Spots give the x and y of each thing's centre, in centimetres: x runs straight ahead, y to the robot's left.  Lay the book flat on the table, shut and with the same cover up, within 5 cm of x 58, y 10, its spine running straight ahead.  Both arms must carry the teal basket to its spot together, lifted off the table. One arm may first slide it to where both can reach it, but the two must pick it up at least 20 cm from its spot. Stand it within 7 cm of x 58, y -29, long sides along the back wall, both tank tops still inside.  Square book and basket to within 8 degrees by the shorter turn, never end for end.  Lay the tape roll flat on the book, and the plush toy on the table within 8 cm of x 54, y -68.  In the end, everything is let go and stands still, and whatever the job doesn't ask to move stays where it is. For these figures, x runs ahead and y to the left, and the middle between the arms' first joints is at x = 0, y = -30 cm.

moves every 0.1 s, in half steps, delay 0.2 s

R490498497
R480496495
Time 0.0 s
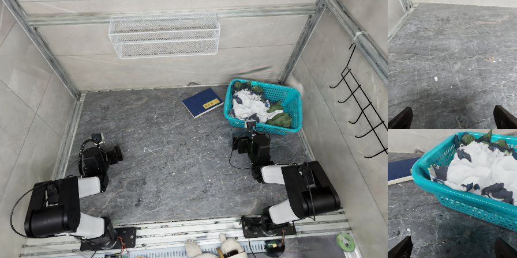C559 R555709372488541591599498514093 L400715358483551584598500520093

R454490491
R433482488
R408476500498504504500
R395470517498508506500
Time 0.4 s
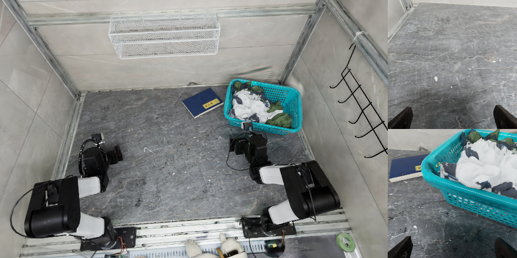C559 R551710371486542590599498516093 L400715358483551584598500520093

R385472543494512506500
R382494553486512505500
R397514572478516503500
R413520585476516502500
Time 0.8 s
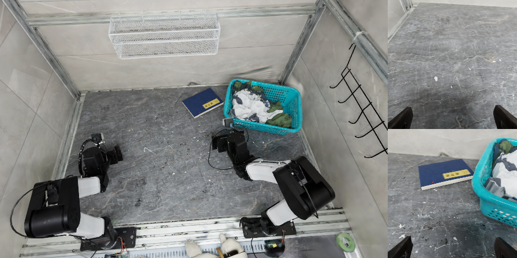C559 R528705374481543588598500521093 L400715358483551584598500520093

R439522606474518502500
R458526620474518500500
R482530629474520500500
R504534632474520498500
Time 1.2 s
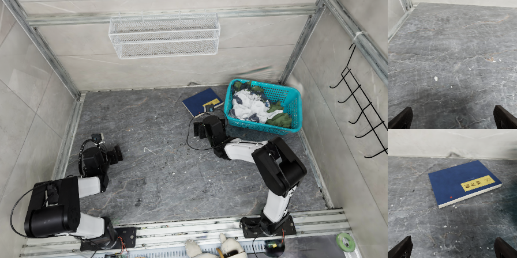C559 R511706390483551585598504517093 L400715358483551584598500520093

R524536626474518498500
R531534618476516498500
R534532598478514501500
R533532586482512501500
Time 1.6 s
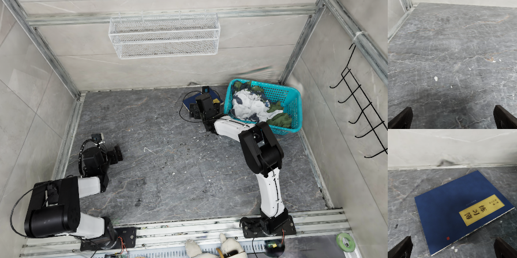C559 R510708414491557581600506506093 L400715358483551584598500520093

R527530556484508499500
R518526537486506499500
R509520515488504499500
R504512506492502501500
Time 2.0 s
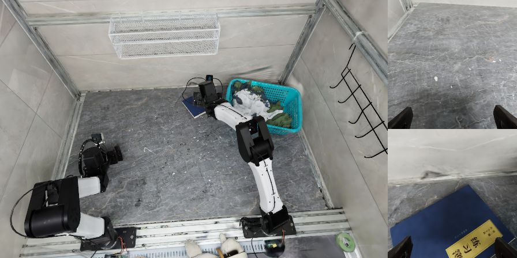C559 R514710428496561579600507500093 L400715358483551584598500520093

R504510500
R504508502
R504506504
R504504504
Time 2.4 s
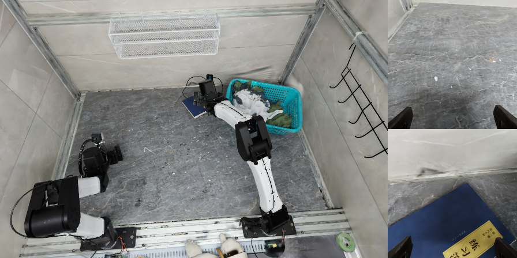C559 R515712429497565576600506499093 L400715358483551584598500520093

R504504504
R502502504
hold
hold
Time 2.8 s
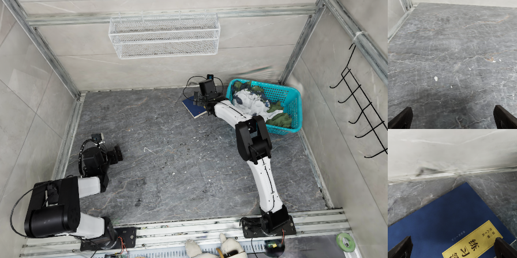C559 R515712429497565576600506498093 L400715358483551584598500520093

hold
hold
R503502508
R507504518502498500500
R515508541502494502500
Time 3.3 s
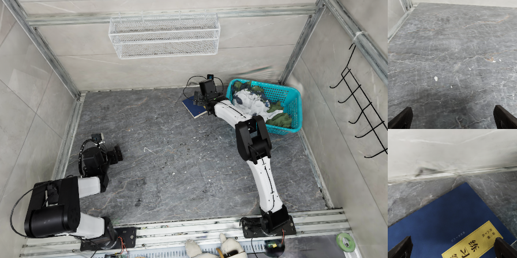C559 R516713430497565576600507498093 L400715358483551584598500520093

R524514558502490502500
R530518570504488502500
R532520572502484502500
R520524561502484502500
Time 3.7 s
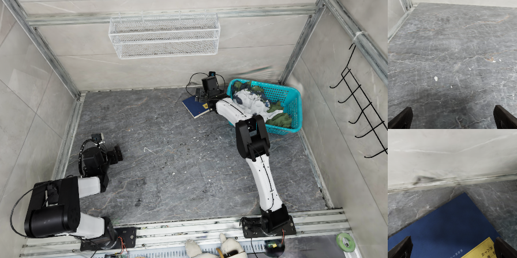C559 R517713436495564577600509499093 L400715358483551584598500520093

R511524553500482502500
R496530528498486500500
R489534511498488498500
R484540495496492496500
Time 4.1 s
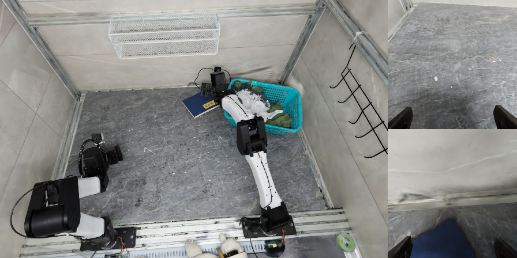C559 R524717449490561578599513503093 L400715358483551584598500520093

R484538495498494496500
R486532497500494498500
R486528497
R486522499
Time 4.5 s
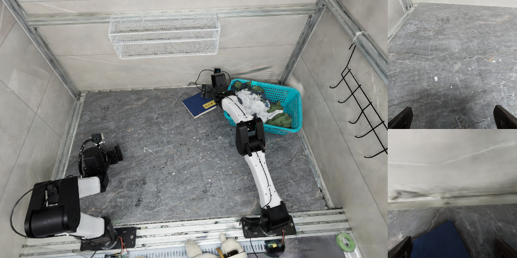C559 R524721450488563577599512505093 L400715358483551584598500520093

R488516499
R484512497
R480508495
R469508486502492498500
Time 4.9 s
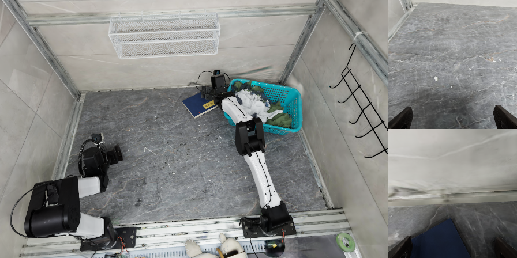C559 R524724450488563577599512505093 L400715358483551584598500520093

R457506479504490498500
R442504468504478498500
R431504456502468496500
R417504445500458494500
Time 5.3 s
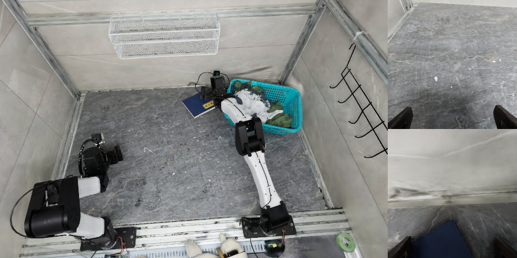C559 R523725450487561578599513506093 L400715358483551584598500520093

R406504438500448496500
R396506431500444498500
R388506427498442500500
R383508424496444502500
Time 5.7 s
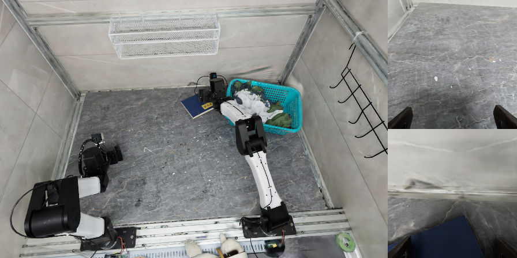C559 R518724447479558579598511519093 L400715358483551584598500520093

R377508420496444502500
R373510414494446502500
R373510412492448501500
R374510408492450501500
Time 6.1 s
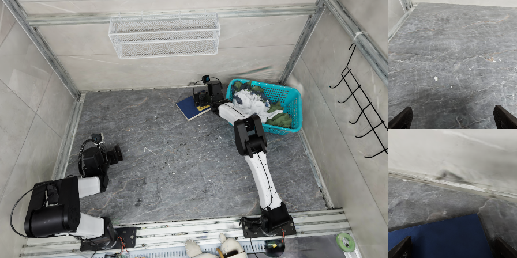C559 R509724443466556575593509535093 L400715358483551584598500520093

R380510406492450499500
R384508405494450498500
R386508403494450498500
R388508401496448498500
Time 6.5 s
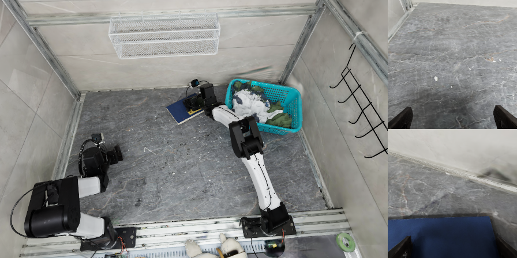C559 R495724435451555568585511552093 L400715358483551584598500520093

R390508399496448498500
R407508410496456498500
R427508421496464498500
R455506445496474498500
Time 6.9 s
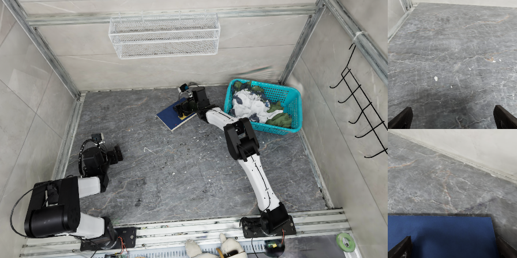C559 R479724426438554557572511568093 L400715358483551584598500520093

R476506464496480498500
R495498478496484498500
R507490484496486498500
R521472479496488498500
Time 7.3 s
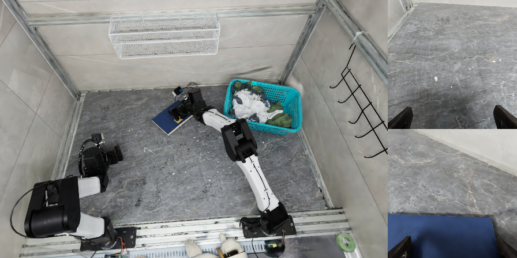C559 R474724422434554552566511574093 L400715358483551584598500520093

R530452474496490498500
R532444472498492498500
R528438474500494498500
R513440481504494502500
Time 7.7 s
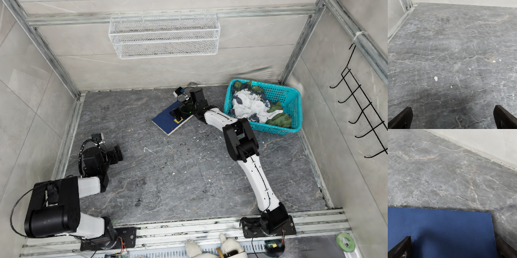C559 R476724420432556548564513576093 L400715358483551584598500520093

R501444484506494502500
R497452486506492502500
R495456488506494502500
R495456488506494502500
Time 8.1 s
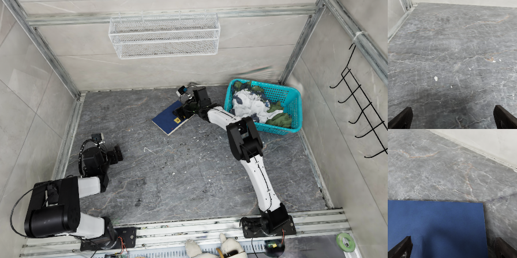C559 R480722418433557547564513576093 L400715358483551584598500520093

R497454488506494502500
R495456492506494502500
R494464496506496502500
R496482498
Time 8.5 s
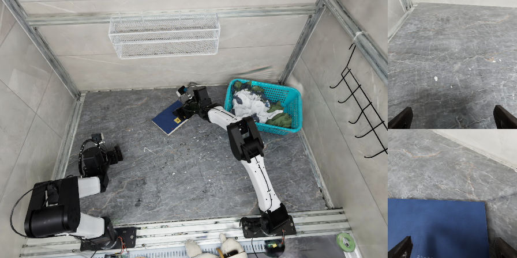C559 R480719417432557546563513577093 L400715358483551584598500520093

hold
R500512498
R500514498
R500512498
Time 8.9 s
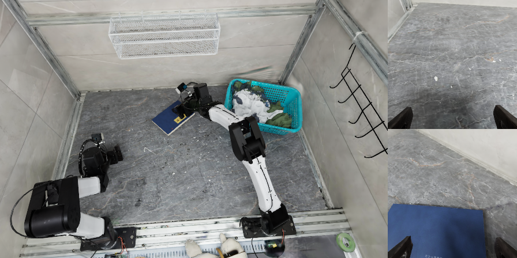C559 R479715417431555547562512578093 L400715358483551584598500520093

R502512500
R502510500
R502508500
R500508500
R500506500
R500506500
R504498494
R509492487
R520466465500502500495
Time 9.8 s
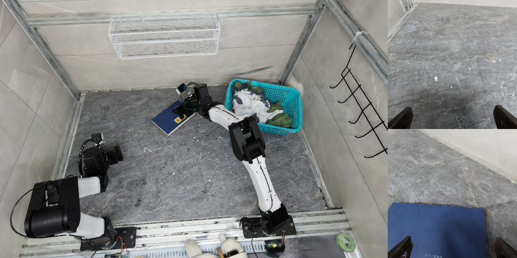C559 R479715417431555546562512578093 L400715358483551584598500520093

R529426454504504502495
R546378437508512501500
R559358430508520499500
R577366417506530494500
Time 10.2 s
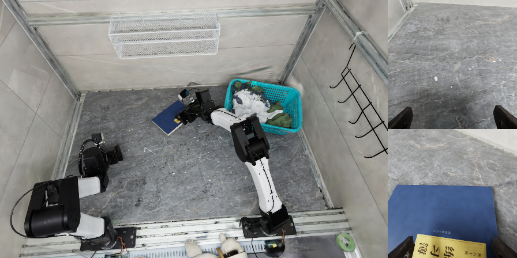C559 R484718408433561543562515577089 L400715358483551584598500520093

R592388410503536490500
R603428396497540486500
R609456389493542484500
R613480385491542483500
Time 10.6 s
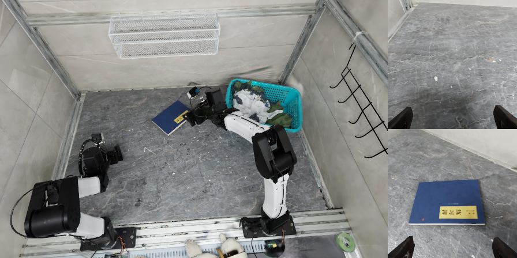C559 R496697393440561552571511569089 L400715358483551584598500520093

R618492383491544483500
R621504387493544484500
R623514392495544482500
R634518406493544484500
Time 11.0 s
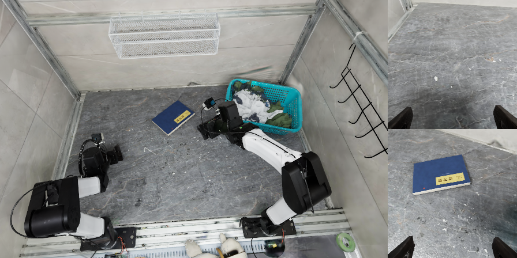C559 R514692372455567559583507555089 L400715358483551584598500520093

R643518421493546484500
R658514436491548487500
R672512445489552489500
R670514437485554491500
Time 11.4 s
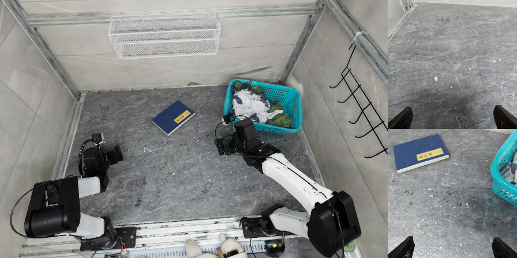C559 R533693356471570565592503538089 L400715358483551584598500520093

R661518424483552491500
R648528403478552493500
R639536391476552494500
R631542386476556498500
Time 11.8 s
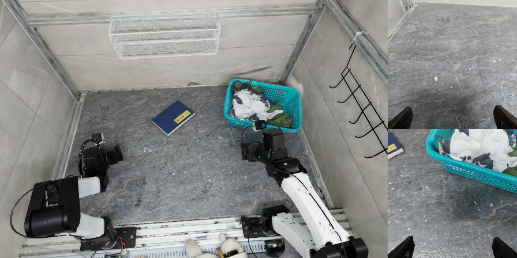C559 R561692347492571570600502509089 L400715358483551584598500520093

R627544386476562500500
R625542394480568503500
R622538402482572505500
R616534403486576505500
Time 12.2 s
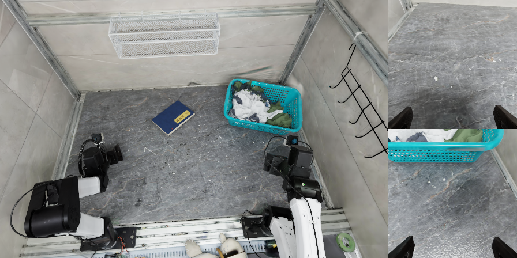C559 R582693332514573566598501478089 L400715358483551584598500520093

R612526403492578503500
R599522392494580504500
R592518384496582504500
R576516373498582502500
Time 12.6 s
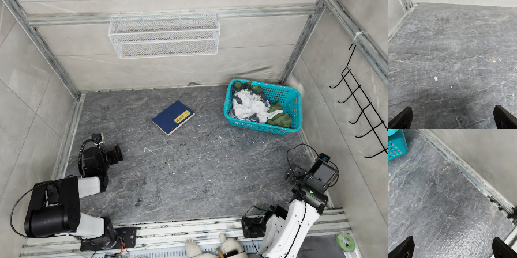C559 R606698314543577546573500431089 L400715358483551584598500520093

R563518364498582502500
R545518359498582502500
R533514356498582500500
R521514353498578494500
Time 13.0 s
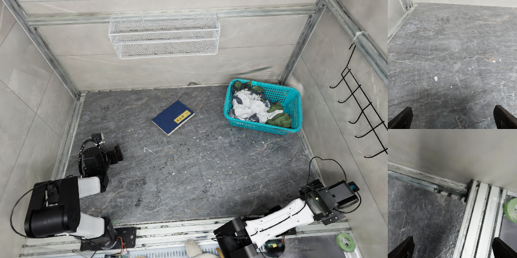C559 R618701291559578519530500405089 L400715358483551584598500520093

R516514347499576488500
R511512358495566482500
R512506373493554478500
R514498409491534479500
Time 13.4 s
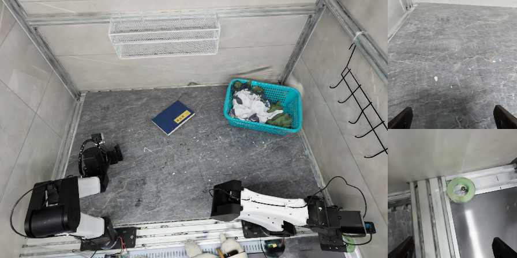C559 R620705265561578488480500402089 L400715358483551584598500520093

R516490433491520481500
R518488463493506488500
R515492483495500492500
R513494491
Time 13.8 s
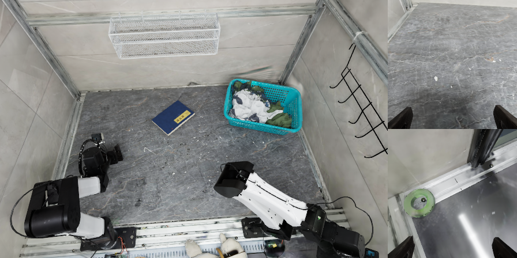C559 R619706250563573472458500409089 L400715358483551584598500520093

R508496495
R508496495
R506498494
R504500496
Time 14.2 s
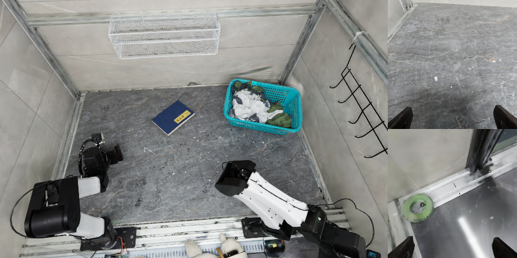C559 R621705249564571471459500409089 L400715358483551584598500520093

hold
hold
hold
R506506502502492502500
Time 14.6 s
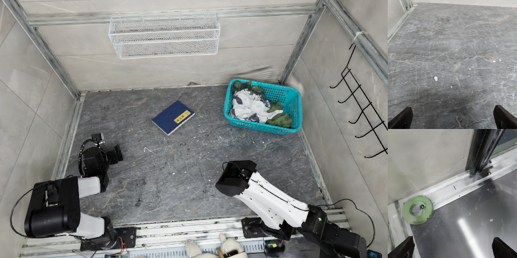C559 R621705249565570471459500409089 L400715358483551584598500520093

R514512507502484502500
R531524518502464500500
R544532529502446494500
R556536540501426486500
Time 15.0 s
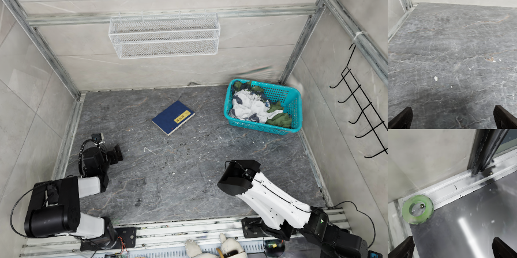C559 R622707249565571474463500407089 L400715358483551584598500520093

R565532548500410476500
R563516552496408464500
R559502552493412453500
R543488545491430455500
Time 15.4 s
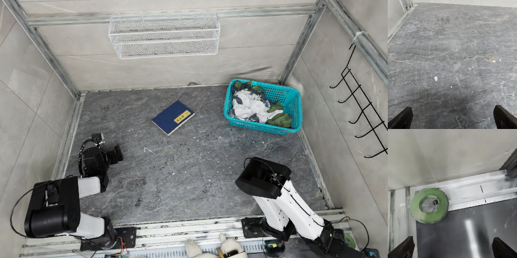C559 R628717253569573499492506400089 L400715358483551584598500520093

R534476536491446457500
R522474525494466470500
R511480519497478480500
R503486516501488490500
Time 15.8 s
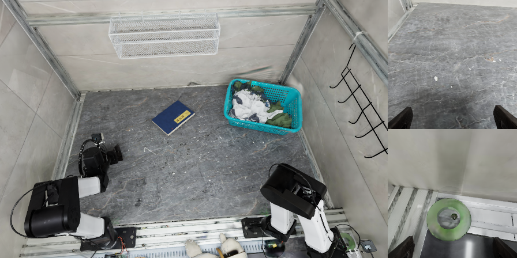C559 R634719258577561520524502403089 L400715358483551584598500520093

R499494514504492496500
R497498514506494498500
R497498514506496498500
R495500512506496500500
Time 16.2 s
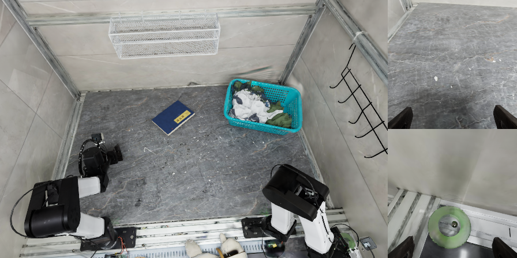C559 R635717259579557523529498404089 L400715358483551584598500520093

R495502510
R496502506
R498502504
hold
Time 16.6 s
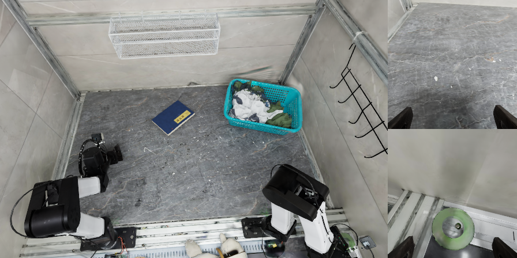C559 R635717260579555526531499405089 L400715358483551584598500520093

hold
hold
hold
R506506498
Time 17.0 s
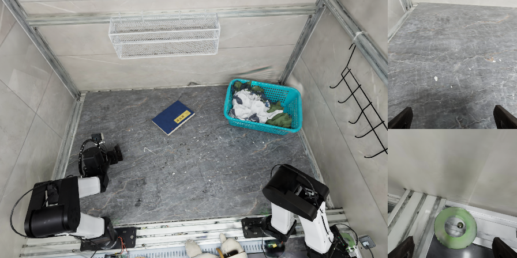C559 R635717260579556526532500405089 L400715358483551584598500520093

R510510501
R522524501
R530534504
R536538502
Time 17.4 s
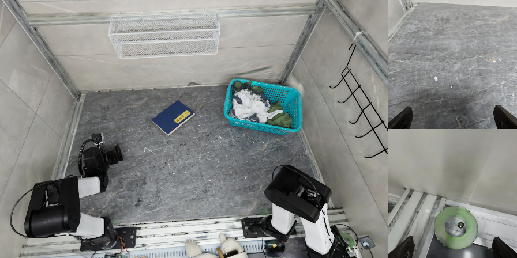C559 R635718261578556527532501405089 L400715358483551584598500520093

R538532494492506496500
R537516484490508493500
R531508484490510493500
R517506485492510498500
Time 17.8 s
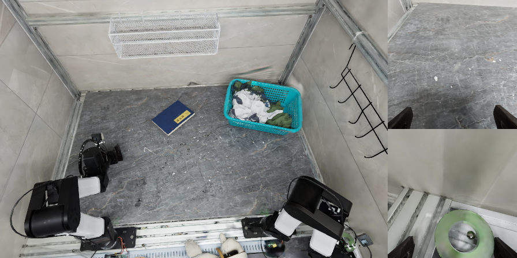C559 R639725264576556531535504406089 L400715358483551584598500520093

R509506489494508500500
R505506488496508500500
R503506490496506500500
R503506490496506502460
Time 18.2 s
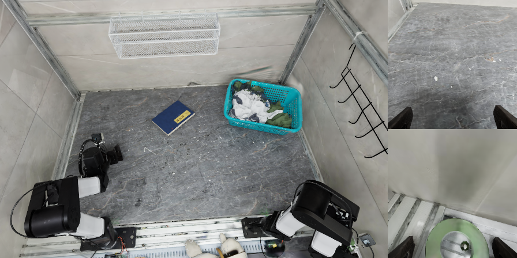C559 R642725263578555529533502406089 L400715358483551584598500520093

R501506492496506502460
R500506494496504502460
R498506498500502502460
R498504498500502502460
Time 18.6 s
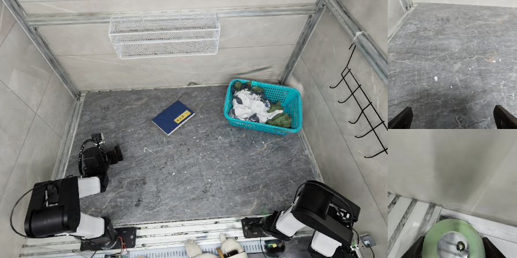C559 R642725262579555527532500405064 L400715358483551584598500520093

R498504500500502502460
R498504500
R498504500
R498504500
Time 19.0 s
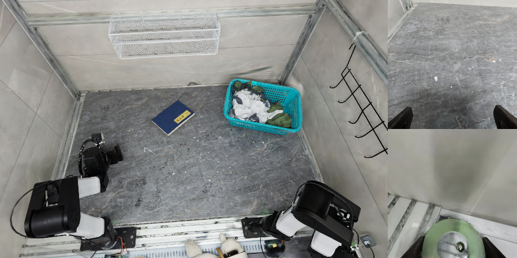C559 R642725262579555526531501405064 L400715358483551584598500520093

R498504500
R498504500
R498504500
R496504500
R498504500
R498504500
R498504500
R498504500
R498504500
R498504500
R494496500
R492488499
R486470499500502506490
R482454501501504508490
R475434508503514516490
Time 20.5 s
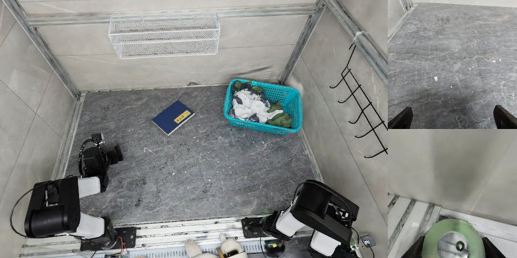C559 R642725262579556525530500405064 L400715358483551584598500520093

R471422514506524524490
R457416521506542532490
R436422524507558541490
R418436535507556541490
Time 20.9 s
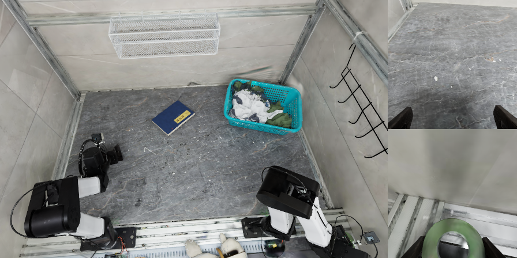C559 R637716263575564517522499403064 L400715358483551584598500520093

R407446538504552536490
R422458561500520526490
R439464584501492516490
R455468607502462506490
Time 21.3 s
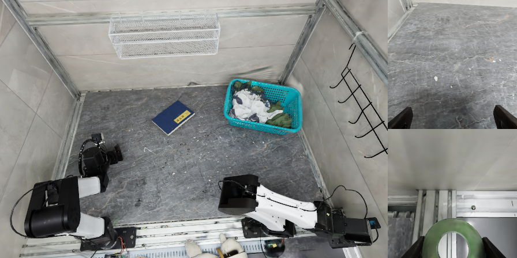C559 R627706272566575503506499400064 L400715358483551584598500520093

R466462628504442496490
R463456638509428491490
R457450644513422489490
R439446638515420489490
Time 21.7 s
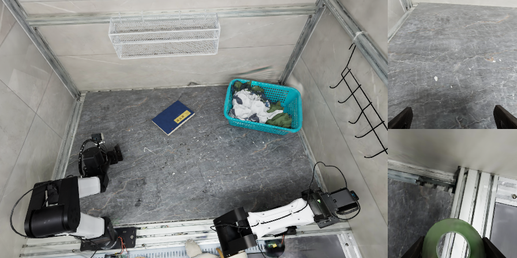C559 R616707291553583516533497406064 L400715358483551584598500520093

R425446636517418489490
R408446626519418491490
R398446622520418495490
R392444623524422496490
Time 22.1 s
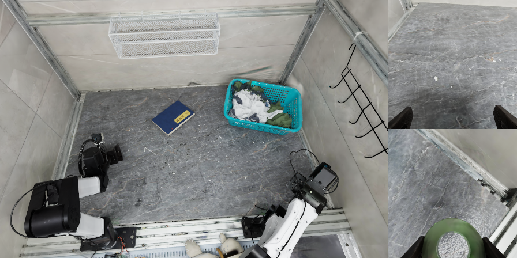C559 R603706311539583539575497433064 L400715358483551584598500520093

R390442631528426498490
R387436643534432498490
R384430651540438501490
R372426650544442505490
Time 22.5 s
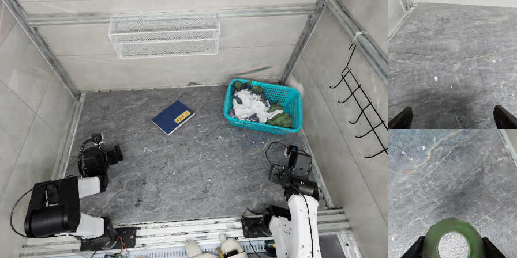C559 R584707326516585550597497475064 L400715358483551584598500520093

R359424643548444509490
R344426626547446513490
R331428612547446517490
R322428593545448521490
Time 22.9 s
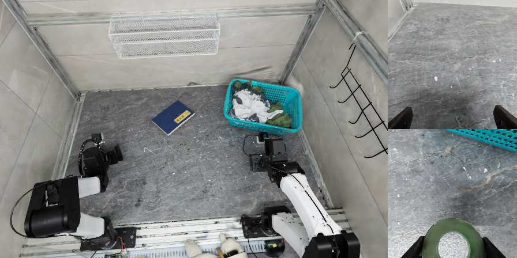C559 R563708341497584554599497511064 L400715358483551584598500520093

R315430579543450523490
R315426577541456525490
R319422579538462528490
R333410608538474530490
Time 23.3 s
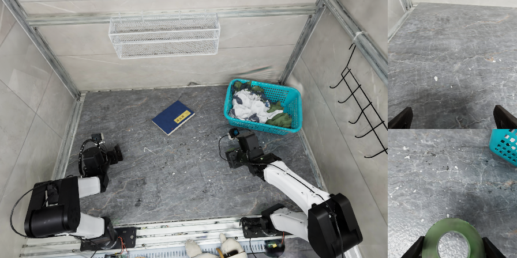C559 R537710348478581555591497541063 L400715358483551584598500520093

R342402626536484530490
R348400651536492530490
R354404661534496530490
R360422661532498530490
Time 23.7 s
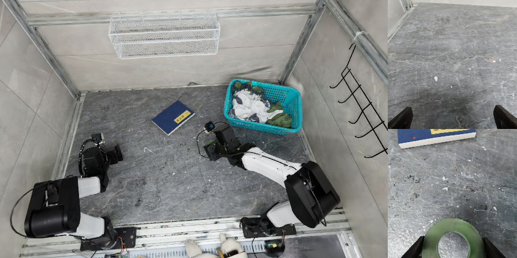C559 R515709360467577555584497554063 L400715358483551584598500520093

R362436658530498528490
R360456650528498528490
R361468646528498528490
R369482634526498528490
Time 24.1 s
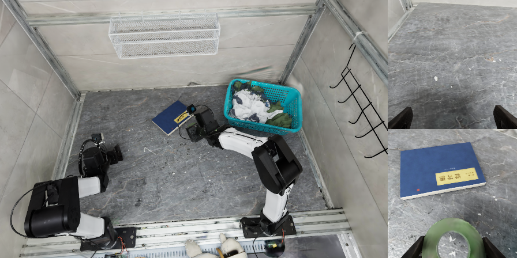C559 R496709382464571560584496554064 L400715358483551584598500520093

R378488625526498528490
R397486606524498526490
R410482593524498526490
R431476570521498523490
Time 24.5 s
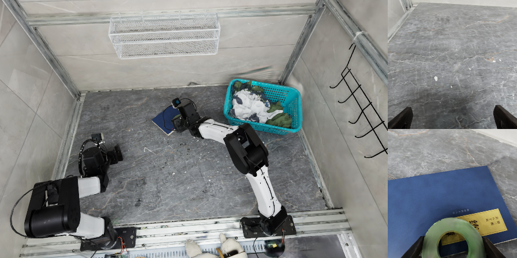C559 R479720400462568563584497554064 L400715358483551584598500520093

R449488553515498519490
R464494534511498515490
R472502524507496510490
R479504517505496508490
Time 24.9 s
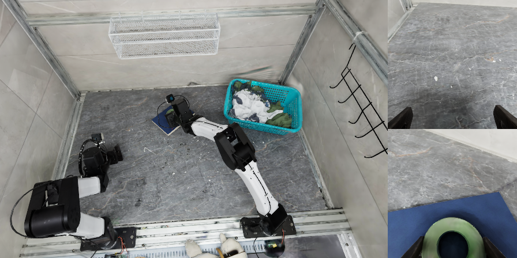C559 R470722410459560568584498554064 L400715358483551584598500520093

R483506511503496508490
R486506507502496506490
R488508505502496506490
R488508505500496506490
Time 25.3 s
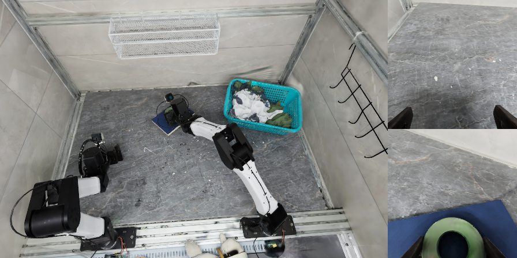C559 R469722412458558570585498553064 L400715358483551584598500520093

R488508505500496506490
R488506505500496506523
R488508505500496506523
R490506503500496504520
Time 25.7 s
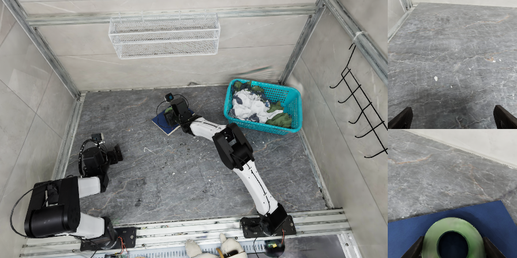C559 R469722413457558570585498553064 L400715358483551584598500520093

R490506497498494504500
R492506498498494502500
R494504496
R494504496
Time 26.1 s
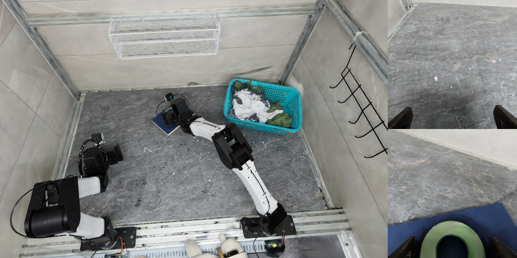C559 R468723414457556571585499553085 L400715358483551584598500520093

R496504496
R496504496
R496504496
R498504496
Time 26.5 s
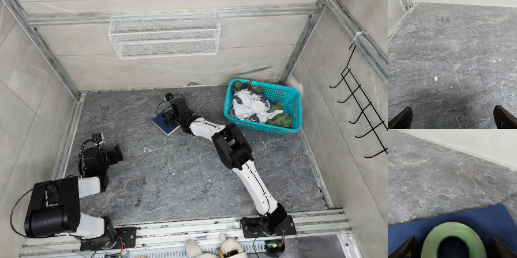C559 R468723414456556570584499554085 L400715358483551584598500520093

R498504496
R498504496
R498504496
R498504496
R498504496
R498504496
R500504496
R500504496
R500500494 L514498507500504502460
R501494492 L527494514500508502460
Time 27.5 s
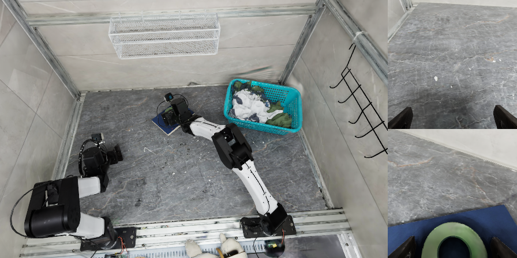C559 R468723414455556570584499554085 L400715358483551584598500520093

R505476486 L564488530500520504467
R509458481 L589482546501528508486
R524426467496506500500 L620474564501538512493
R539396458496512498500 L638472573501544514500
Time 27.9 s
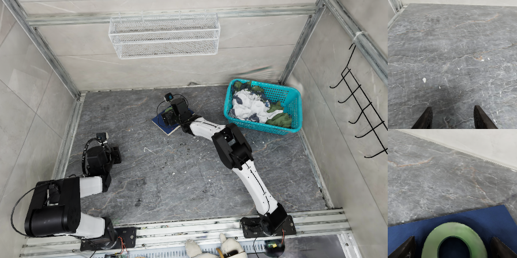C559 R468723413455556569584499555085 L407715360489551585599500513044

R567358450494530496500 L646476575499546516500
R585320453498546494500 L646482573499546518500
R612292465502564494460 L646496571499546518500
R634278476508578493460 L648506569497548520500
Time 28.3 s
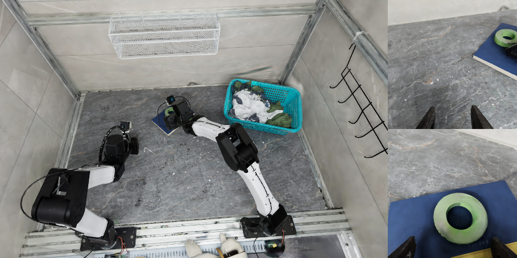C559 R473721403460568562585502553085 L432709372509549587599505487041

R665312494507584490476 L652516570497550520500
R688348508505588486500 L656518570499554518500
R705388527503584484500 L644518561499550516500
R724412544503584484500 L633520552499548516500
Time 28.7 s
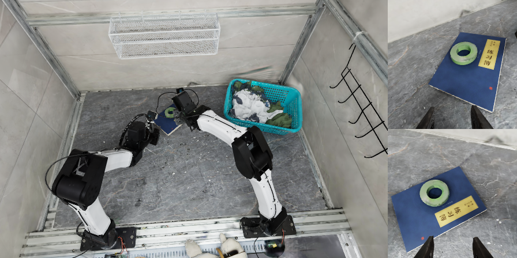C559 R488702395483576563596500526043 L457709385526550583592513463041

R714420566509570485500 L598516534499536514500
R693424578515558487500 L571514522497528512500
R651438588521538489500 L536514508498518508500
R622458594521524489500 L518512503496510506500
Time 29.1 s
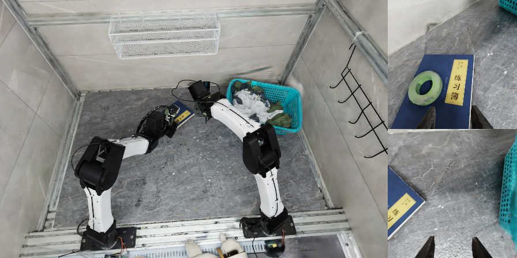C559 R514700398509583556600493495043 L475711393540551577582518446041

R585466580521512489500 L508510501498506504500
R560456568523506491500 L506506502
R539450549521502491500 L508502504
R523440542524502494500 L508502504
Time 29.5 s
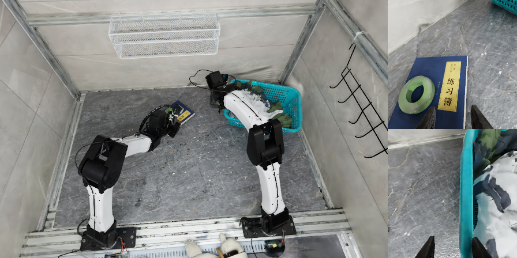C559 R533700409519583553597491479043 L479712394543553574578519441041

R518428539526502496500 L506502502
R516424535528504496500 L504502500
R518424535528504496500
R518424535528504496500
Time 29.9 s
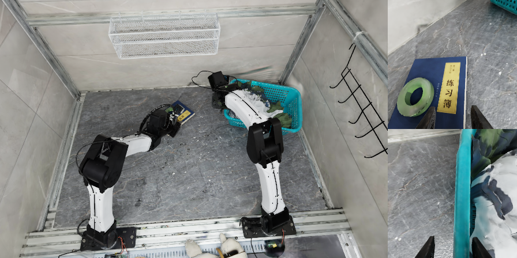C559 R536704410520584551597489481043 L480713394543553573577520440041

R518426533526506496500
R518430527524506496500
R515442519518506497500
R511458509512504499500
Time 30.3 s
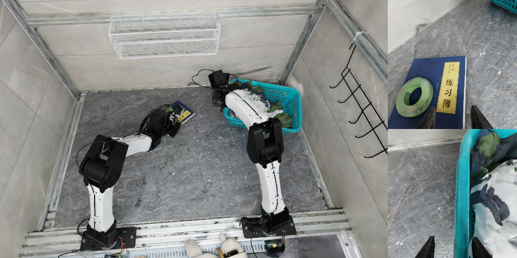C559 R536701413520581555597489480043 L480713394543553573577520439041

R506476502506502498500
R502494498
R498504498
R498508498
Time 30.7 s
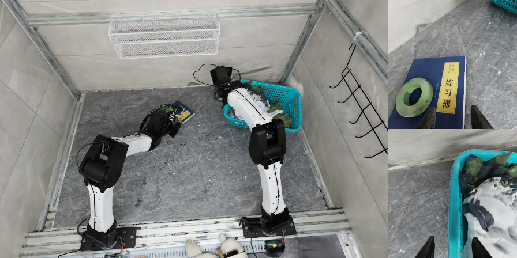C559 R538694415523576560597489477043 L480713394544553573577520439041

R496508498
R496508498
R498508498
R498508498
R498508498
R498508498
R496508498
R498508498 L508500506500502502500
R498508498 L515502513
R500508498 L534508528503506508500
R498508498 L550518535505508512500
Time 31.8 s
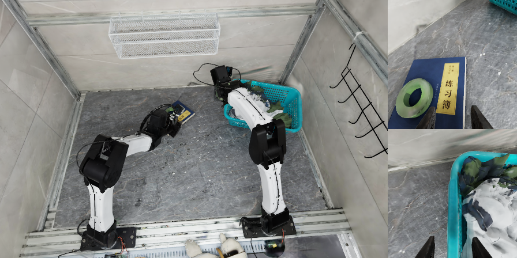C559 R538693415523576561597489477043 L480713395544553573577520439041

R498508500 L554526539505508514500
R498508500 L548532537505506516500
R500514500 L526536530503502514500
R502520500 L509538523501500512500
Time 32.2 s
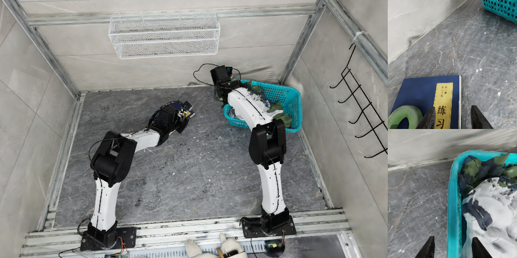C559 R538693415523576560597489477042 L490714401547551572573524436041

R504536502 L495542514499498508500
R506552504 L491542511500496506500
R507560508 L489534509
R509556513 L491520511
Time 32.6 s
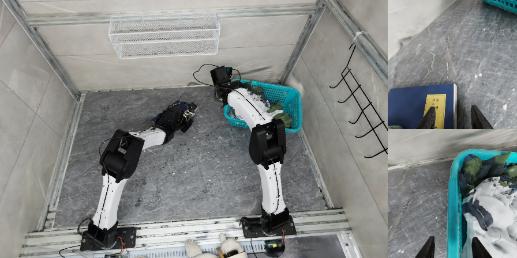C559 R539695415523577560597488477042 L494720404546553571570528434041

R509550517 L491510509
R507552516 L490510507
R505550514 L485510509
R503548510 L483510513
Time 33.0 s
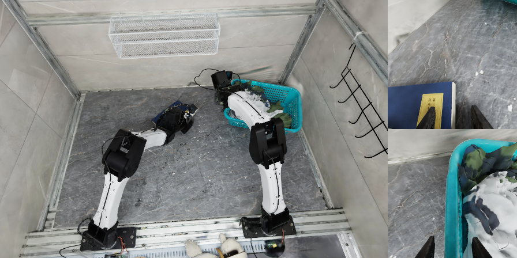C559 R540700415523577560597488477042 L494722405545553572570528435041

R503542508 L475510520
R504538506 L466510526500494502500
R504532504498500502491 L452510533500486502500
R504532502498500502491 L444510535500480502500
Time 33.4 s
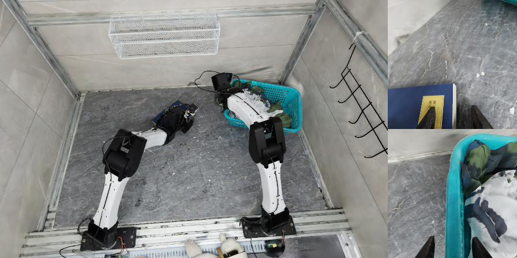C559 R540704417523576560597489477042 L494723406545553572570529435041

R504530502498500500488 L438510534498474502500
R504530500498500500493 L436508536498470502500
R504530500498500500490 L425508539498466502500
R504530500496500500494 L413508543498462502500
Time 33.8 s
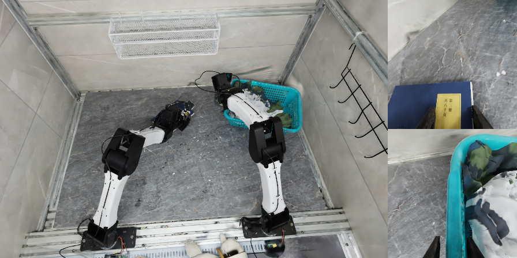C559 R540704417522576561597490477029 L489723410541552575573529439041

R504524500498500500492 L399510544498460502500
R500518500498500500494 L395512541498460502500
R498510500500500500491 L391514539496460504500
R494506500500498502494 L391512537496462504500
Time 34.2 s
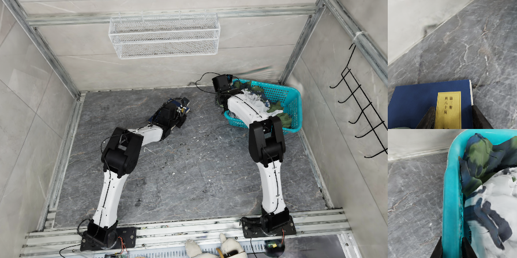C559 R541707417523576560597489477018 L482722415533552579580529448041

R496506500500498502490 L394510533496462504500
R496506500500500502490 L394510529498464502500
R496506500500500502491 L408512522498468502500
R496504500 L425512515498474504500
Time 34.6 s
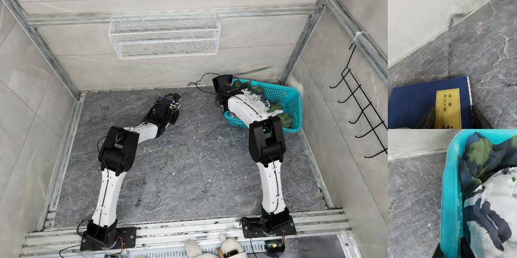C559 R541707417524576560597488477016 L470722420521552583587529460041

R496506500 L443512510498480504500
R496504500 L457512507496484504500
R498504500 L462512506496486502500
R498504500 L464512504496486502500
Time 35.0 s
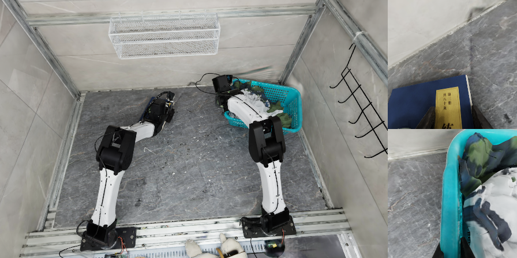C559 R541707417524576560597488477016 L464722422515552584589529466041

R498504500 L464512504498488502500
R498504500 L464512504498488504500
R498504500 L466512502498490504500
R496504500 L474510500498492504500
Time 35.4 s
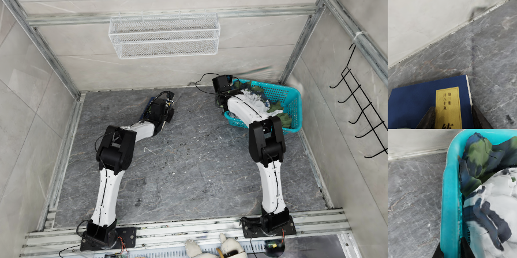C559 R541707417524576560597488477016 L464722422514552584590529467041

R496504500 L484510499498494502500
R496504500 L494510496
R498504500 L498510496
R498504500 L500510496
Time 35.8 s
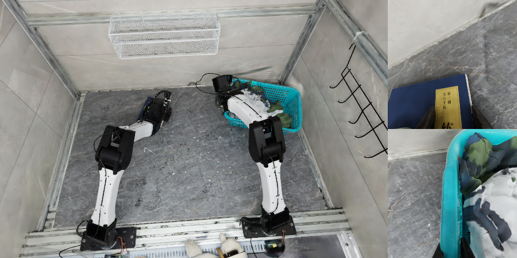C559 R541707417524576560597488477016 L460723423510552585591530471041

R498504500 L500510496
R498504500 L500508496
R496504500 L500508496
R498504500 L500508496
R498504500 L500508496
R498504500 L500508496
R496504498 L500508496
R496504498 L500508496
R496500498 L492508496
R496498498500500504490 L484508497
R494486496500498506490 L466508498
R490478493499498508490 L446508499498496502500
R481468491499496510490 L422508499496494502500
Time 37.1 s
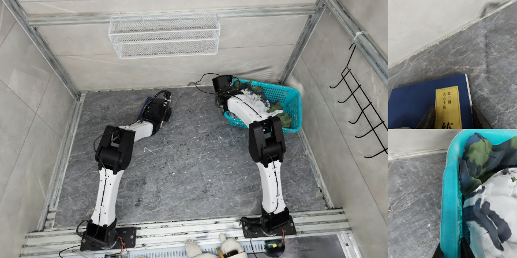C559 R541707417524576560597488477016 L459723423510552585591530472041

R473460486501494512490 L402510500494492504500
R457458481501490512490 L386512497492492503500
R441456476501488512490 L382512495492492505500
R420456471499484512490 L382512489492490505500
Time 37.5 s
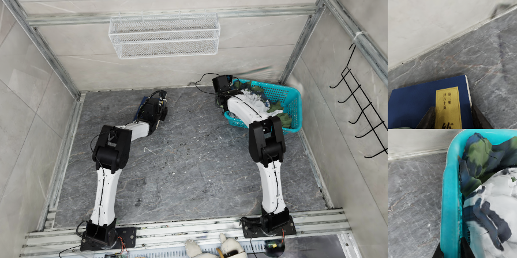C559 R541707417524576560597488477016 L452722425508550586593528475041

R400456464499480512490 L385512487492490505500
R386456459499478512490 L385512483490490505500
R382456459501478512490 L379512482490488505500
R384456461501478514490 L375514480490486505500
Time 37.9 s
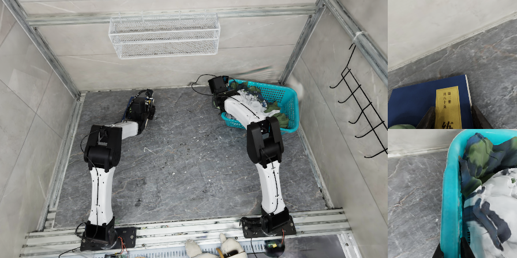C559 R536707416522576561597487480016 L436722426503549587594528481041

R388456463501480514490 L373514476490486505500
R390456467501482514490 L376514472490484505500
R390456469501482514490 L378514470488484505500
R390456471501482512490 L382514468488486503500
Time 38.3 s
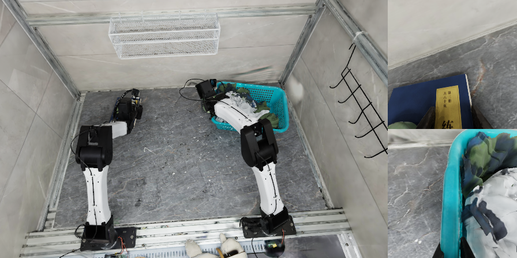C559 R522707411518577562598487488016 L418722426495549587595528489041

R392458471501482512490 L384514467488486503500
R397458473503484512490 L406514468488488503500
R401458474503484512490 L428514469488492503500
R419466477503484510490 L466512474488496503500
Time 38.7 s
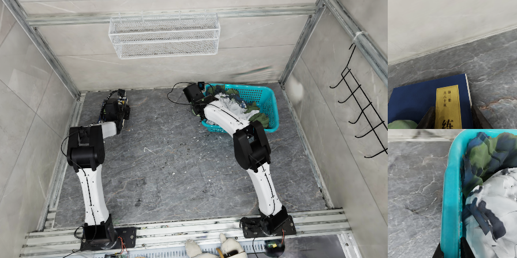C559 R509707407514577562599487494016 L401722424488549586596528498041

R433474482501486510490 L491512477488500503500
R455482487501486508490 L508500470490500503500
R466490492502486506490 L518488463490500503500
R470494492502486504490 L524464439490502501500
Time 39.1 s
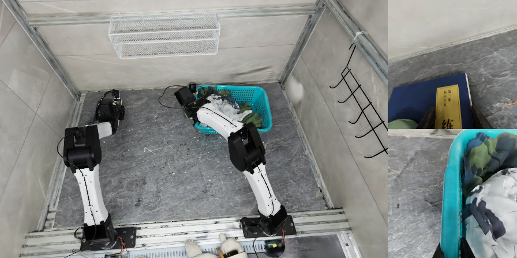C559 R502707404511577563599487498016 L396722423485549586596528501041

R471498490502486504490 L527436426492504501500
R472498492502486504490 L536408406496504500500
R472498492500486504490 L544380403502506498500
R472496492498486504514 L545370427512508499500
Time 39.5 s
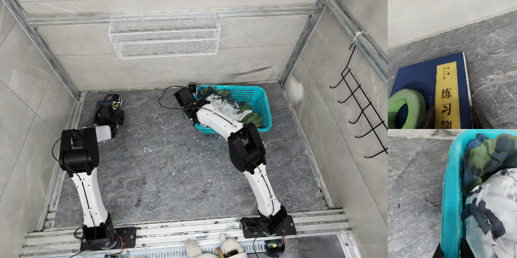C559 R502707404511576564599486499016 L397723415482554582595530501041

R472494492498486504500 L543370455520508499500
R475492490498488504510 L537398486520508497500
R485486491500490498500 L530430498516508497500
R489484491500492496513 L526444508514508497500
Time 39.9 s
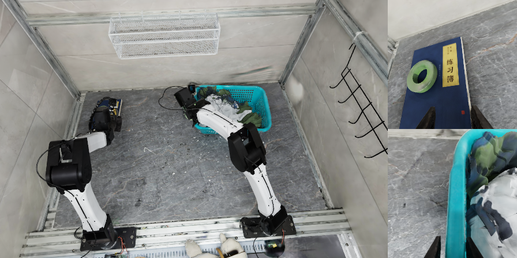C559 R500708404507577564600490501029 L399712398481558579595531501041

R491482491500492494513 L525444510514508497500
R493466488501492492507 L525440514516508497500
R497446486503494490500 L525438514516508497500
R496410474503494490500 L523442513516508497500
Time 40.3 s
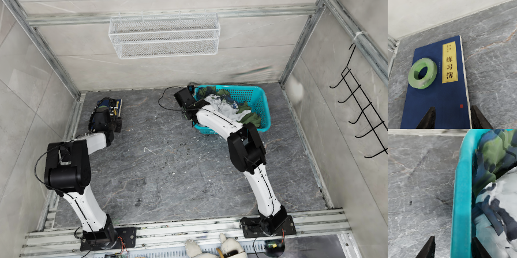C559 R498709403503578563600494503041 L400712397480559578595531500041

R492374463503494490500 L517452513514506497500
R492362465507494490500 L509474511510504499500
R496364470509496491500 L503490508506502498500
R507390476509496491500 L502494506
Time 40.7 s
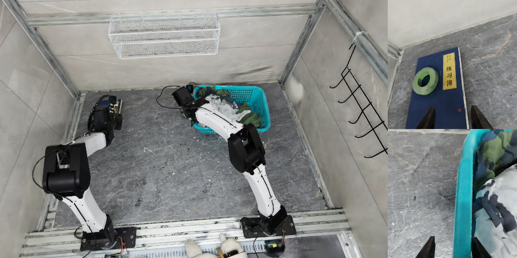C559 R496705401503580561600493504042 L402705398482555582595530500041

R513408481509498491500 L502496506
R521424487509498489500 L500498504
R523424491511500489500
R520422495513498491500
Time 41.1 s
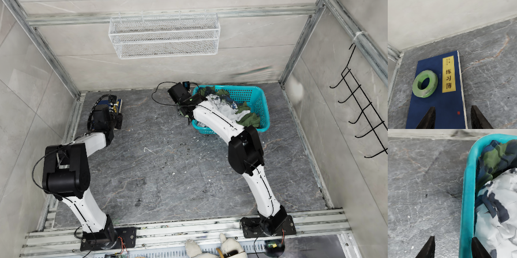C559 R493699398502580560600494505042 L403704398484553583595530500041

R520420495513498491500
R518424497515498491500 L500504500
R516432499512500493500 L500504500
R512458501510500495500 L500504500
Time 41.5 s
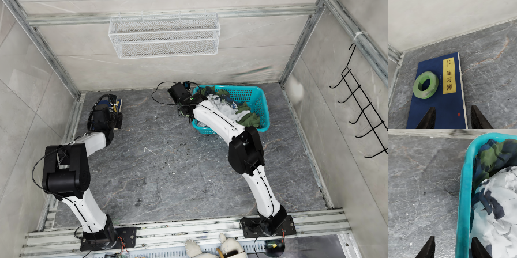C559 R494698398503581559600492505042 L403704399484553583595530500041

R508488502 L500504500
R506514500 L500504500
R502524500 L498504500
R500524500 L500504500
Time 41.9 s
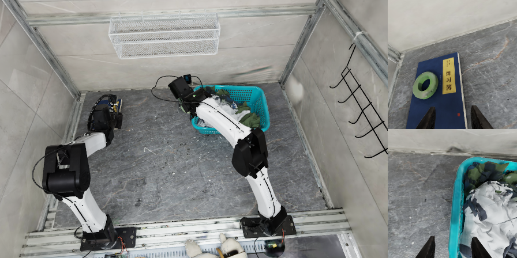C559 R496687398504576565599490505042 L403704399484553583595530500041

R500522500 L498504500
R498516502 L498504500
R498514502 L498504500
R496510504 L498504500
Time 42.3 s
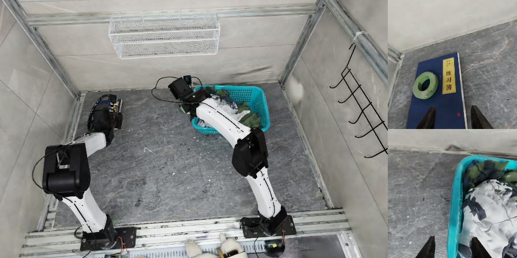C559 R496688397505576565599489505042 L403704399484553583595530500041

R496510504 L498504500
R496510504
R498510502
R498510502
R498510500
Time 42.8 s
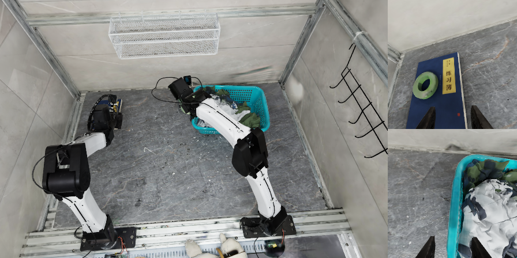C559 R496688398505576565599489505042 L403704399484553583595530500041

R498508500
R498506500
hold
hold
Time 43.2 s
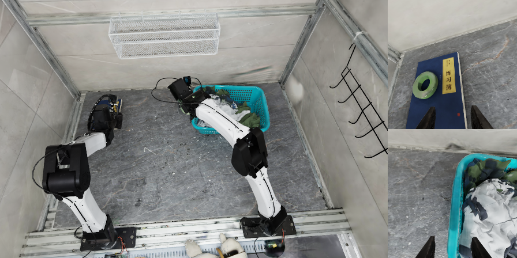C559 R496689398505576564599488505042 L403704399484553583595530500041

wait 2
R512498501500500502500 L516496499498502498500
R524498500500502504500 L532494496496502494500
R560498500501502508500 L573486493493502486500
R592476504507502514500 L609478487491500477500
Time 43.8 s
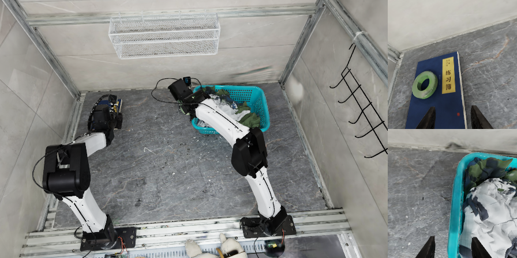C559 R496691397506577564599488506042 L403704399484553583596529500041

R633446512515504523500 L643462481490500469500
R651422524522506529500 L660448476488496463500
R665430524522506529500 L662434472489492459500
R655442524524500530500 L658432472487488457500
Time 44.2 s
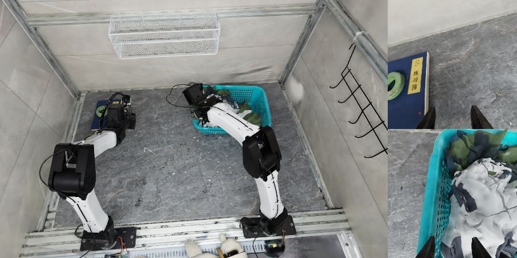C559 R512698395505580560600491503042 L423706398495559580598518493041

R641450519522496527500 L654442466485488459500
R639452519522492527500 L651450463481488459500
R637450521524492528500 L646464467480488463500
R639450517524492526500 L642478475478488467500
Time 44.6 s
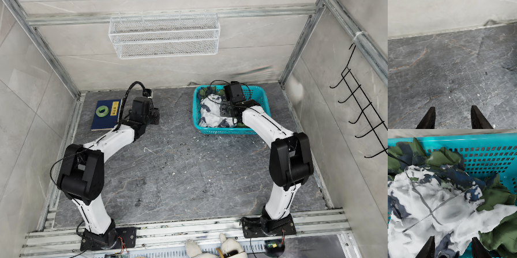C559 R543696397501578563600503494042 L454696396510562578599497490041

R627458516523490521500 L629508492477488477500
R615466517521488517500 L614528505477488485500
R589476516519484511500 L587536518482486493500
R571490515518484507500 L567534524486488499500
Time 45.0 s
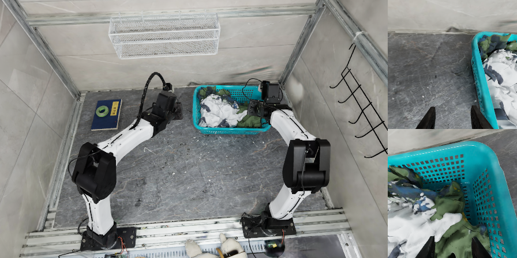C559 R567696398496575566598514489042 L479688394521562575597479490041

R541500513512484505500 L539524518490488503500
R523508511508486502500 L521516513494490506500
R503502508506486502500 L500510502494492508500
R498490508508488501500 L490506497496494508500
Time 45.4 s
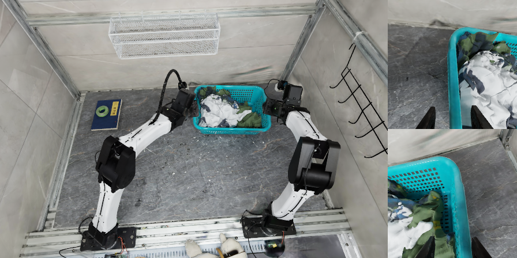C559 R584696400492571570598520491042 L496693399523565572596473494041

R498486506508492501500 L486506495496494508500
R498486506508494501500 L486506495496494508500
R500488504506496500500 L488504495498496508500
R500488504506496500500 L488504495498496506500
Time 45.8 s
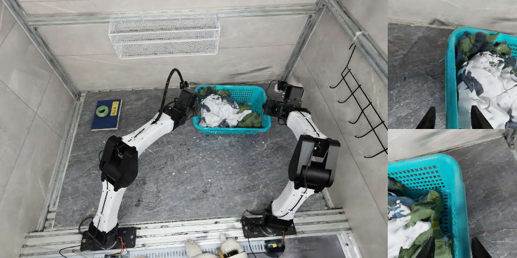C559 R584697401489571570598521494042 L497694400522566572596473496041

R500490502 L490504495498496506500
R500492500 L494504496
R500494500
R500494500
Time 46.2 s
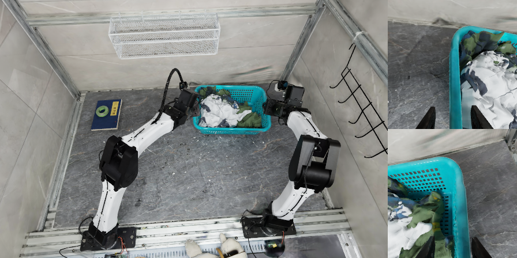C559 R584696401488569571598521496042 L496694400520567572597475497041

R500494500
R500494500
R500494500
R500494500
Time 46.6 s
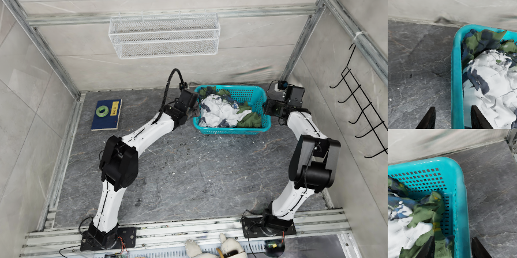C559 R584696401488569571598521497042 L495694399518568571597476498041

R500494500
R500494500
R500494500
R500494500
R504494500 L504498500
R506494502 L508500501
R512496505500498500500 L512500501
R518496507 L514504499
R515502511 L512512499498498500500
R509510513 L506518500
R501526516 L502528504
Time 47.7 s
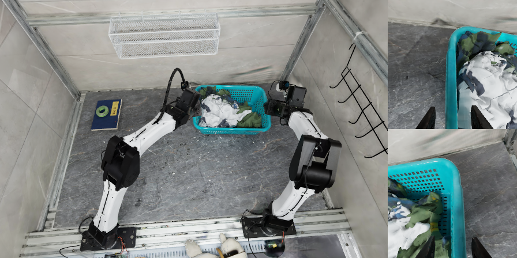C559 R586696401488568572598521497042 L497694400519567572597475498041

R499540518 L499536510
R497550522 L501538512
R493554522 L505538516
R491554519 L505532518
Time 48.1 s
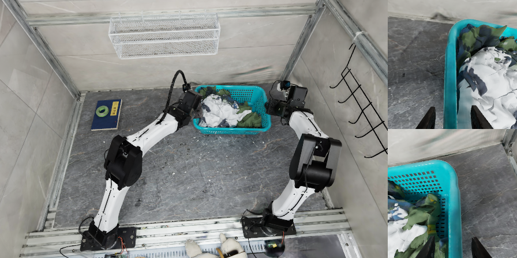C559 R587697402488568572598521497042 L498698400518569571597476499041

R491556515 L507528518
R489554513 L505520518506498498500
R487552511 L505516516506498498500
R487546509 L505506516506498496500
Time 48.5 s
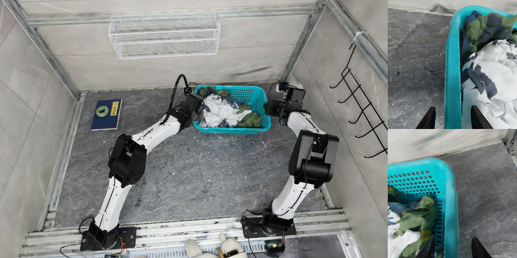C559 R587701405488567573598520497042 L499705401517570570597477499041

R490542507 L505502514506498496500
R490538505494498502492 L503496512506498496494
R492536503494498502492 L501498510504500498494
R490534501494498502489 L501498508504500498489
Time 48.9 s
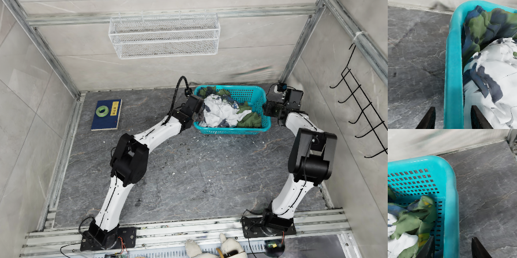C559 R587703406488567573598520498040 L500707402517569570597477499039

R490532501494498502492 L502498506504500498492
R490534501494500502490 L502498506504500498490
R490534501494500502493 L500500506502500498493
R492530499494500502492 L500502504502500500491
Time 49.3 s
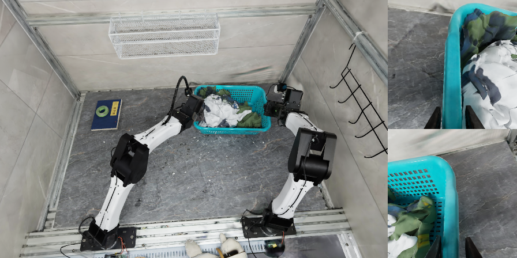C559 R587704406488567573598520498026 L500707402517568571597476499027

R498522498494500502495 L498504504502500500494
R502510498498502500492 L498506502500500500492
R506506498498502500494 L496506500500500502494
R506508496498502500491 L498508498498500502492
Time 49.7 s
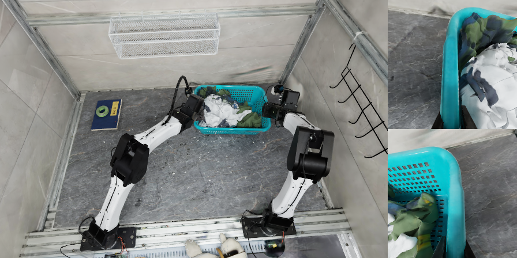C559 R585707407486568572598521499016 L501706403518567572597475499016

R506508496496502498492 L500508496498502502493
R504508496498502498493 L498508498498502502494
R502508496 L500508496
R504508496 L500508496
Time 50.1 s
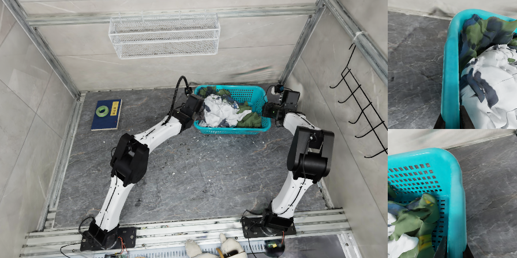C559 R585707407485568572598522499014 L500706403518567572597475499014

R504508496 L500508496
R504508496 L498508498
R502508498 L498508498
R502508496 L500508496
R502508496 L500508496
R504508496 L500508496
R504508496 L500508498
R504508496 L500506496
R502508496 L500508496
R502508498 L500506496
R502498496 L498498498
R504488496 L498488498
R502472496 L498472496
R502456496 L498456496
R490440497 L486438497
R480422501 L474422498
R453414509502496496490 L450416501502498502490
R427406515506494496490 L424408503504496502490
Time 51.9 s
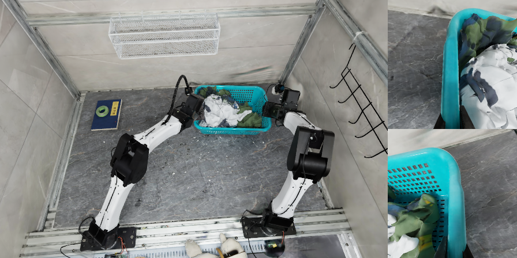C559 R585707406486570570597523497014 L501705403519568571597475499014

R396406524510490495490 L392408503506494502490
R376406530514488495490 L373408506508492502490
R369408538518488495490 L365412512512492503490
R369410546522488495490 L367414520516492503490
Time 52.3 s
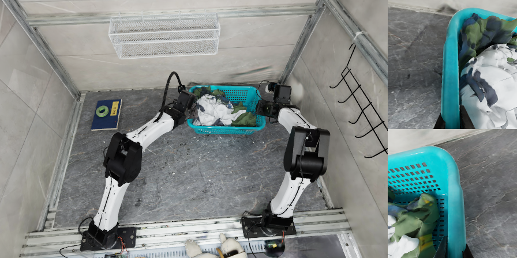C559 R575705406486575565597523494014 L491704403519572567597474500014

R368414552524488496490 L364418524518490503490
R366418554524488498490 L364418526520490505490
R366418554524488498490 L364418526522490505490
R366420552524488498490 L362420525520490505490
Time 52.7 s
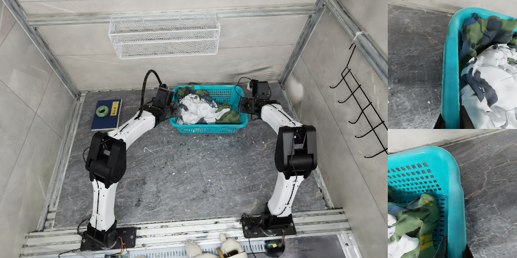C559 R555704409485576563597522497014 L471704404518574565596474503014

R373424550524488498490 L370424524522492505490
R379430546524490498490 L376428524520492505490
R405444540522492497490 L401444520520494507490
R426458535522492497490 L423456517520494507490
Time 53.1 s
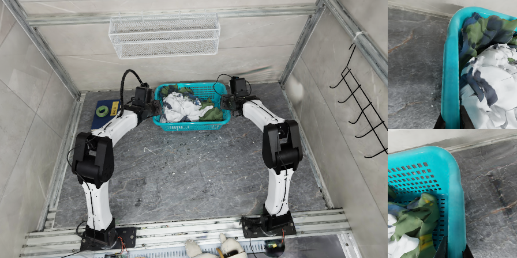C559 R535705414483575564597522500014 L451704406516573566596473506014

R456476527520494497490 L451474513518494507490
R472490524518494497490 L469488510516496507490
R483498519514494497490 L479496509512496507490
R487504513512494497490 L484502505508496506490
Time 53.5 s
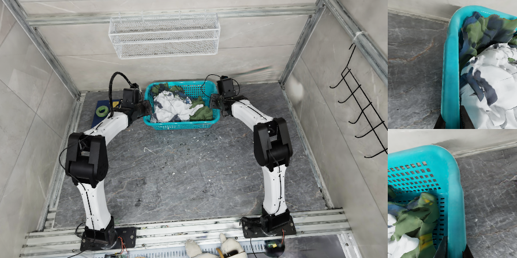C559 R525706417482573566597523502014 L441706408515570570596473506014

R487504511510494495490 L484506503504494504490
R489508509508494495490 L484510501502494504490
R490508505506494494490 L486508499500494504490
R490508505504494494490 L486508497498494504490
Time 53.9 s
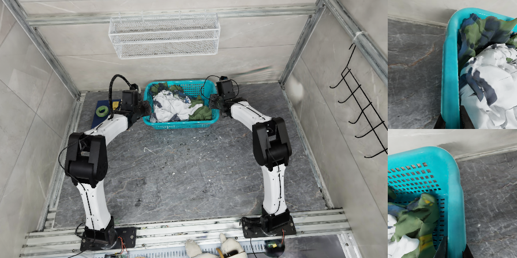C559 R524707418481570569597524503014 L441706409515567573596473504014

R490506503504494492514 L486508497498494504514
R492504503504494492500 L486506497498494504500
R490502503502494494512 L486504497498494504513
R488496499502494498500 L492500498
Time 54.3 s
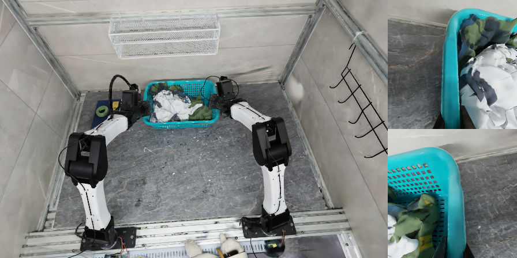C559 R524707419481569570597522504020 L440706409515567573597474504020

R488496499500494500515 L494498498498496500515
R488494499500494500515 L494498498498496500515
R492480494500496500508 L493482492498496498508
R495466488 L493466488
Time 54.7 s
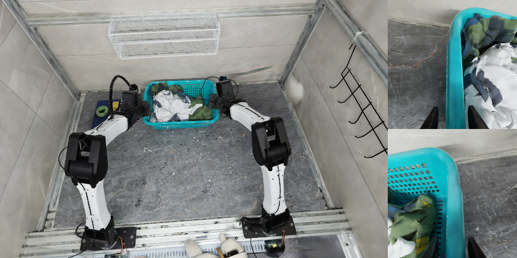C559 R525707419483569571598520504037 L439706409513567573597476505038

R503432478 L484432475
R512400467 L476398464
R514384465 L474384464
R510368475508494504500 L480372475508496495500
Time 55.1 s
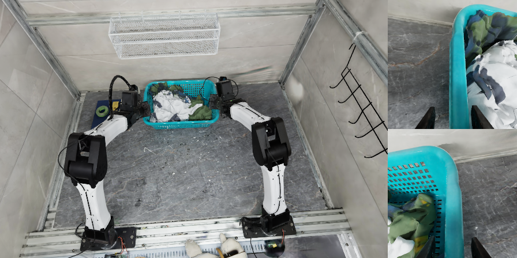C559 R525708419483569570598520504041 L439707408512568572597477505042

R503384486512494507500 L487388489510496493500
R500408496510496507500 L492408498512496493500
R498426500510496507500 L496418506512496493500
R494428504509496509500 L498418508514498493500
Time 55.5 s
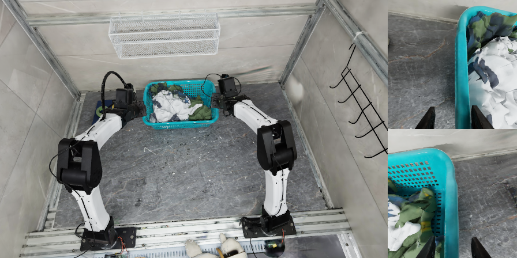C559 R527701414484572567598518504041 L435701402511572568598479507042

R494426506511496509500 L498420508514498493500
R494424508513496509500 L498418508514496493500
R494428508513496509500 L499422510514496493500
R494442504512496507500 L503436512514498493500
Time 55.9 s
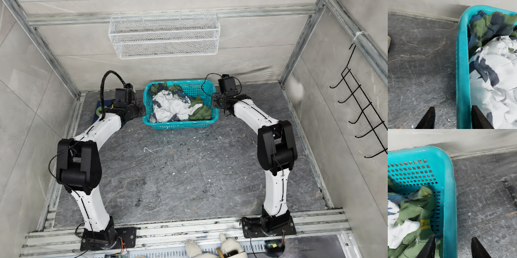C559 R527699413484573566598517504041 L435699402511572568597479507042

R496468502506498504500 L503466508508498495500
R496496500
R498512500 L502514502
R500514500 L500514502
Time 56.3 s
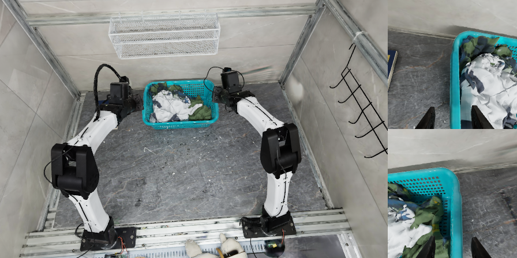C559 R527690414481568571598521506041 L435689403511567573597476507042

R500514500 L500512502
R500512502 L500512502
R500512502 L500512502
R500512502 L500512502
R500512502 L500512502
R500512502 L500512502
R500512502 L500512502
R500510500 L500510502
R500508500 L500508500
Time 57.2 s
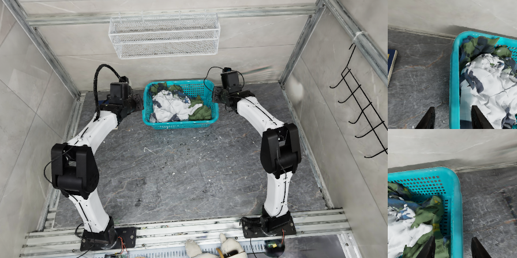C559 R527690414481568570598521507041 L435689403512567573597475507042

L500504500
hold
hold
hold
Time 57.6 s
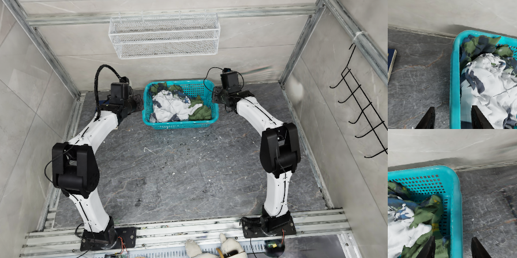C559 R527691414481569570598521506041 L435690403512567573597475507042

R493498488498496498540 L497504486500500504500
R488496473498494496540 L494504474502500506500
R474488436495486492532 L488500439503500512500
R462478403491480487512 L481478415511500519500
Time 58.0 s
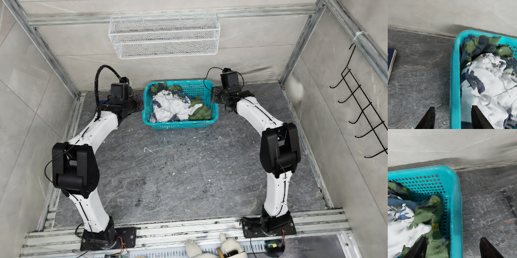C559 R527691414481569570598521506070 L435692403511568573597476507042

R451460359489470483506 L473448388520500525500
R450438339491466481500 L469430382530498530500
R465442323491464479500 L471434390530498532500
R479458320489464477500 L474448400526498532500
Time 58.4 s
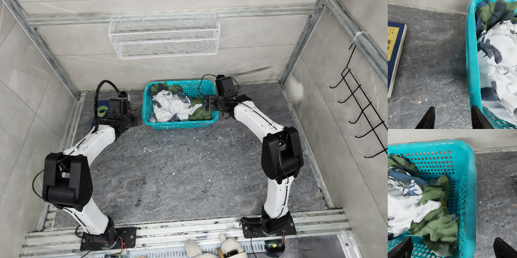C559 R520691400478575563597516516092 L431697386506571570598483508042

R495484317486464473500 L478460432520498525500
R506498316486464471500 L481468451517498521500
R499506320486462471500 L487472477511498513500
R493510323488460473500 L495476490509498509500
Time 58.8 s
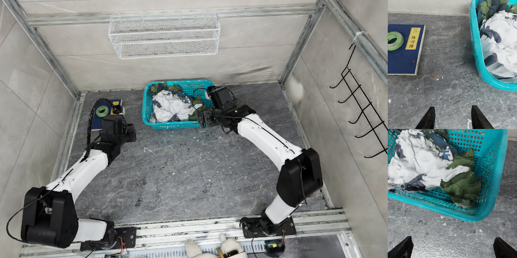C559 R513683374472579555593509534092 L427693370498564577600495507042

R473514332487456479500 L498476498508500506500
R460524337487456481500 L500478498508500504500
R452526339489454483500 L500480496506500504500
R452528339491454485500 L500480496506500504500
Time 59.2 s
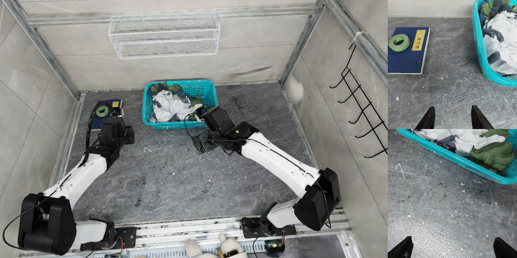C559 R507683347468584544583503555092 L426692368496563578600498507042

R466526336491454487500 L500482496506500502500
R476522338493456488500 L500488498
R492520335493456488500 L500496498
R502520336493456488500
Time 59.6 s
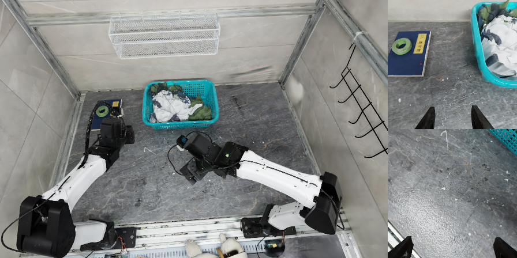C559 R495686321462588529563502577092 L426690368495560580600499507042

R522524335495456486500
R534524338497456484500
R554526343497454484500
R566526350499454484500
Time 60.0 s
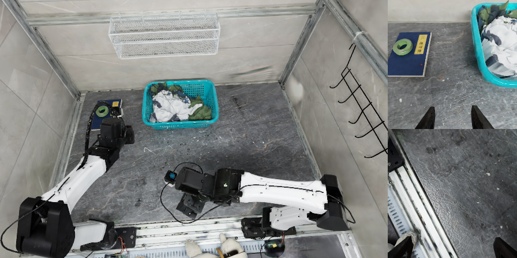C559 R491688292459590514538503592092 L426689368495560580600500507042

R585528359501452482500
R595528364503450482500
R610530377505448482500
R621530387507448482500
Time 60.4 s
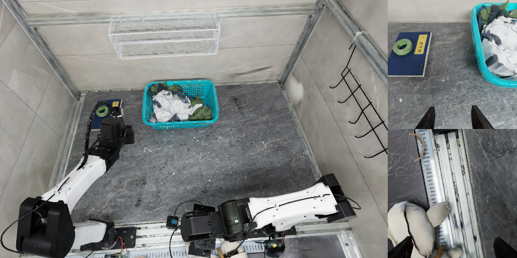C559 R498691265462592500508503600092 L426689368495560580600500507042

R622528411509452485500
R617526429511456485500
R592524464511470487500
R571522484511480491500
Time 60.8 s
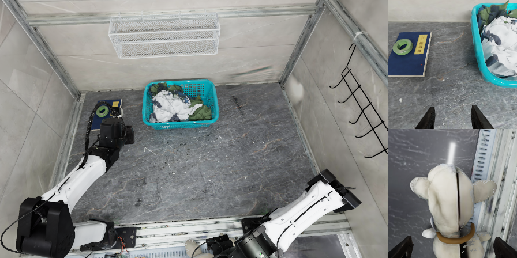C559 R514693242469594489474503597092 L426689368495560580600500507042

R546518509508494493500
R529514518508500495500
R521510521508502497500
R519510521508502497500
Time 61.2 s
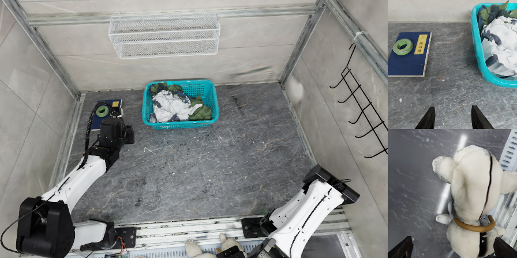C559 R523695236474596487462503593092 L426689368495560580600500507042

R519510521508500497500
R519510521508500497500
R515510517506500496500
R509506511
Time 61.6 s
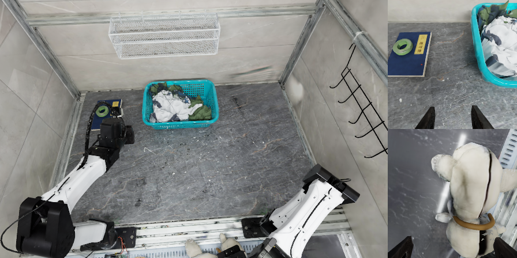C559 R523695237474596488463502593092 L426689368495560580600500507042

R504504506
hold
hold
hold
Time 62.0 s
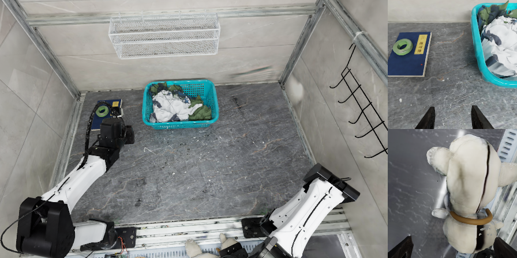C559 R525696238475596490463500593092 L426689368495560580600500507042

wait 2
R498504504500508498500
R494508508500514496500
R489518515503530490500
R485530523503542486500
R482540525505546484500
R483542523503546484500
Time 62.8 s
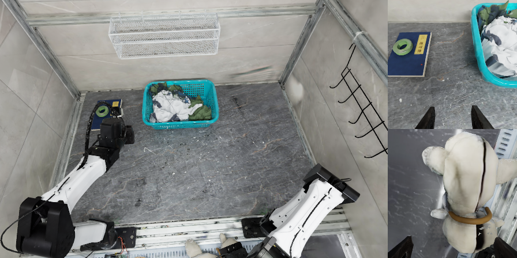C559 R524697240477597492470501595092 L426689368495560580600500507042

R485542513501532490500
R484542505498520496500
R484546497498510500500
R480550493498506500500
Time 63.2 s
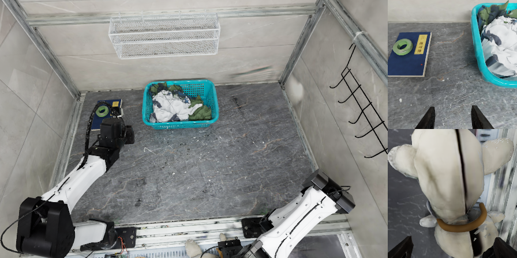C559 R523704244483599499489499599092 L426689368495560580600500507042

R479554491
R477554491
R477550489494502504500
R477548489494502504500
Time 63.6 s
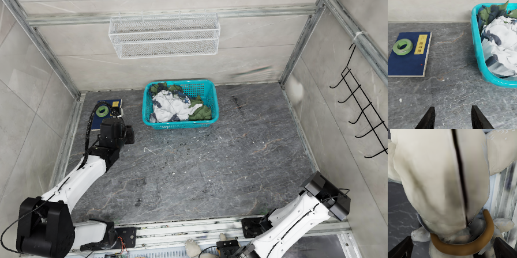C559 R522712244485599501492498600092 L426689368495560580600500507042

R479544489494502504500
R483542491
R487534491
R490528495
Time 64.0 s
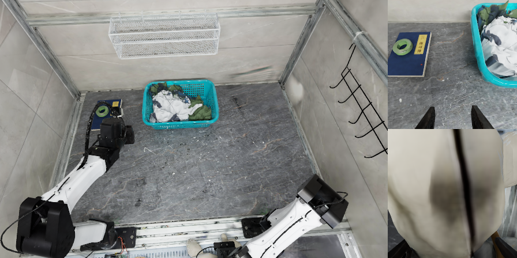C559 R520719244483599500493499600092 L426689368495560580600499507042

R496518498
R498512498
R500510498
R500508498
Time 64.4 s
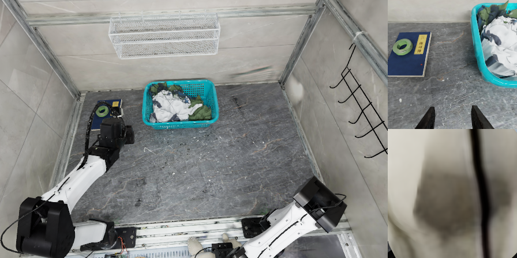C559 R519722243482598499494500600092 L426689368495560580600499507042

R500508498500498496495
R500506498500498496495
R502504498500498498490
R502502498500500498490
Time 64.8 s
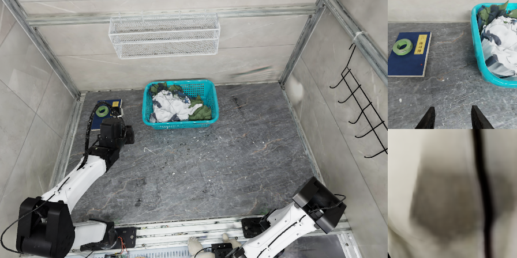C559 R518723243482598499493500600089 L426689368495560580600499507042

R502500498500500498490
R502500500500500498490
R502500500500500498490
R502500500500500498495
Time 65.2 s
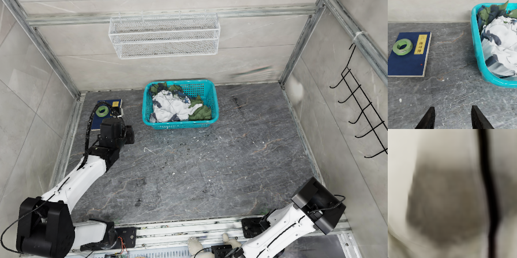C559 R518723243483599499493500600081 L426689368495560580600499507042

R502500500500500498495
R500500500500500500495
R500500500500500500505
hold
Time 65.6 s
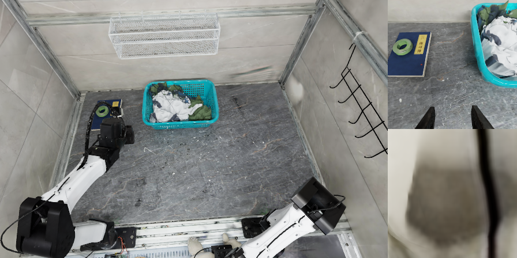C559 R518723243483599499493500600080 L426689368495560580600499507042

hold
R500492500
R500484500
R500462500
R498442500
R488418501
R480400505496504508500
R458398527498512508500
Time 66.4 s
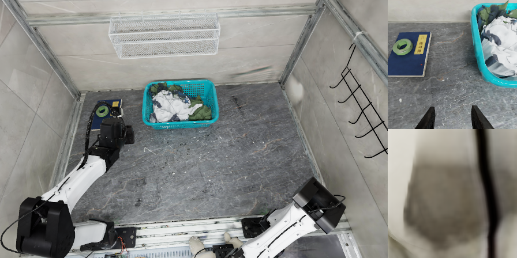C559 R520720244487599500493499600080 L426689368495560580600499507042

R443406549499520508500
R422424585502530506500
R411438607502534504500
R416452629502538502500
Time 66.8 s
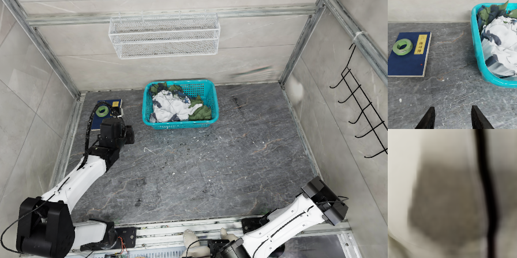C559 R512706248485599500503501600080 L426689368495560580600499507042

R425456636502538504500
R453462645502540506500
R472468651502542506500
R502476656502544506500
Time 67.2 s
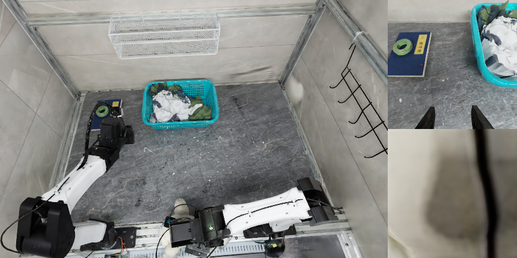C559 R500701270487599504529500596080 L426689368495560580600499507042

R518478657504546506500
R536478655504548506500
R547478651505548508500
R563476646505548508500
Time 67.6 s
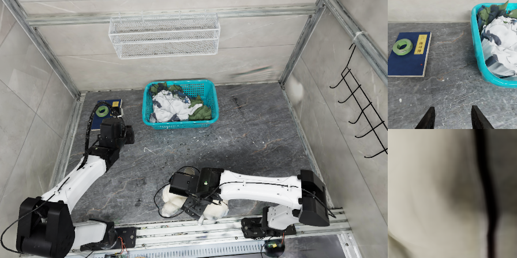C559 R502700297490599507557500582080 L426689368495560580600499507042

R573476641507548508500
R588476632507548508500
R598474624510548507500
R611474611510548507500
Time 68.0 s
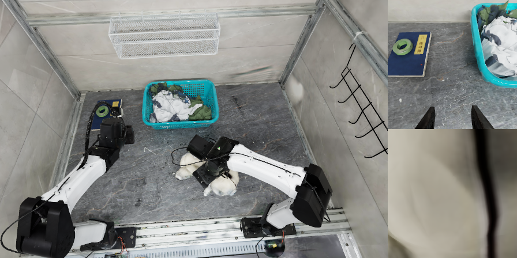C559 R515700321494599509580499560080 L426689368495560580600499507042

R622472602512548507500
R631472588512548505500
R639472577512548505500
R636474571514544503500
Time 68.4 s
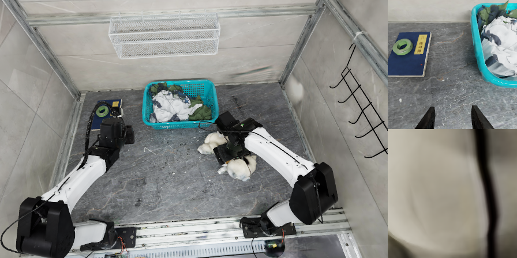C559 R536700339498599510595499531079 L426689368495560580600499507042

R630476570514540503500
R601486589516528501500
R577500611514520501500
R549514639516508501500
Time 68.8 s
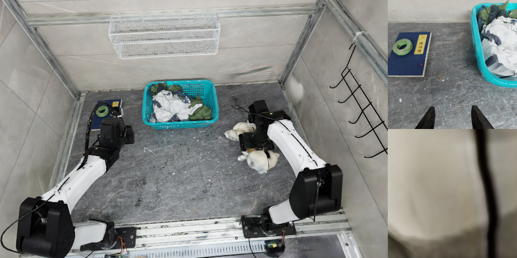C559 R561699348501599511600499502079 L426689368495560580600499507042

R532518658518500501500
R525516670522498501500
R525512674522498499500
R525512670522498499500
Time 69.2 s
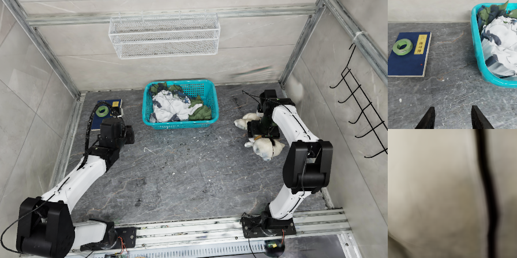C559 R570705363501600509600499494079 L426689368495560580600499507042

R528512664520498499500
R523518642516498499500
R518520621514498499500
R511526583510498499500
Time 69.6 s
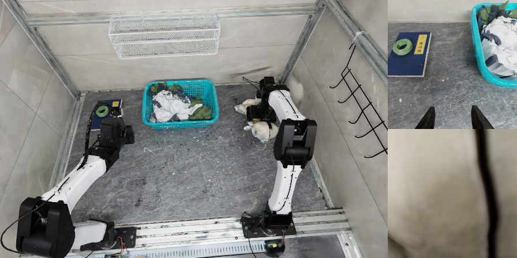C559 R574713393501599515600500494079 L426689368495560580600499507042

R504526558508498499500
R502520536508498499500
R502512534510500499500
R500498530512500499500
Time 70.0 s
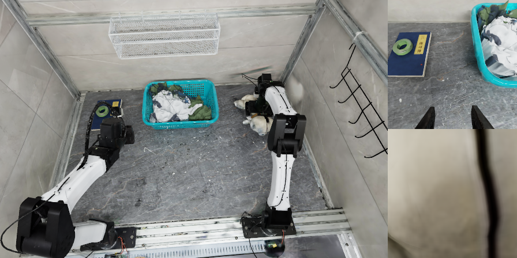C559 R576721404501599515600500494079 L426689368495560580600499507042

R502502530512500499500
R502502528512500499500
R500502528512500499500
R502500528512500499514
R500500528512500499514
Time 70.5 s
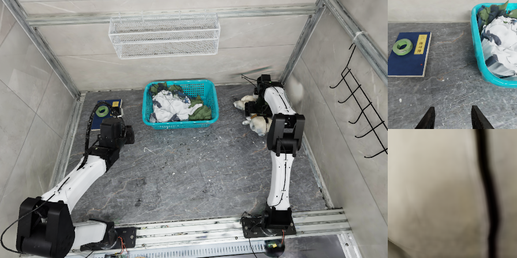C559 R576724405501599515600500494079 L426689368495560580600499507042

R500502524510500499509
R501500518508500499500
R501498514506500498500
R501498510
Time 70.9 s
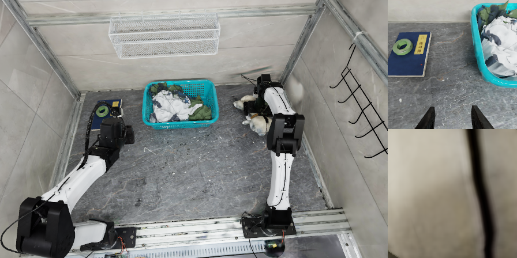C559 R576724407501598517600500494092 L426689368495560580600499507042

R500498504
hold
hold
hold
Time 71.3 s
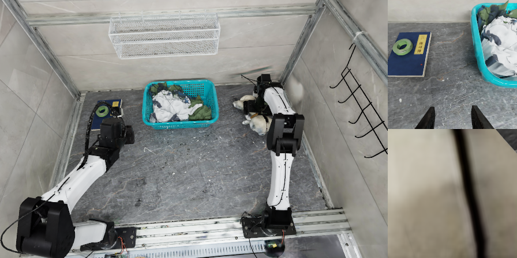C559 R576724408501598520600500494092 L426689368495560580600499507042

hold
R500490496
R500482494
R501462490
R499440486
R499412478
R500388474
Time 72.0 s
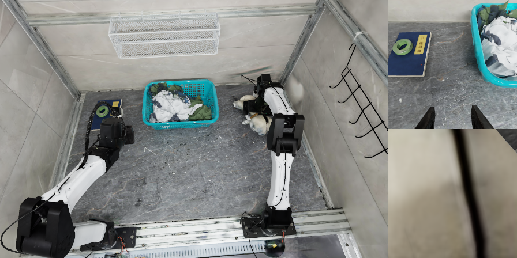C559 R576724408501598519600500494092 L426689368495560580600499507042

R501372454
R502358442506500500500
R503364428506500500500
R503384420
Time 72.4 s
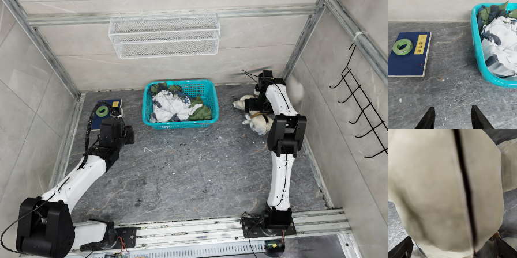C559 R576715405501598517600500494092 L426689368495560580600499507042

R505420428
R506446444
R506466462
R506474472
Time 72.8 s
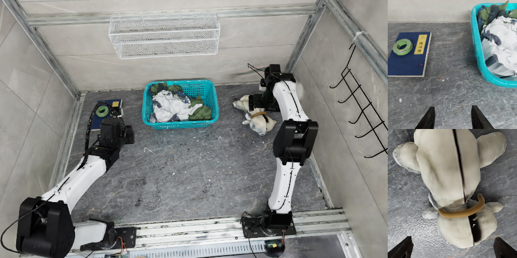C559 R576700396501598521600500494092 L426689368495560580600499507042

R503474478
R503470482
R503470484
R503468484
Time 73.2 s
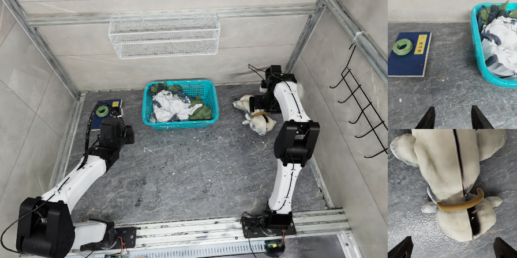C559 R576700394501598519600500494092 L426689368495560580600499507042

R503470486
R503480490
R502494494
R500506498
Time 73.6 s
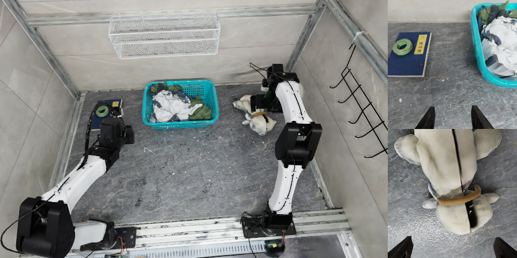C559 R577696393501598520600500494092 L426689368495560580600499507042

R500510500
R500508502
R500508502
R500508502
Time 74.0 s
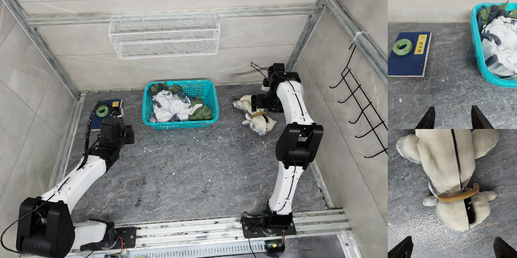C559 R577695392501598520600500494092 L426689368495560580600499507042

R500508502
R500508502
R500508502
R500506502
R500506502
R500506504
R500506504
R500504504
R500504504
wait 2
R500496502
R500496502
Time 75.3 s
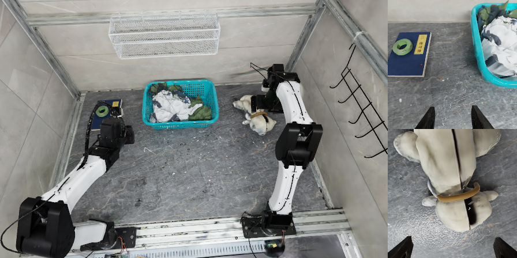C559 R577696392501598519600500494092 L426689368495560580600499507042

hold
hold
hold
hold
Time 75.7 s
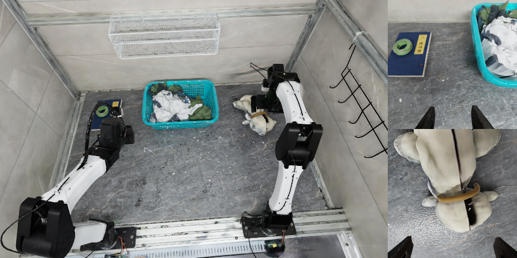C559 R577696392501598519600500494092 L426689368495560580600499507042

done
